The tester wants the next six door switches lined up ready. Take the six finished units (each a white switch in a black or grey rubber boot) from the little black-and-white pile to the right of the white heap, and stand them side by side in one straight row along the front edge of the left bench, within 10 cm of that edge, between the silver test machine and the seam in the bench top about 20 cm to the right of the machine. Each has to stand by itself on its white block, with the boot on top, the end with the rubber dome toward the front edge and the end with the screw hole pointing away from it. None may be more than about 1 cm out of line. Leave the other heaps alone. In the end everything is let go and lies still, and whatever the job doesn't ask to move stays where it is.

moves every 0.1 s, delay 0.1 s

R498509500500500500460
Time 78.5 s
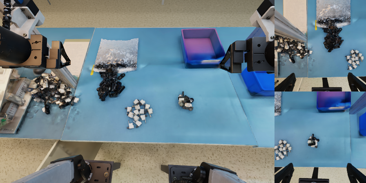C561 R567566303502590544600500496093 L440566312505589545600498494093

R496517500500500500460
R492536499500501500465
R488546500502501499485
R484558501503501499492
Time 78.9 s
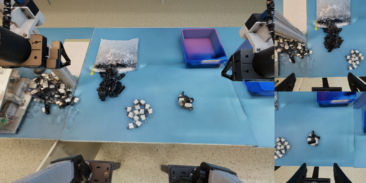C561 R565576301501592539600501496044 L440566312505589545600498494093

R484563505505502499500
R485566509507503499500
R485567510508504499500
R487558512510504498500
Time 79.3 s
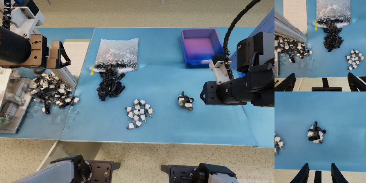C561 R558602296499594534600502497040 L440566312505589545600498494093

R488550514511504498500
R492532516511504499500
R495519516511503499500
R499504516510503499500
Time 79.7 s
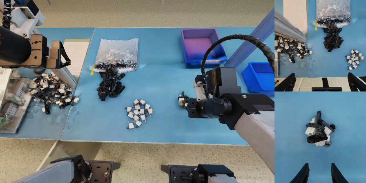C561 R554621295501594535600501496040 L440566312505589545600498494093

R499499513508502499500
R500496510506501500500
R500497507504501500500
R499498504
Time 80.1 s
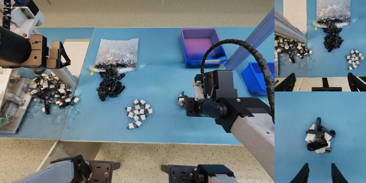C561 R554622298502592540600500494040 L440566312505589545600498494093

R499498502
hold
hold
hold
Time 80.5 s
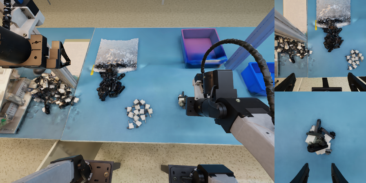C561 R554622298502591541600501493040 L440566312505589545600498494093

hold
hold
hold
hold
R500501500499505504485
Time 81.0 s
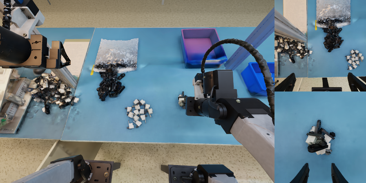C561 R553622298502591542600500493040 L440566312505589545600498494093

R500501501499510508485
R500501502497522518492
R500501503496531526500
R499500504494542534500
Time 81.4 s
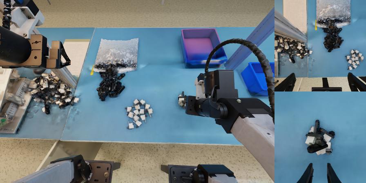C561 R554622298500591541598508481026 L440566312505589545600498494093

R496497506493547539500
R494495507491551542500
R493495506489553544500
R492496505488552544500
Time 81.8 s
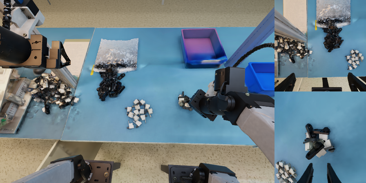C561 R555623299488591539571535439026 L440566312505589545600498494093

R492495504487550543500
R492495504488542537500
R493494505490534532500
R494494504492525524500
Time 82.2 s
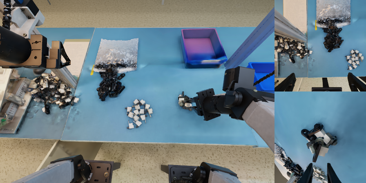C561 R553623300474588539518545413026 L440566312505589545600498494093

R496494504494519519500
R497495504496512513500
R498495503497507509500
R499496503498503506500
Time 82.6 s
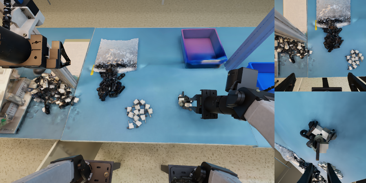C561 R552622300467585541495541409026 L440566312505589545600498494093

R499496503499502504500
R500496503499501503500
R500497502499500503500
R500497501
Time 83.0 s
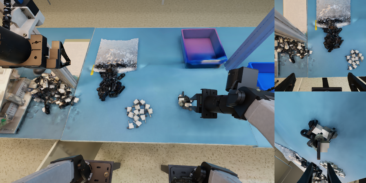C561 R552622301466585541492541409026 L440566312505589545600498494093

hold
R498500498
hold
hold
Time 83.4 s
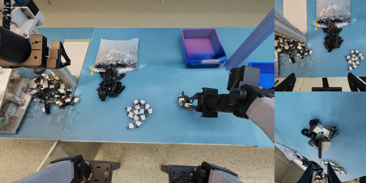C561 R552621301464584540490540409026 L440566312505589545600498494093

hold
hold
hold
R499505504501500500500
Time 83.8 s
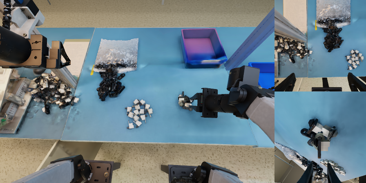C561 R552621301464584540491539409026 L440566312505589545600498494093

R497510507502501500500
R496513509
R494514508
R494515506501502501500
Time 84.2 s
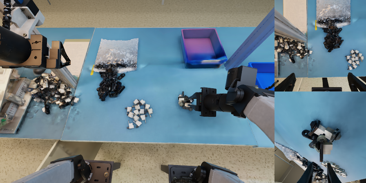C561 R552623303464584541491541409026 L440566312505589545600498494093

R495514505502503500500
R497511503501503500500
R498507502
R499505501
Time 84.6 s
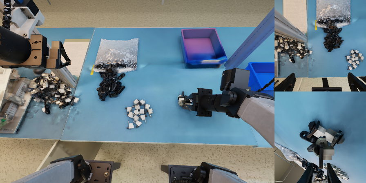C561 R550626304464583542490542410026 L440566312505589545600498494093

R499505500
R499505499
R499506498
R500505497
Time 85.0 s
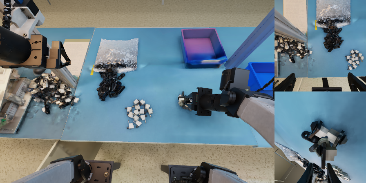C561 R550626305464583543490543410026 L440566312505589545600498494093

R500504498
hold
hold
hold
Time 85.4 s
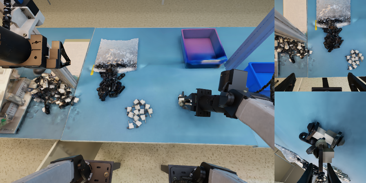C561 R550627305465583543489542410026 L440566312505589545600498494093

hold
R500500500500500500474
R500500500500500500474
R500500500500500500490
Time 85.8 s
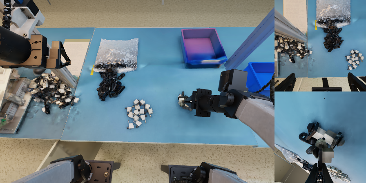C561 R550627304465583543489542410007 L440566312505589545600498494093

hold
hold
hold
R500492500 L502506499498505499481
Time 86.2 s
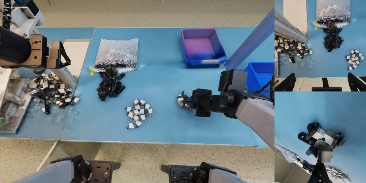C561 R550627304465583543489542410005 L440566312505589545600498494093

R500485501 L505512498496509498481
R489471501501493501496 L511525495492519494490
R478458502503486502496 L515535492489528490500
R451461500507469506496 L522548489489538482500
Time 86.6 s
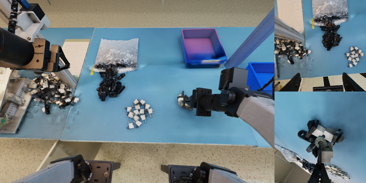C561 R549624305464584541491541409005 L441569311510591541599496485075

R429472495509455510496 L530555486490545476500
R414485490509446514496 L537558483498548468500
R410490490510443517496 L542555483506548462500
R410488492513444520496 L543552484519541457500
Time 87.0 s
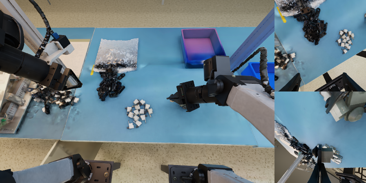C561 R528618305443578526526547416005 L447589306541589518583471452075

R410484493516445523496 L542547489528534454500
R410482492517447526496 L544542495534522458500
R411482491516449529496 L545536502536513463500
R419483491514456529496 L540521509531506475500
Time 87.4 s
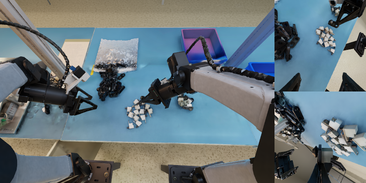C561 R500618303423564494556562445005 L459610298578562509547451426075

R427483490512461529496 L534508516524501483500
R447484490509471525496 L525498518516499489500
R462485492506479521496 L520495514509498491500
R481486493502488514496 L515492510505497493500
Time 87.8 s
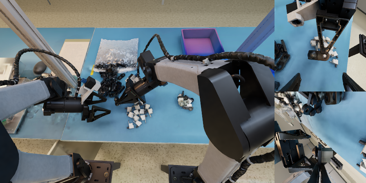C561 R478618301418549469556579476005 L469617300586548515536462415075

R491487496500494510496 L514492507502497493500
R496489498499497507496 L510492503500498493500
R497490499499498506496 L507492501499498493500
R498491499499498505496 L505493499498498494500
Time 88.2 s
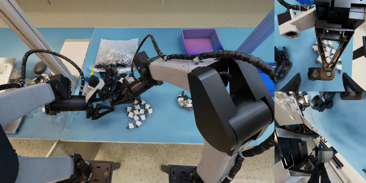C561 R475617300417544465553583482005 L472617302587547518536465413075

R498491499498498505496 L504493498498499494500
R498493500499499504496 L504493496498499494500
R499496500499499503496 L504493496498499494500
L504494496498500495500
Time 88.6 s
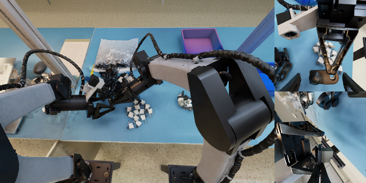C561 R474615300416541464550585482005 L472617303587545519537465414075

L503495496498500496500
L502497497498500498500
L501498498
hold
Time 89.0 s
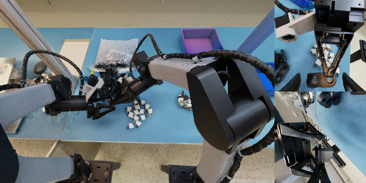C561 R474615300416540463549585482005 L473616302589542518535462414075

hold
hold
hold
hold
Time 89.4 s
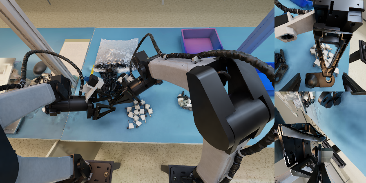C561 R474614300416540463549585482005 L473616302589542518535461415075

L499501501501500500461
L499501501501500500461
L500501501501500500480
L500500500500500500491
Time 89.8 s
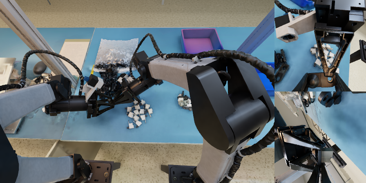C561 R474614300416539462548585481005 L473616302589542518535462415046

L500500500500500500491
L500500500500500500491
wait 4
R500501501501501499514
R500501501501501499514
R500501501500501499511
hold
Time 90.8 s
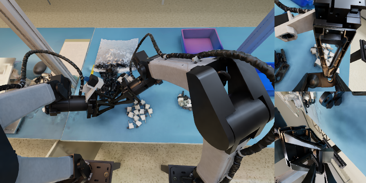C561 R474614300416539463548586482017 L473616302589543518536462415046

R501501499
R501501499
R508499503
R515496506
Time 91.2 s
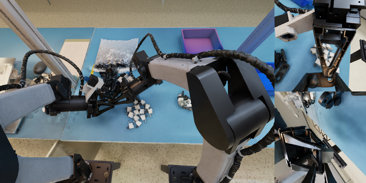C561 R474614300416539463548585481017 L473616302589543518536462414046

R535494509503499489500 L495502497
R551490511505498481500 L490506494
R565499502508496464523 L472511489492496507490
R573508489509494450523 L458516484483493512490
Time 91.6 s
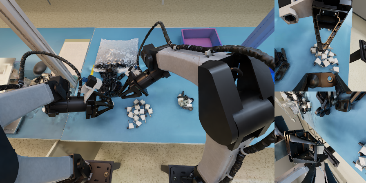C561 R484613307420552469558580486022 L471616301589542519536462415046

R579513480512496440512 L444516481471485524490
R582509481517497437500 L437515479460479532490
R585507488522502436500 L435515475455470536490
R588509491525507436500 L432514475454462539490
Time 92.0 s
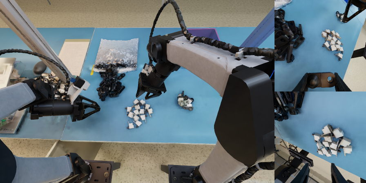C561 R505617306461590480592539497039 L455618299575562523558453434046

R589509497530511438500 L430516474457452538490
R588506504535512440500 L427516476462445538490
R579506512536511450500 L424511481471438538490
R571507518535510458500 L421508486479435539490
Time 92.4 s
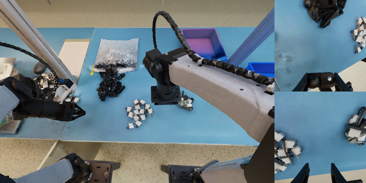C561 R530622301520598505598481494039 L438621293540590519591463483046

R551508521526507473500 L420504489488432539490
R533506521518504485500 L419503489494430539490
R516499518512502494500 L419499490502428539490
R509497511507501497500 L418495492508428540490
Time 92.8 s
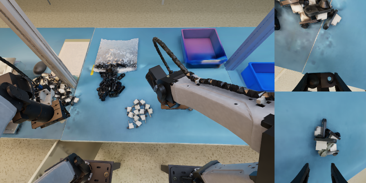C561 R544627304546586524589457482039 L421622289499599517590494542046

R504497503503500497500 L418492493516429540490
R504498499 L419490493521430541490
R504498497 L419496494523439538490
R504499496 L419500496522448535490
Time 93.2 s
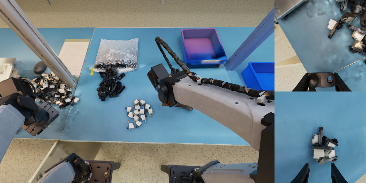C561 R546627307547584528588457478039 L404625286461591512548509587046

R502499496 L431503498517464528490
R502499496 L444501502512478522490
R501499497 L460492505509488518490
R500499498 L470487505506492515490
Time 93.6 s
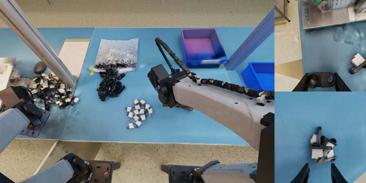C561 R546627307549583527587456478039 L389631285444583507517503599046

L478487502503493513490
L482490498501493511490
L484491496500493510490
L485492496500494509490
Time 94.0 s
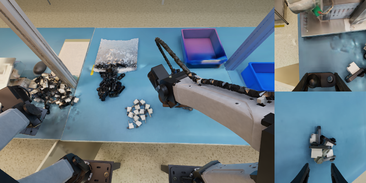C561 R546626306549583527587456479039 L386629287441580510515499599046

L487493495499494508490
L490494495499495506490
L493496495499497504490
L496497497499498503490
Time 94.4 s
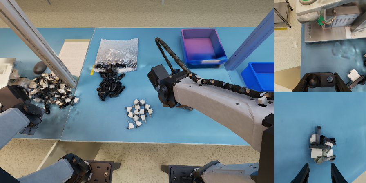C561 R546626306549583527587456479039 L383628286436576508511500599046

L498499498
hold
hold
L502501501
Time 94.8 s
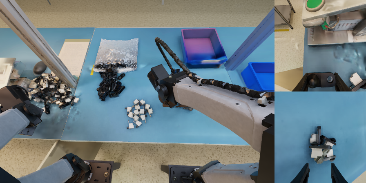C561 R546626306549583527587456479039 L382627285434575506509500600046

L502501501
L502501501
L502501501
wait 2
R502506502501500499500 L496505500501500498490
R503511504503500498500 L490509501
R505515505504500496500 L485514502503500497490
R505515508505500496500 L482514504504501498490
R504515510505500496500 L484510506505502499490
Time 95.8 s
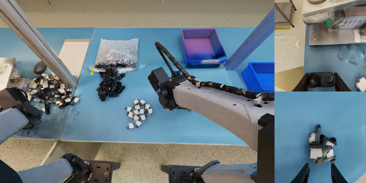C561 R547629306550582528586455478039 L380631284436577503507501600046

R504515509504500496500 L488506509505503500490
R503511508503500497500 L492505509505503501490
R502507506502500498500 L494506507504502501490
R501505505 L495507505503502501490
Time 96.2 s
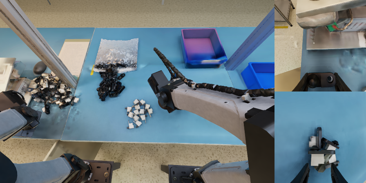C561 R548631307552580531585454477039 L377634285436577505507499600046

R501505503 L495507504
R502505502 L496504504
R502506502 L496503504
R502505501 L496503504
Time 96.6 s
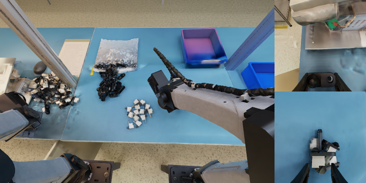C561 R548632308552579532585454476039 L377636285436577506508499600046

R502504500 L496503504
R501501500 L496503504
L496503504
L496503504
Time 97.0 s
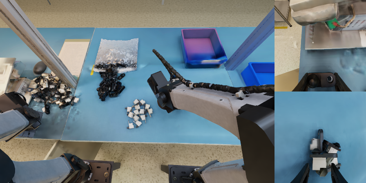C561 R548633308553579532585453477039 L377636285436576506508499600046

L496503504
L496503504
L496503504
L496503504
L497503504
L496503504
R500500500500500500472 L497503504502501499529
R500500501500500500472 L496503504502501499529
R500500501500500500485 L497502504502501499519
R499500501500500500492 L497498504
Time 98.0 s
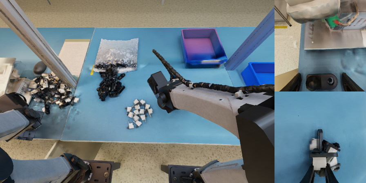C561 R549633308553578532585452477020 L377637285436577506508498600073

R499500500500500500492 L498497504
R499500501500500500492 L499497502
R499491501 L504490501
R499483502 L510483501
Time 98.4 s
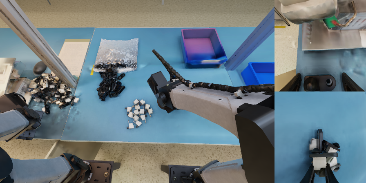C561 R549633308554578532584452477020 L376637286437577508509497600073

R483472499497492508490 L528473503500503495500
R468463495495484515490 L543467505500505489500
R440470489493468526490 L566472507500510473500
R417483484491454533490 L584482505498513458500
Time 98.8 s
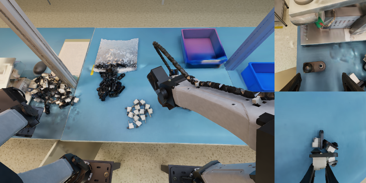C561 R544626308545582534589458484020 L383628289439578514514493599073

R404498479491443535490 L600494501495513445500
R399507477493437536490 L612500497492513438500
R397503478500434536490 L618497494489509434500
R395493482508433538490 L620492493486506432500
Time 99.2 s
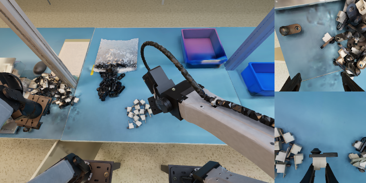C561 R520626303499593536594488533020 L406622295481596522525483595073

R394483484516432539490 L618483494483500432500
R394476484521432541490 L615474494481496434500
R402475483524436539490 L611474495479492439500
R412478481525440537490 L606476496476489444500
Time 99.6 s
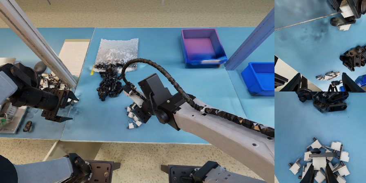C561 R494627299450582527558509581020 L437620298540591509521481596073

R433477481523452532490 L586487495479489459500
R449475483521462528490 L567497493483490472500
R467474486515474521490 L546503491487492483500
R478478489510483515490 L531505493491493490500
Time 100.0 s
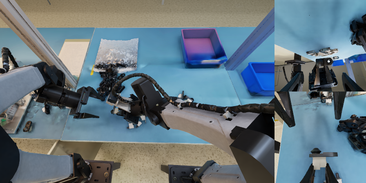C561 R476627296424564513519503598020 L462619297570572498513490599073

R486483491506489510490 L519501496494494493500
R490487491504492508490 L512499495494495495500
R491490491503493507490 L508496494494496496500
R492491491502493506490 L507495493494498496500
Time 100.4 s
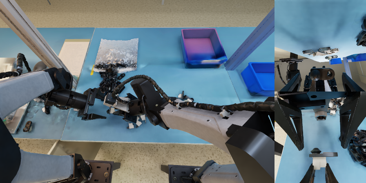C561 R474624296419558511512498599020 L466622298573569500509491599073

R494492492501495505490 L508494491494498496500
R496494495501497503490 L508494490494499496500
R498497497 L506495490494499497500
R500498499 L505496491495499498500
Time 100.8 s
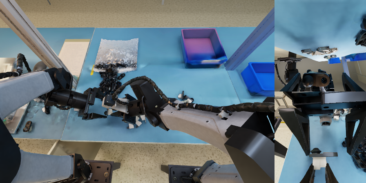C561 R472622294416554507507497600020 L467621298574568501507492599073

L503497492496500498500
L502498495
R501499501 L500499498
L500500499
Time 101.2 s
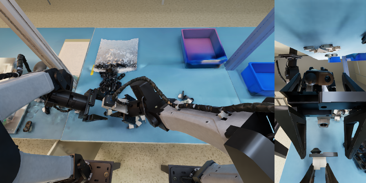C561 R471622294416554507506497600020 L468620296575566498506496600073

hold
R501498501
R501498501
hold
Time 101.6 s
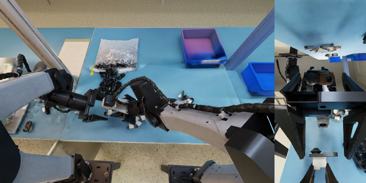C561 R471622294416554507506497600020 L468620295575566498506497600073

hold
R501502501
R501502501
R501502501
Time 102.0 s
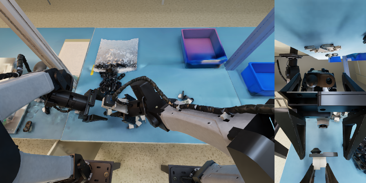C561 R471621294416553507506497600020 L468620295575566498506496600073

R501502501 L500501501500500501462
R501502501 L500501501500500501462
L499501501500499501480
L499501502500499500491
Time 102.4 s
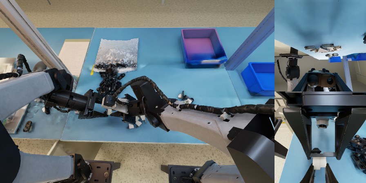C561 R471621294416554508507496600020 L468620295575566498507496600046

L499501502501499500491
L499501502501500500491
R500502500499500500514
R500502499499500500514
R500501499499500500510
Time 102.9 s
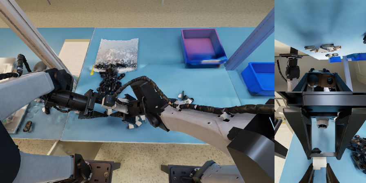C561 R471621294416554508507496600027 L468620295575566498507496600046

hold
hold
hold
R508496500 L493494500
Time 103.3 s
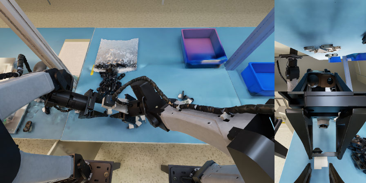C561 R472621294416554508507496600032 L468620296575566498507495600046

R515492500 L486489500500500501490
R533487505499503494500 L464495501503501511490
R547482510499506489500 L447504498506502522490
R562489519497511475507 L427517494507504535490
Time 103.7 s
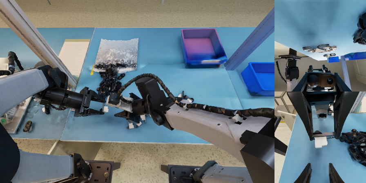C561 R478621296418557510511498599032 L462619298572569502505492600046

R570499527495515463507 L415524491508505544490
R578511528491515452505 L405522492507504551490
R587520523487514445500 L398519493506503555490
R593526518482510441500 L394513488502500556490
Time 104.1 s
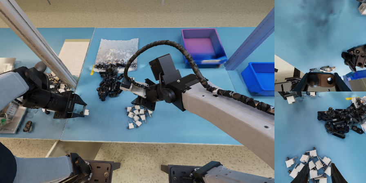C561 R497616308442578521527494596039 L439625297542590508509487599046

R598525514478507439500 L392507484500497556490
R600520512476502439500 L390497479497494556490
R601513511474497440500 L390489475495491556490
R589516504475494449500 L401491474493490551490
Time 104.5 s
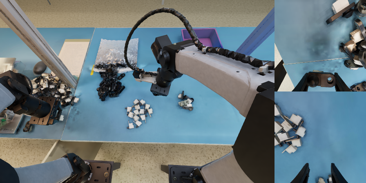C561 R523623319493599508534495594039 L410628293495599510510491599046

R577520497477493459500 L412495474493489545490
R555519487482493473500 L436503482495493532490
R536516487489494484500 L455507491497496522490
R519506491494495491500 L470504498498498515490
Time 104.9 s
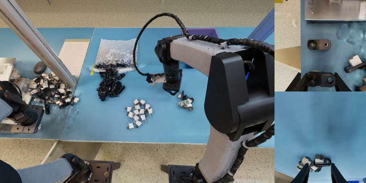C561 R543631321528595490531501595039 L390630285462592502503499600046

R511503493496496495500 L479499500499499511490
R507500496497497496500 L483493500500498510490
R505500496497497497500 L486493498500498509490
R505499495497497497500 L488494497499498507490
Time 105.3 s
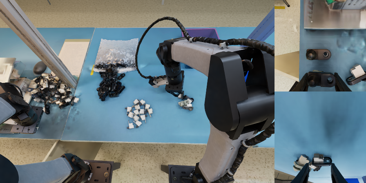C561 R545632320532594489530501596039 L387632286457590502503499600046

R505500495496498497500 L489495496499498507490
R504500495496498498500 L491495497499499506490
R503500495497499498500 L493496497500499504490
R502500496 L496497499
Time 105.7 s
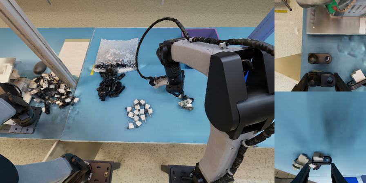C561 R546632320534593488528502596039 L384631285453588500502500600046

R501501497 L498497500
R500501498 L500498501
L501498501
hold
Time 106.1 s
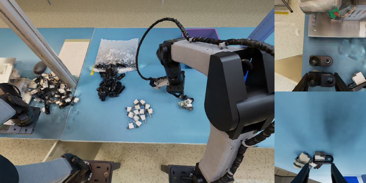C561 R547632319535593487528503596039 L383631285451587500501500600046

hold
hold
hold
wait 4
R500499507504507500486 L501506500
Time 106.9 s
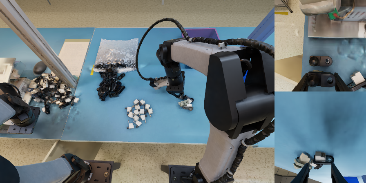C561 R547632319535593486528504596039 L383630285451587501501500600046

R501499513507514500486 L501511499499501500490
R502498524514529500491 L501514500
R503497532520542500500 L500514501
R506496529525554501500 L498512502
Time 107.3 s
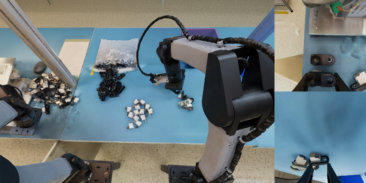C561 R547631323534593488541496591026 L384633284452588500501501600046

R507496522527562502500 L498512502
R507496508529567503500 L498508502
R505494502531569504500 L498506502
R504491491530565505500 L498504503
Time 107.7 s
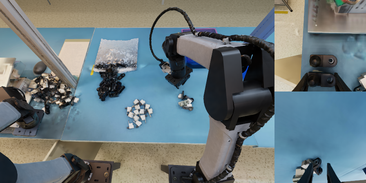C561 R551632327531595491583478551025 L384635284451587500501500600046

R503485487531561506500 L498504502
R501483492528549505500 L499504502
R500486497523538505500 L499504501
R498490505517524504500 L499504501
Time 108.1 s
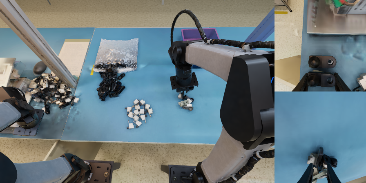C561 R553631318526596495596474496025 L384635284451587501502500600046

R498493507512514503500 L499502500
R498493509510508502500
R498492509509505502500
R498492507508503502500
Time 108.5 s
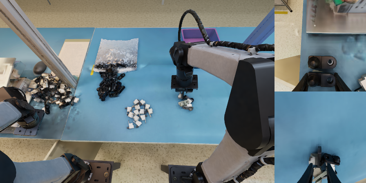C561 R552631318525597498595475480025 L384636284451587500502501600046

R499491507507502502500
R499492506506501502500
R499494505504501501500
R500498502
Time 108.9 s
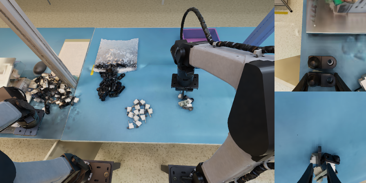C561 R552629319524597502595477477025 L384636284451587500502501600046

hold
hold
hold
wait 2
R501506501501500499500 L500501501500500500529
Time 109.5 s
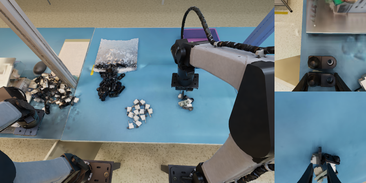C561 R552629320523597503595478476025 L384636284451587500502501600046

R503512501502500498500 L500501501500500500529
R504514502503500498500 L503494500499500500519
R505513504504500497500 L507486500
R505511507505500497500 L513475499
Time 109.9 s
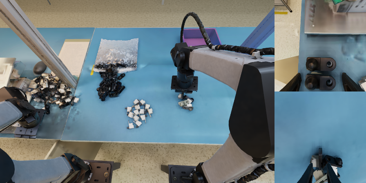C561 R552632318524597503595478476025 L384637285451587500502501600073

R506510507505500496500 L517464499
R505506507504500496500 L515463498
R504503506503500497500 L513468496
R504502506503500497500 L509481492498497499500
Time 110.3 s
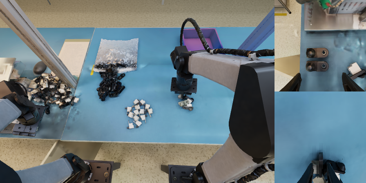C561 R553635319524597506594478476025 L388629286450587503505500600073

R504502506503500497500 L506489491498497499500
R504502506502500497500 L503491493
R504502506502500497500 L501490496
R504502506502500497500 L500489497
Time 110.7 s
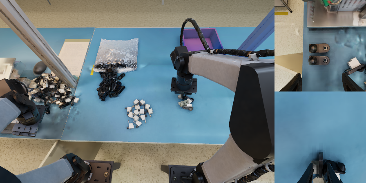C561 R553635319524597506594478475025 L390628285452588501504501600073

R504502505502500497500 L500489497
R504501505502500497500 L499490498
R502502504 L499493499
R500502502 L500497499
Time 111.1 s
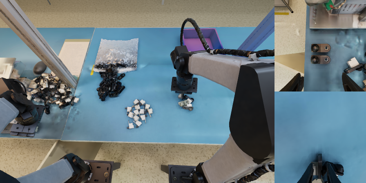C561 R554635320527596509594476475025 L390625285451587501503501600073

R499503496
R498504493496500501500
R498504493496500501500
R498503493496500501500
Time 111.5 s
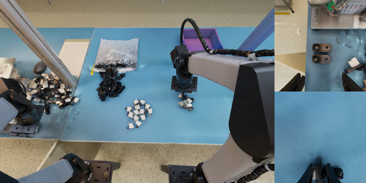C561 R554635322528595511593475474025 L390625284451587500502502600073

R499502494497500501500
R498500496
R498500498
R498500499
hold
R498500499
hold
R499500499499500501474
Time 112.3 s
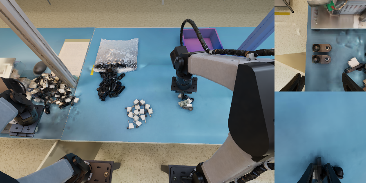C561 R555635321528595509593475474025 L390625284451587500502502600073

R499500499499500501474
R500499501500500500491
R500499504502500500495
R500499504502500500495
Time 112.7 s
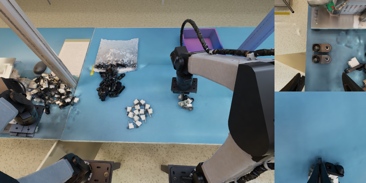C561 R554635320527596507594475475005 L390625284451587500502502600073

R500499504502500500495
R498495507 L504497505499506498500
R497490510 L509494509497512497500
R496484512 L521487516493525493500
R495480512 L534482520490536490500
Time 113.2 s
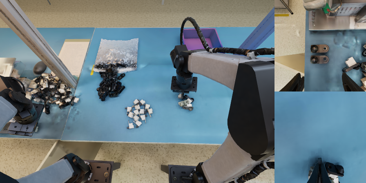C561 R554634321527596508594476475005 L390623286451587502508502600073

R489475507502492504495 L547477520487547487500
R482472503503485508495 L557475516484555485500
R469475502510468514495 L562477512482560485500
R458474505518455519495 L564480509481562485500
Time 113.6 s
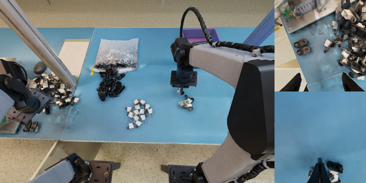C561 R551629324521597511596482480005 L402613296460590515551508586073

R450478511527445520495 L564485508482564486500
R445482521533440519495 L562487507483565486500
R443484529539438515495 L560489509486566487500
R443480533544438512495 L559491512487566487500
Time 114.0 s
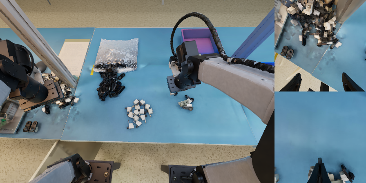C561 R539627323492595530597501525005 L419604302479595522592511538073

R444473532550439509495 L559493515489566488500
R445466530555441507495 L559494516491567488500
R447460525560443505495 L559495517495567487500
R449455521563445503495 L560495518497567487500
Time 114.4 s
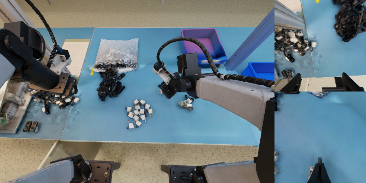C561 R525629328460578547570493572005 L435599310499598521596506474073

R451453516566447501495 L562496520499566486500
R452454510567449499495 L565496522501567485500
R454458504568452498495 L567500524503566484500
R455458500569455497495 L569502525504566483500
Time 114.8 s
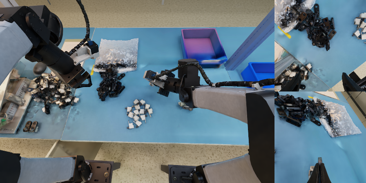C561 R512622332433550554531452582005 L452597320519597516561501421073

R455461497571457497495 L573509525506565481500
R455464493572459497495 L576514525507564480500
R460468490570464498495 L573522517506556480500
R465469489567468499495 L570527511506549481500
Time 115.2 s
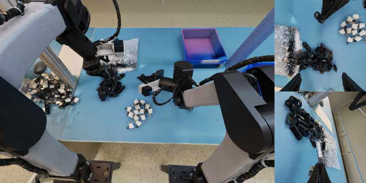C561 R500618333413524544501413550005 L472599331537593505501505400073

R474471488557475500495 L554529501503533484500
R481476488546481501495 L541527498502520487500
R489480489532488501495 L528522495500510490500
R493484492521492501495 L519522493497505492500
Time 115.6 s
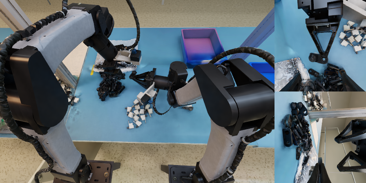C561 R493614331405509530493400506005 L488607334545589496468512406073

R495487494514495501495 L514517493496503493500
R496489495510497501495 L511512493495502494500
R496491496508498501495 L509510492494501494500
R496493497507498501495 L508509490493501494500
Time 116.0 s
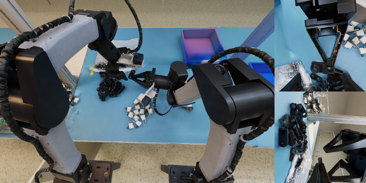C561 R492612330404505527493400496005 L490610334546589498466515407073

R497494497505499501495 L507509489493501495500
R498497498503499500496 L507509488492501495500
L506508490493501496500
L505506493495501497500
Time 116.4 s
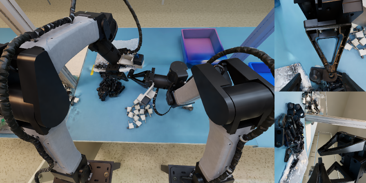C561 R491610329403503525494401490005 L491611334548587496466514407073

L503503494496501498500
L501501496
L499500497
hold
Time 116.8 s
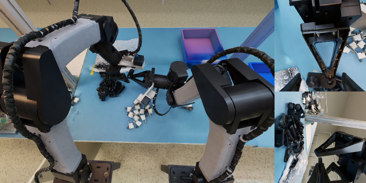C561 R491610329403503525494401489005 L492612332551586492466511407073

hold
hold
hold
hold
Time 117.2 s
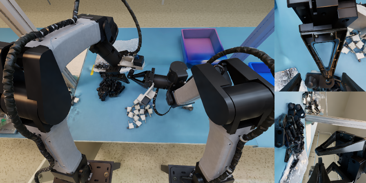C561 R491611329403504525494401490005 L492612332551586491466511407073

hold
hold
hold
L500500502501500500490
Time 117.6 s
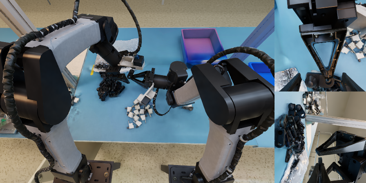C561 R491611329403504525493401491005 L492612332550586491466511407073

L499500503501500500490
L499500503501500500495
L500500503
L500499503
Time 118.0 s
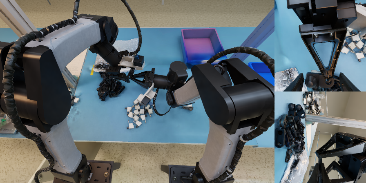C561 R491611329403504525493401491005 L492612332550586491465511407064

L500499503
L500499503
L500498503
L500498503
L500498503
L499499502
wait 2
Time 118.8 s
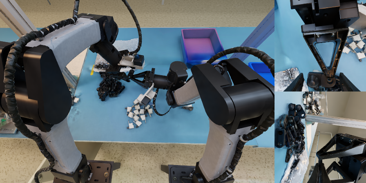C561 R491611329403504525493401491005 L492612332551586492466511407064

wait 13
L500500500500500500472
L500500500500500500472
L500500500500500500485
L500500500500500500491
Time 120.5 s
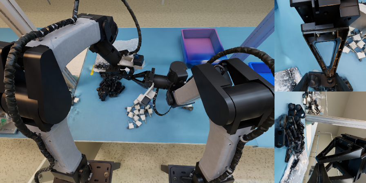C561 R491611329403504525493401491005 L492612332551586492465511407046

L500500500500500500491
L500500500500500500491
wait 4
R500499500500500500514
R500499500500500500514
R500499500500500500511
hold
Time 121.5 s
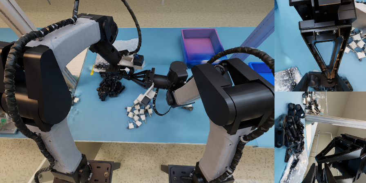C561 R491610329403504525493401490017 L492612332550586492465511407046

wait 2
R509501498
R517501497
R537497495494504500500
R553493495490508499500
R565490490477517499523 L495493501
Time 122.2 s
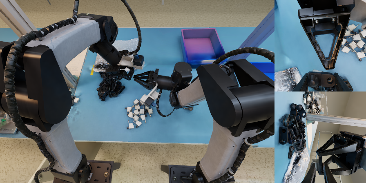C561 R498610328404505528493400493017 L492612332550586492465511407046

R568491485467524499523 L491485502
R565505480456529499512 L473480495496488504490
R563520481449532500500 L457478485492478507490
R561538480441535501500 L440486468487461512490
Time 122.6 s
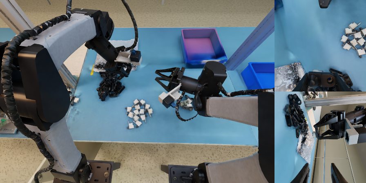C561 R519601324415514550493401516039 L488609334550586494471511405046

R561548476436537502500 L431488456485449515490
R560550468433538503500 L431495451485441516490
R559545463434539503500 L435502456487436516490
R557540458434539503500 L438510462489434515490
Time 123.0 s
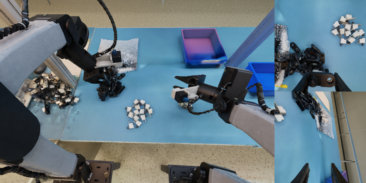C561 R539609319437544564510422562039 L466606321539592503519495402046

R553538452433538503500 L440513466490432515490
R547536454436535503500 L442512470493431514490
R542535457439532503500 L443511472495430514490
R530532462449525503500 L444510473498429513490
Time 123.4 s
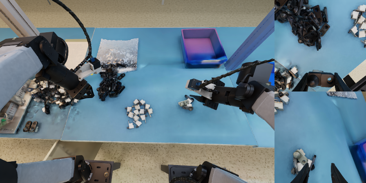C561 R557616312459576551539464585039 L448610309521597511576491436046

R522524466460519503500 L445509473500429513490
R511514473474512503500 L445508474502429513490
R505508481484507503500 L445508475504429513490
R501505488489504503500 L444508477506429513490
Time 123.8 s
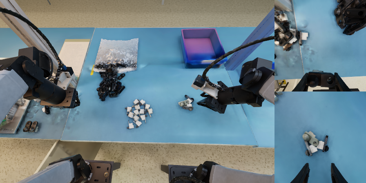C561 R564622305466589530554493584039 L433614300501599515600499500046

R500504492492503503500 L444508478508429514490
R500503495494502503500 L441506479511429515490
R500503496495502503500 L439505480512430517490
R500503497496502503500 L436506479514430518490
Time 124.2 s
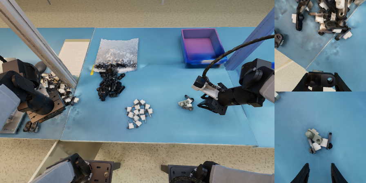C561 R564623303466590526555497583039 L417617292482598512576506564046

R500501498497501502500 L435508479515431519490
L440520480513441518490
L447529483511451517490
L462529490508469514490
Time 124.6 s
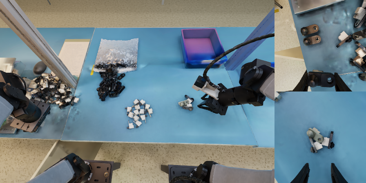C561 R564623302464590523556501583039 L400623285465594504521504598046

L472522496507482512490
L480508502506491511490
L485500502504495510490
L489497500502496508490
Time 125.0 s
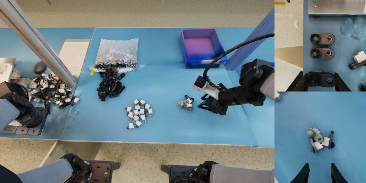C561 R564623302464590523556501583039 L394631284460592501502500600046

L492498497500497507490
L494499495499497506490
L495499495498498505490
L496499495499498504490
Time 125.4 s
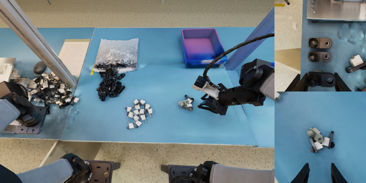C561 R564623302464590523556501583039 L392631285457590502501498600046

L497498498499499503490
L499498499
L500498500
hold
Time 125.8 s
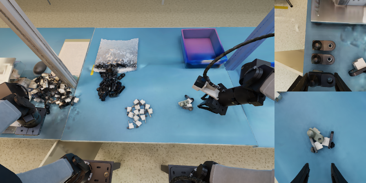C561 R564623302464590523556501583039 L391631283455589500499500600046

hold
hold
hold
hold
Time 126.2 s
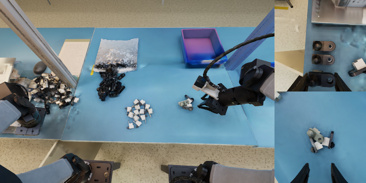C561 R564623302464590523556501583039 L391630283454589500499499600046

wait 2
R511498503501502496500 L500506501
R522495506500504492500 L499511501498502500490
R546488511500508483500 L499514502498502500490
R566482513498511475500 L498515502497502500490
R578478508496514471500 L498514502497502501490
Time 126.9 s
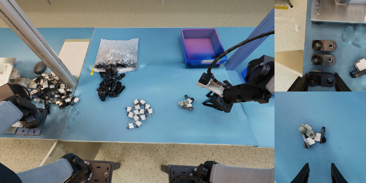C561 R572620305472592527560495580039 L391632283454589500499500600046

R581477502494516470500 L497512502497502501490
R565482495493514475500 L498508502498502501490
R549487492493511480500 L497505501
R528494491493507487500 L498503501
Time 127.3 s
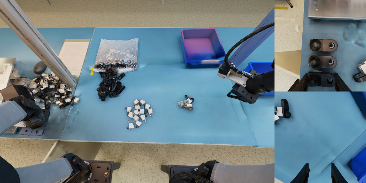C561 R594612308500596528568479571039 L391635284454589499500501600046

R516499492494505492500 L498503500
R509500494496503495500 L499503500498502500490
R507500495497502496500 L499503499497502500490
R506499497498502496500 L500503499
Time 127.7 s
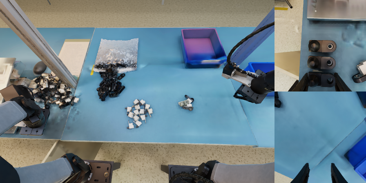C561 R598612307507597524569478569039 L391635284453589500500501600046

R505499497498502497500 L500503499
R504499498499501497500
R503499499
hold
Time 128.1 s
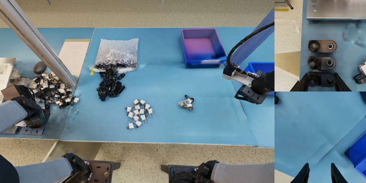C561 R599612306509597522569478569039 L391636284453588498502503600046

hold
hold
hold
L500501501501500499529
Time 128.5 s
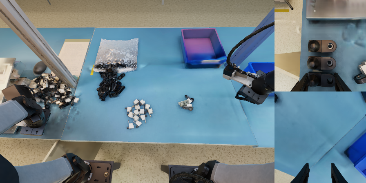C561 R600612305510597522569478569039 L391636284453588498502503600046

L500501501501500499529
L501500501501500499519
L500498501
L500498501
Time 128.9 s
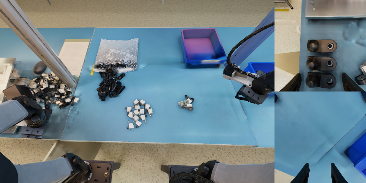C561 R600612306510597522569477568039 L391637284454589498502504600073

L500498500
L504489501
L508481502
L525470509500502500500
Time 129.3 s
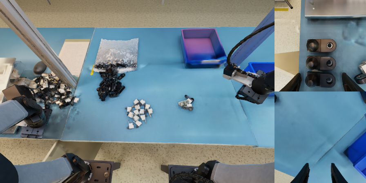C561 R600612306510597522569477568039 L391636284454589499502503600073

L540462517500505500500
L560465523499509500500
L572471520498511500500
L580480513496512501485
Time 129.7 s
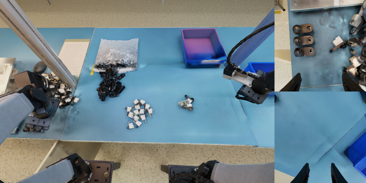C561 R600612306510597522569477568039 L406626294455589509516499599073

L580483509496512502485
L577481510498512504492
L574480514499512505500
L573483516499512506500
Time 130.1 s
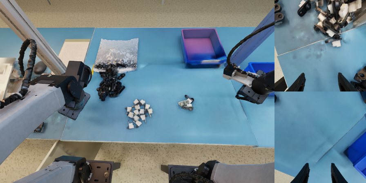C561 R600612306510597522569477568039 L436621301459589519541499591059

L573486516500512507500
L573489513501512507500
L574491512502512507500
L574492509502512506500
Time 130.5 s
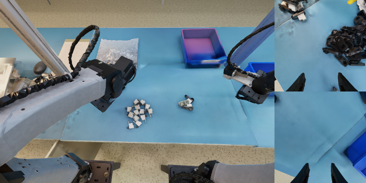C561 R600611306510597522569477568039 L465618308463589528560500580059

L576493507503512506500
L576494502503512506500
L576495499503512507500
L575497495503512507500
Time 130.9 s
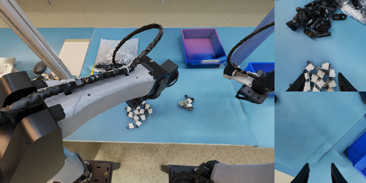C561 R600611306510597522569477568039 L495617311469587537573498568059

L574498493504512507500
L573500489504512507500
L573501487504513508500
L572506483504514508500
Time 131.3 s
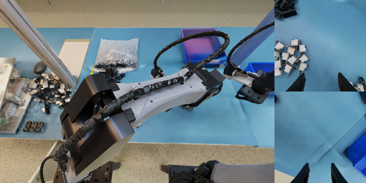C561 R600611306510597522569477568039 L526618308476586545584495554059

L569512478504514508500
L555521478504513509500
L543529480504512509500
L516529492503507510500
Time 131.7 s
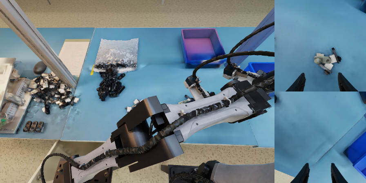C561 R600611306510597522569477568039 L553622301486585552591491540059

L497525505503504509500
L489513511503501507500
L490506510503500505500
L495498507504500503500
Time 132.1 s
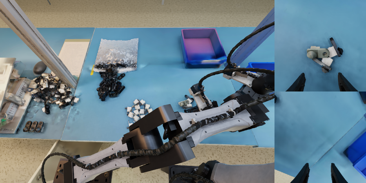C561 R600611306510597522569477568039 L556630299483584552593497535059

L496498504503501503500
L495498503503501504500
L495498502503501504500
L495498502502501504500
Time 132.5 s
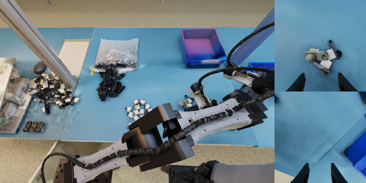C561 R600611306510597522569477568039 L556630300484583553594496535059

L495499500501500503500
L496500499
L497501499
L498501499
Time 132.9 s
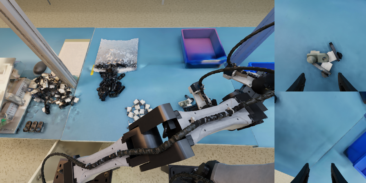C561 R600611306510597522569477568039 L555630301482582555594497535059

hold
hold
hold
hold
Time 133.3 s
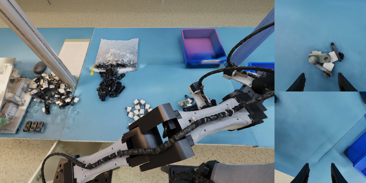C561 R600611306510597522569477568039 L554630301481582554594498535059

hold
hold
hold
hold
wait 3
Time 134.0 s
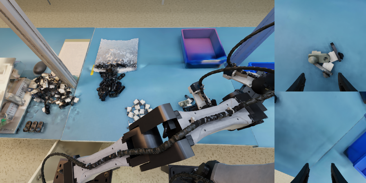C561 R600611306510597522569477568039 L555630301481582554594498535059

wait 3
L499504503
L497508506
L496511508
L494512510
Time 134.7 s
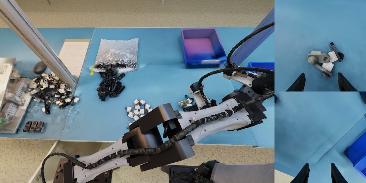C561 R600611306510597522569477568039 L554631301481582554594498535059

L495509512500499499500
L496507512
L496503512
L495503512
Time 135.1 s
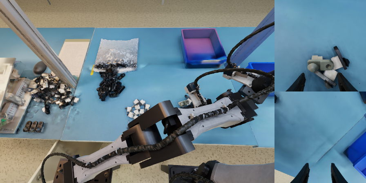C561 R600611306510597522569477568039 L553634304480582554593499536059

L495500513
L495499513
L495498510
L495497507
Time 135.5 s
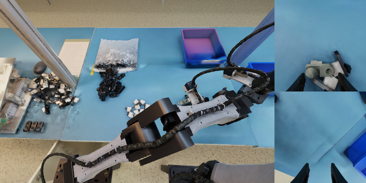C561 R600611306510597522569477568039 L552636306480582554593498536059

L495497507
L495497507
L496497507
L496497507
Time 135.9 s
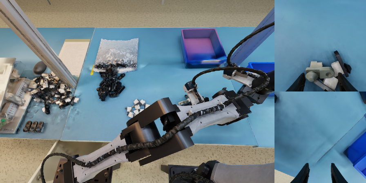C561 R600611306510597522569477568039 L552636306481582555593499536059

L496497507
L496497505
L498497502
L500497498
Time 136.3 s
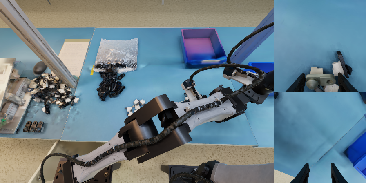C561 R600611306510597522569477568039 L551636309481582554593498536059

L502497495
L502497495
L502497496
L501497496
L501497496
L501497496
L501497497
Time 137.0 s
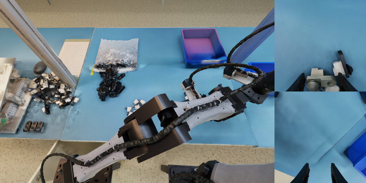C561 R600611306510597522569477568039 L551636309480582554593498536059

L501497499
L501497500
L501497500
L501498501
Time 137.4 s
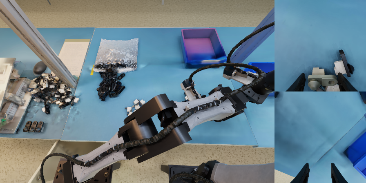C561 R600611306510597522569477568039 L550635308480582553593499536059

L501498501
hold
hold
hold
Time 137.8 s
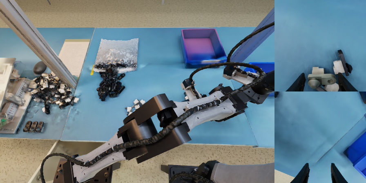C561 R600611306510597522569477568039 L551635308481582554593498536059

L501501501501500499477
L501501501501500499477
L501501501501500499488
L502500501501500499491
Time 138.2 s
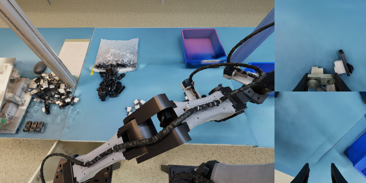C561 R600611306510597522569477568039 L550635308480582554593499536045

L502500501501500499491
L502500501501500499491
L502494501
L502489501
L501478501
L501466501
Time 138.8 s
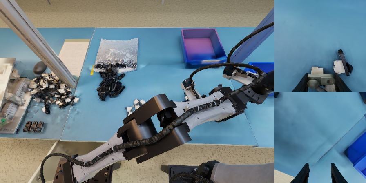C561 R600611306510597522569477568039 L551635308481582554593498536045

L500463501
L497466500
L494479499
L493490498499500504490
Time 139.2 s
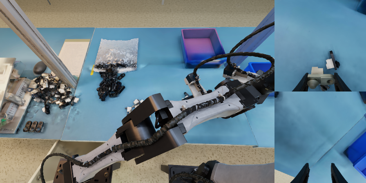C561 R600611306510597522569477568039 L553626309484582555593494536045

L493496498499500504490
L495497499499500503490
L496497500
L497497500
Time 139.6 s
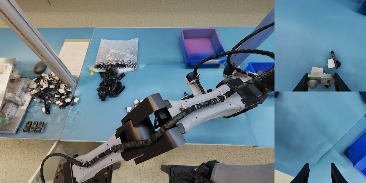C561 R600611306510597522569477568039 L552624309482582554593496536045

L498497500
hold
hold
L498503500
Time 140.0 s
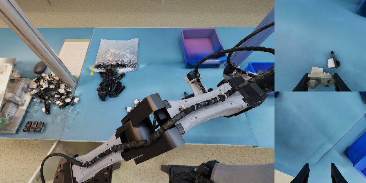C561 R600611306510597522569477568039 L551623309482582554593496536045

L499504500
L500504500
L500504500
L500504500
L500504500
L490502501498498501490
L480501501497495501490
L457499499493490501490
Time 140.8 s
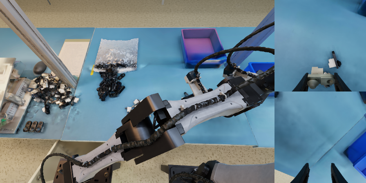C561 R600611306510597522569477568039 L550624308480582554593499536045

L441490500491485497490
L427482498489480493490
L424480496489477491490
L422486493488477491490
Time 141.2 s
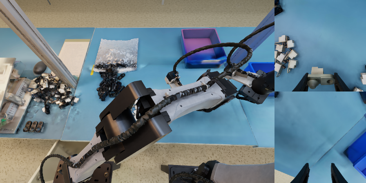C561 R600611306510597522569477568039 L528624308468585542587509548045

L422493492488477491490
R493503502497505504500 L421497491487478491490
R486506505495510507500 L422496492488478490490
R470512511489522513500 L423495490489479489490
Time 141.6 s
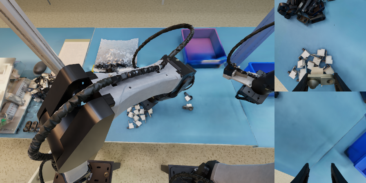C561 R599612306509597522571478567039 L499620307463590523573513567045

R458518516484531517500 L424496488490481488490
R445524514476542516500 L425498482491483486490
R438525507470550514500 L426500479492483485490
R435525497465556507500 L428502476493483484490
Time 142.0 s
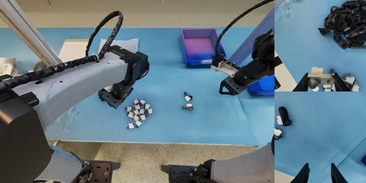C561 R585616313498600507587498549039 L469619304467594505555515582045

R436524490462558500500 L430504475494483483490
R445527481464553493500 L431506476497483481490
R454529477466547488500 L431507477499484480490
R473527475476533489500 L431505482502486481490
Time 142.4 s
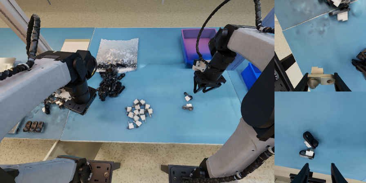C561 R565625313491597477599510503039 L441619295481598492532514594045

R489523480485521491500 L431503487505488482490
R499515486492512494500 L431505487508491485490
R502510492495507496500 L430507486511492487490
R503506497497504497500 L440516490512496490490
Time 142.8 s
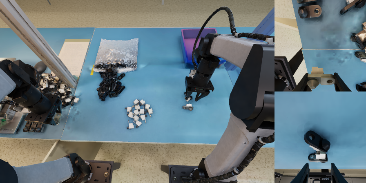C561 R559630308491593465598503481039 L415620287498599490509510599045

R503505497497502498500 L450525493512499493490
R502505496496501498500 L470528503510503496490
R502505495496500498500 L483527509509505499490
R502505496496500498500 L494518511507504500490
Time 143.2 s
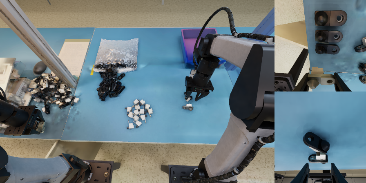C561 R559630308491593466598502478039 L399627281505600495503505600045

R502505496496500499500 L497511509506502500490
R501503496497500499500 L497505508505501500490
R501501497 L499504506504500499490
R500498498 L500504505504500498490
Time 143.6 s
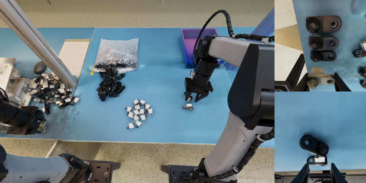C561 R559632308491593463598500478039 L398630283504600498507502600045

R500498498 L501504505504499498490
R500499499 L501504503503499498490
L501503502
L501502501
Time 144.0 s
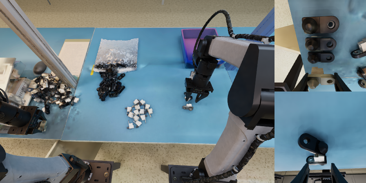C561 R559632307492592463598500478039 L398630284505600500506499600045

hold
hold
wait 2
R499505498501499500494 L499504499
R498511496501498500494 L498509499500499501490
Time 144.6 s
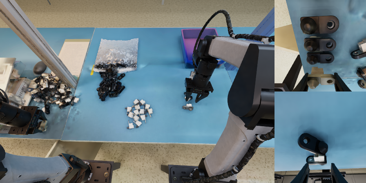C561 R559632307492592462598500478038 L398631284506600501506499600045

R498514495501497500500 L498511500
R498514498503497499500 L498511501
R498512502504496499500 L496509502502499502490
R497512502504496499500 L496509502502499502490
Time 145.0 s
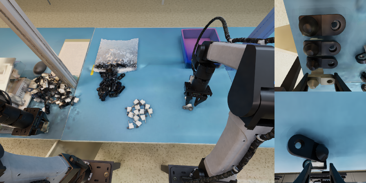C561 R559636304492591460598499478034 L398634283506600501506499600045

R497508504504496500500 L497506502
R498505505504496500500 L497502503
R499502506504497500500 L497500502
R498501505503497500500 L497500502
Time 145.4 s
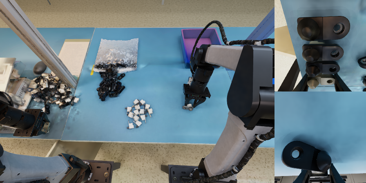C561 R559638304493592461598499479034 L398636283505600501505498600045

R498501504503497500500 L498500502
R498501503503497500500 L498500502
R498500503502498501500 L498500502
R499499502 L498500502
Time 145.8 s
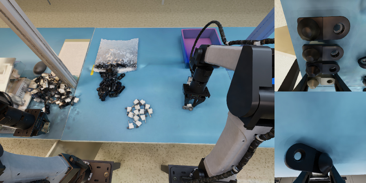C561 R559638304494592462598499481034 L398636283505600502505498600045

R499499502 L498500502
R499499502 L498500502
L498500502
hold
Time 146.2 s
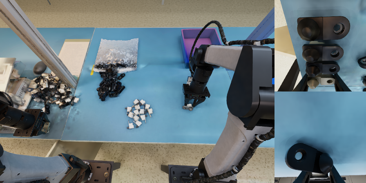C561 R559638304494592462598499482034 L398636283505600502505498600045

hold
hold
hold
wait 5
R500500500500500500478 L499500501501500500530
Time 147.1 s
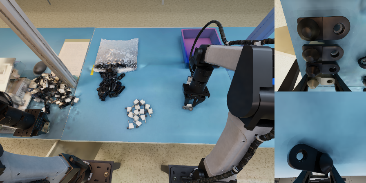C561 R559638305494593463598499482034 L398636283505600502505498600045

R500500500500500500478 L499500501501500500530
R500500499500500499488 L500499500500500500519
R501499499500500499492 L504497497
R501499499500500499492 L504497496
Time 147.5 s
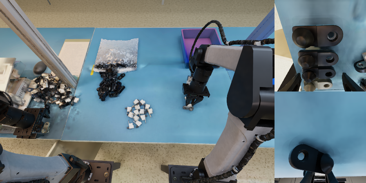C561 R558638305494593463598499482020 L396637285503600503505496600074

R501500498499500499493 L504497496
R500491498 L504488496
R500483498 L502479497
R486469499501506500490 L514464498502499496500
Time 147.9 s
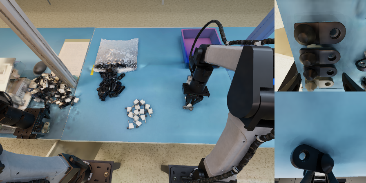C561 R558638305494593464598499482020 L397636284505600502505498600074

R472457502504513501490 L528453496506497492500
R445459502507525504490 L559459494510494483500
R423468501507535507490 L583471492512492474500
R408479499503542512490 L600481497512490462500
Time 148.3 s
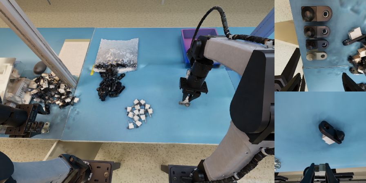C561 R549627306491596472596501472020 L404623284509599511502488599074

R403488499499546515490 L608485503511489453500
R403490502494547518490 L602477521509486447500
R404488505491547520490 L596469533507484444500
R403484505485544521490 L588464546502484445500
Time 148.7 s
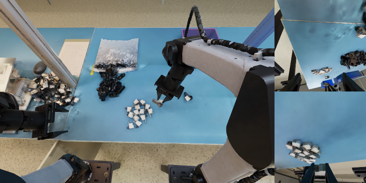C561 R519622304471594480579511440020 L433618287545586524488480597074

R402481504481541523490 L584466552497485446500
R407481504477536522490 L575478546494488456500
R411481507475531520490 L565489541494490467500
R430487508477524516490 L546497528495491478500
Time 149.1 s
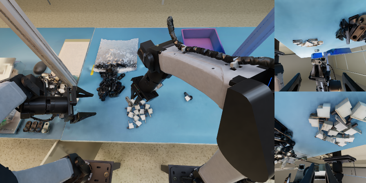C561 R491617302448583480551512415020 L459611300576559526475491596074

R448493506480518512490 L530500522497492486500
R470497505486512508490 L518499517499493491500
R483499507491508506490 L515498512501495493500
R489501508495504504490 L511497507501497494500
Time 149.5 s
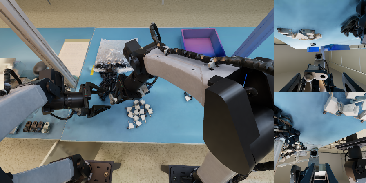C561 R477614302437574477536502407020 L469612305581551528468498595074

R492502508497502503490 L507497503501498495500
R493503507497501503490 L504496501501499496500
R494504507498501502490 L504497499501499496500
R495504505 L504498498501500497500
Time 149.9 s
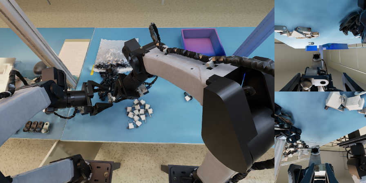C561 R475613303435572477534500406020 L471612307582550530467499594074

R498502504 L504498497501500497500
R499499503 L504498498
R499499502 L503498498
L502499499
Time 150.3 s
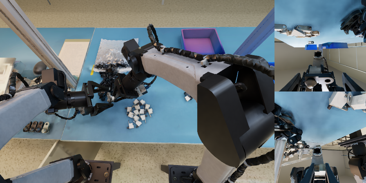C561 R474614304434571476533500406020 L471612307582548531466499594074

hold
hold
hold
hold
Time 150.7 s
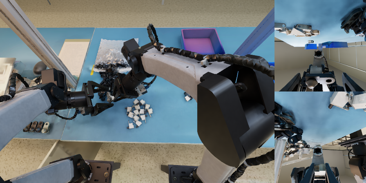C561 R474614304434571476533500406020 L471612307583547531466499594074

L500500500500500500462
L500500500500500500462
L499500500500500500480
L499500500500500500491
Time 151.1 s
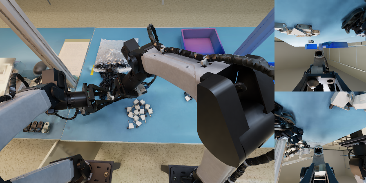C561 R474614304433571477533500406020 L471612306583547531466499594045

L500500500500500500491
L500500500500500500491
R501501499499500500514
R501501499499500500514
R501501499499500500511
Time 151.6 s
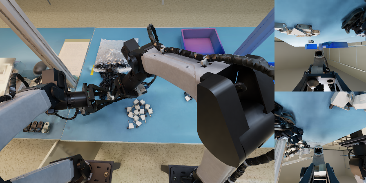C561 R474614304434571477533500406027 L471612306583547531466499594045

hold
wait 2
R506493502 L496498499
R513487505 L492497497
R533489512507499494500 L479497495500501505490
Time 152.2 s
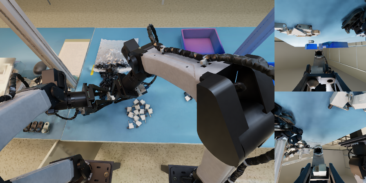C561 R475614304434571476533499406032 L471612306583547531466499594045

R551493518515498489500 L467496495502500509490
R570505518522496479507 L448506493503503523490
R582511517528493472507 L435519486502506535490
R589515512529491466500 L426527476498511544490
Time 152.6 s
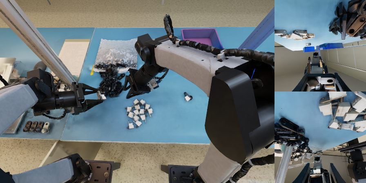C561 R489615310441579484532504405037 L459610307576554536464490593045

R593518511529489462500 L422531468494514548490
R596517510527488459500 L420529460489517548490
R598514511525487458500 L419526454485519546490
R599509509522487456500 L418522449480521543490
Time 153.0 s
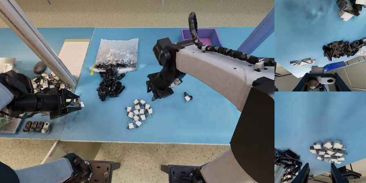C561 R516623310472596498542510410038 L436617301548582531478477595045

R601506508520487455500 L419519445477521540490
R591505506516488458500 L431523450478519532490
R582505506513490462500 L442527456479516525490
R557506510511492473500 L460528470485512516490
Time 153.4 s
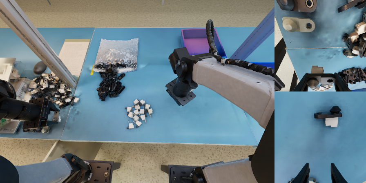C561 R543629307508599508554502416038 L415623289520597513498487599045

R537507513509494482500 L473527481489509510490
R521500515509496489500 L483519488493506507490
R513496514508497492500 L487510492495504506490
R510495510506498493500 L489505493496502505490
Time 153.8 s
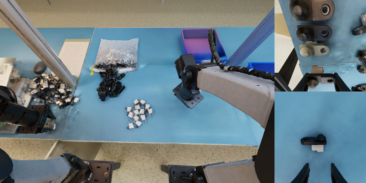C561 R552633308521597513559498419038 L409629285513599504506495600045

R509495506504499494500 L491504493496501504490
R509496504503500494500 L492504492496501503490
R508496503503500495500 L493504492496501503490
R507496503502500495500 L495503493496501502490
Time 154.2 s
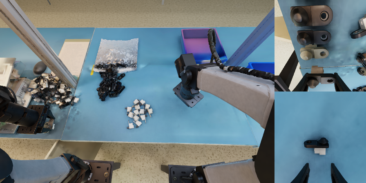C561 R553632310523596515559499420038 L407630285511599504507495600045

R505497502502500497500 L497503495497501501490
R503497502 L498502497
R501497501
R500497501
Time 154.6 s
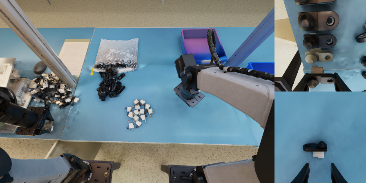C561 R555632310527595517560497420038 L406631283509600501508498600045

R499497500
R499498500
hold
hold
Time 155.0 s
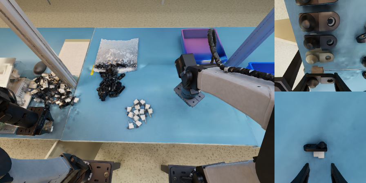C561 R555632310527595517560498420039 L406631283509600501508499600045

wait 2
R501506501 L500504501500498500490
R503512503 L499509501501497500490
R504515505 L498512501501497500490
R504517506 L498513500501496500490
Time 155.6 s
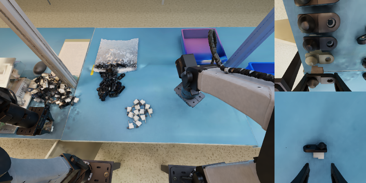C561 R555632311527595518559499419039 L406632283509600501508499600045

R503519505 L497511502502496500490
R502520504499500500500 L497509502502496500490
R501516503 L499506503502497500490
R500511502 L500503503
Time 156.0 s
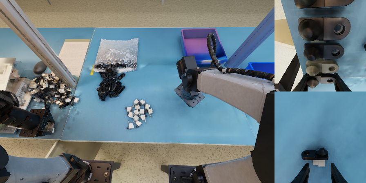C561 R557636312527594519559499419039 L405635282509600501506498600045

R500508502 L501502502
R500508501 L502501502
R500508500 L502501502
R500508499 L502501501
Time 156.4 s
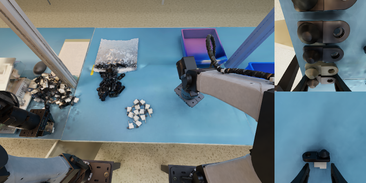C561 R557636312527594520559500419039 L404636283509600502505498600045

R500507499 L502501501
R500504499
hold
hold
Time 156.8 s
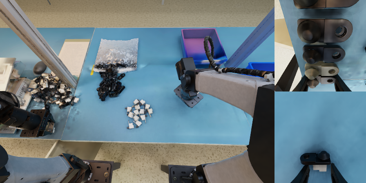C561 R557638312527595518559499419039 L405636283509600502504498600045

hold
R500501500499499500473 L500500501500500500529
R500501500499500500473 L500500501500500500529
R500500500500500500485 L500500501500500500519
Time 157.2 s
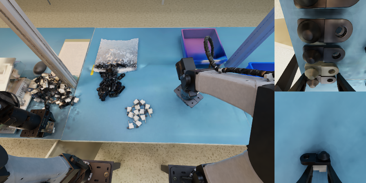C561 R557638312527595518559498419023 L405636283509600502504498600063

R500499500500500500493
R500499500500500500493
R500499500500500500493
R500492500 L499491500
R500485501 L497483500
R493473503500492504490 L505466505504511499500
R487461507502485508490 L514452510508522498500
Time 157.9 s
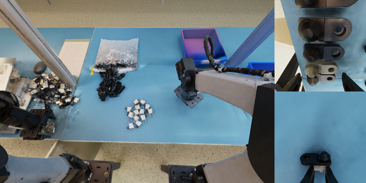C561 R557638312527595516559497420020 L405635283510600502504498600073

R475462514506468514490 L532452516515539497500
R465468517509455519490 L547459518519552495500
R456480520513445519490 L556471519522560494500
R451486523518439519490 L557478519524563494500
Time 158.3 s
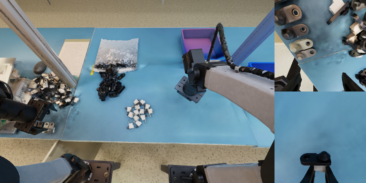C561 R552629315509596525579508439020 L412622289513598513538483591073

R448487525525437516490 L556483521527564496500
R447483528531436515490 L555485524530565497500
R447478530538437513490 L553485528533564497500
R448474531543438512490 L551485531536563498500
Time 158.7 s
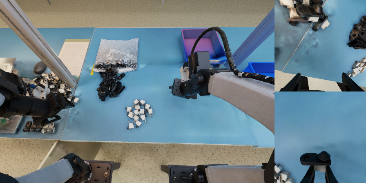C561 R540630320476591535596528492020 L429618295529593522581464546073

R451474528547441510490 L550485534539562498500
R452474526549443509490 L551485535541562498500
R453473522552445507490 L552485537543561497500
R454470521555447506490 L552484538545559497500
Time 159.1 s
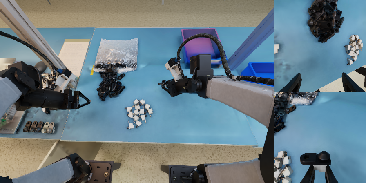C561 R528627327447572545581527553020 L445615303548584525587457478073

R456469518558449506490 L553481541549557495500
R457470516560451506490 L554477544552556494500
R461472511558456506490 L557476547555554492500
R465471508556461506490 L560477548556553490500
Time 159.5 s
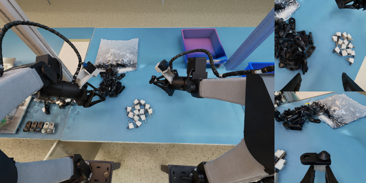C561 R518626332424549543547496588020 L462615312567572521555472421073

R471469505547469506490 L566481547557551487500
R475471502539475506490 L571484546558550485500
R482475500527483505490 L574489538554544484500
R487481499517488504490 L574492532550538483500
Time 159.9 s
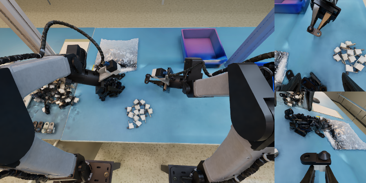C561 R512622335413532537524462589020 L483615324582556510505510401073

R489484499511491503490 L561493522537526486500
R490487498507493503490 L548493518527516488500
R491489498505494503490 L533490514518508491500
R492490497504494503490 L524490512512503492500
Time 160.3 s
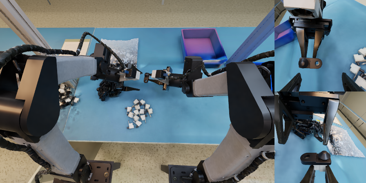C561 R511620335411528535520454587020 L503618328589546501480540410073

R493492498503495503490 L514492508507501494500
R496494499502497502490 L508495504503501495500
R498498499 L504495502502501496500
L502496501501501496500
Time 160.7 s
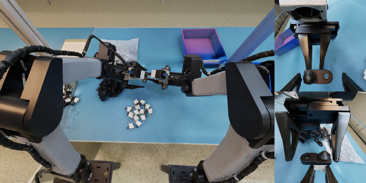C561 R509618335409525532517452586020 L507617330590543503481547414073

L502496500501501497500
L502497499500501497500
L502497499500501497500
L502498499
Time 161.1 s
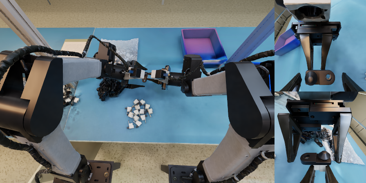C561 R509617335408524532517451586020 L508616331591542504482548414073

hold
hold
hold
hold
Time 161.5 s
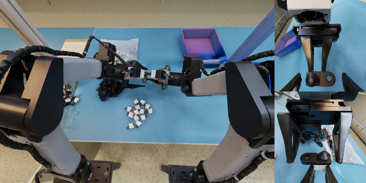C561 R509617335408524532517451586020 L508616331592540503482548414073

hold
L500501500500500500463
L499501500500500500463
L500500500500500500480
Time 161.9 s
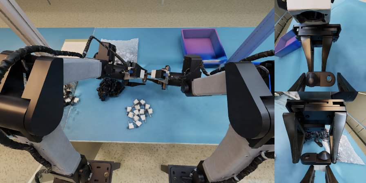C561 R509617334408524532517452586020 L508616331592540503482548414051

L500501499500500501491
L500501499500500501491
L500500499500500501491
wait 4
R501500501500501500514
R500500501500501500514
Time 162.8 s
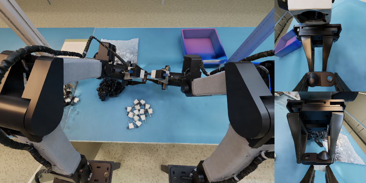C561 R509618334408524532517452586021 L508616331592540503482548414045

R500500501500500500511
R502498503
R502498503
R502498503
R509496501 L491497499
R515495499 L483493498
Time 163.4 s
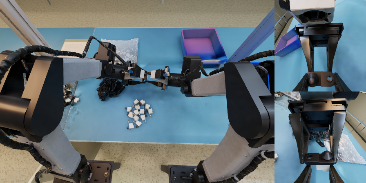C561 R508618334408525531517454587032 L508616331591540504482549415045

R527491496502500499500 L468491494487491506490
R537486493 L455485493479482510490
R539478486501497500500 L450484488470470516490
R537470480501495501500 L448489482463462521490
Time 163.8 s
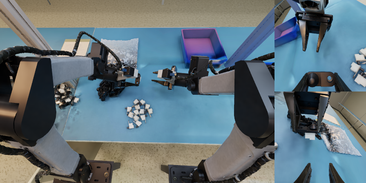C561 R518619335411527536520453586032 L498615328588547506488534407045

R530467476500494502540 L448502475456454522490
R524467472499493504540 L446512473454448523490
R514472471498494506540 L443518472455442522490
R507475472497494507522 L442518473458438522490
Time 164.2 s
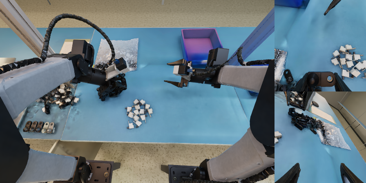C561 R531611334411529536518449584076 L483613320570569516525497403045

R500480476498495507512 L440516474464434522490
R497482483499496506500 L439514476468431522490
R495484487500497506500 L437511476475429522490
R496484489500498505500 L435509477480427523490
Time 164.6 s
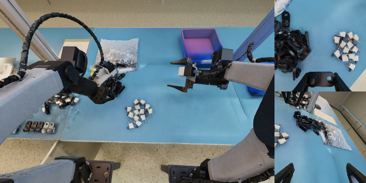C561 R533609330410529533516451586092 L468617310541589519577477440045

R496483491500498505500 L433507476486425523490
R496483491500498505500 L432504476492424524490
R497486493500498505500 L431502476499423525490
R498491495500499504500 L430500476504423526490
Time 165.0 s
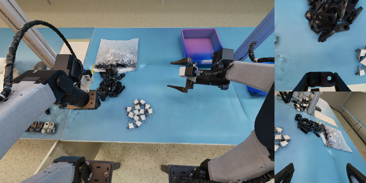C561 R532607329409527532516451586092 L451620300507598519600492505045

R500496498 L429499476511423527490
L428497475516424529490
L429497475522427532490
L430495475527429534490
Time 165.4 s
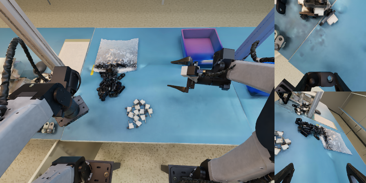C561 R532605328408524532517452586092 L433622290472595514572512568045

L435504480529439533490
L440512486530448531490
L455514497525466524490
L468512507520480518490
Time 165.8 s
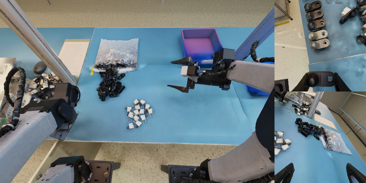C561 R532605328408524532517452586092 L417628279443582503521511597045

L478501516516490513490
L483495516513494510490
L486491514510496509490
L489491510508496508490
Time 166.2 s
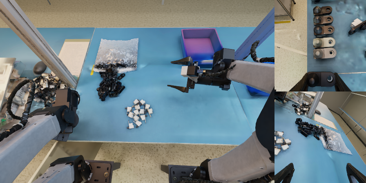C561 R532605328408524532517452586092 L413632280438578504511503599045

L490492507506496508490
L490493505505497507490
L492494504504497506490
L494496502502498504490
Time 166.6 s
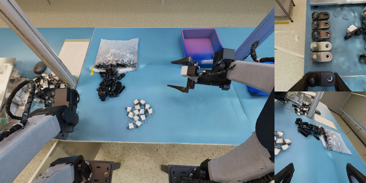C561 R532605328408524532517452586092 L412631282434575507509499600045

L496497501
L498499500
hold
hold
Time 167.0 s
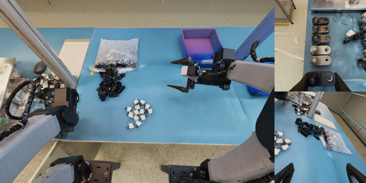C561 R532605328408524532517452586092 L411630282432573507507497600045

hold
L500506501
L499512501500500498490
L499514501
L500514501500500497490
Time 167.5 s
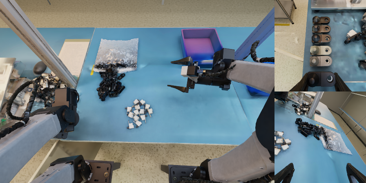C561 R532605328408524532517452586092 L410632282432573506506498600045

L501512503501501497490
L502512504501501497490
L503510503500502497490
L503507503500502497490
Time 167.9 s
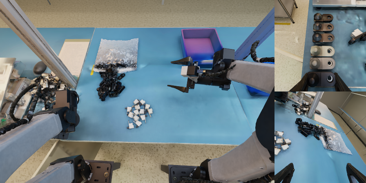C561 R532605328408524532517452586092 L409635282432573505504498600045

L503505502500502497490
L504504501500502497490
L504504500499502496490
L504505500499502496490
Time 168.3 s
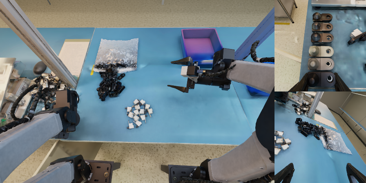C561 R532605328408524532517452586092 L409635283432573505504497600045

L504504500499502497490
L503503500
L502501500
L502501500
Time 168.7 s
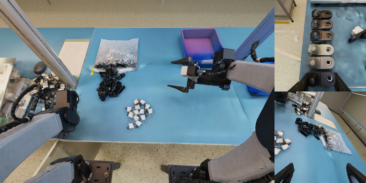C561 R532605328408524532517452586092 L409636283433574505505498600045

L502501500
L502501500
L502501500
L502501500
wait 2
L501501499500500499530
L501501499500500499530
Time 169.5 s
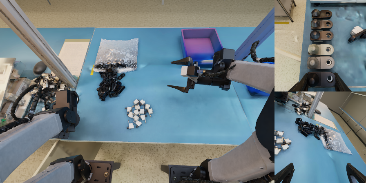C561 R532605328408524532517452586092 L410636283434574505505498600050

L500501499500500500519
L498498500
L497497501
L497497501
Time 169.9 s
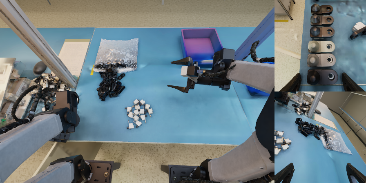C561 R532605328408524532517452586092 L411637282436576506506498600074

L501493501
L505489501
L513479501
L517470501
L516469499501497502500
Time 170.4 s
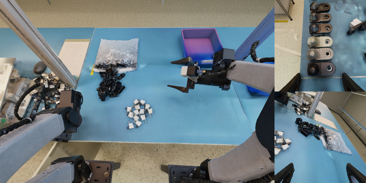C561 R532605328408524532517452586092 L414634283436576507509498600074

L511474492499496502500
L504485488497495502500
L499490489497496502500
L497493494498497503500
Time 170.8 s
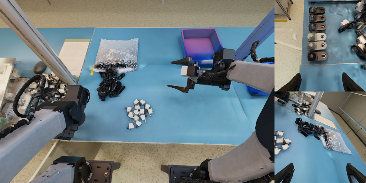C561 R532605328408524532517452586092 L419628283436576508508496600074

L497493498500498503500
L497493500500498503500
L497493501
L498494502
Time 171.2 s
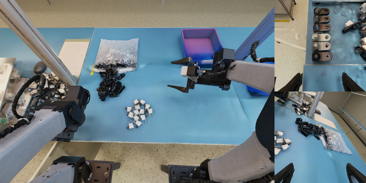C561 R532605328408524532517452586092 L419628282435576506506498600074

L498497501
hold
hold
hold
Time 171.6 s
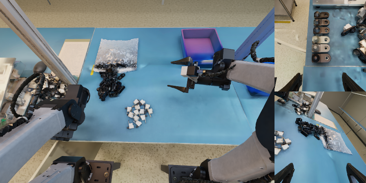C561 R532605328408524532517452586092 L418627282434575505505497600074

hold
hold
hold
hold
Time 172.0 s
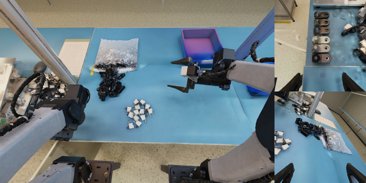C561 R532605328408524532517452586092 L418627282434575505505498600074

hold
hold
hold
hold
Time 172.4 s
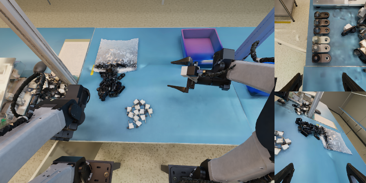C561 R532605328408524532517452586092 L418627282434575505505498600074

hold
hold
hold
hold
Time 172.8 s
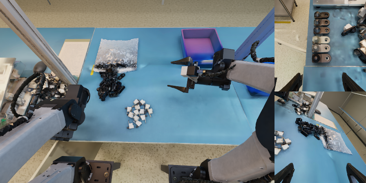C561 R532605328408524532517452586092 L418627282434575505505498600074

done
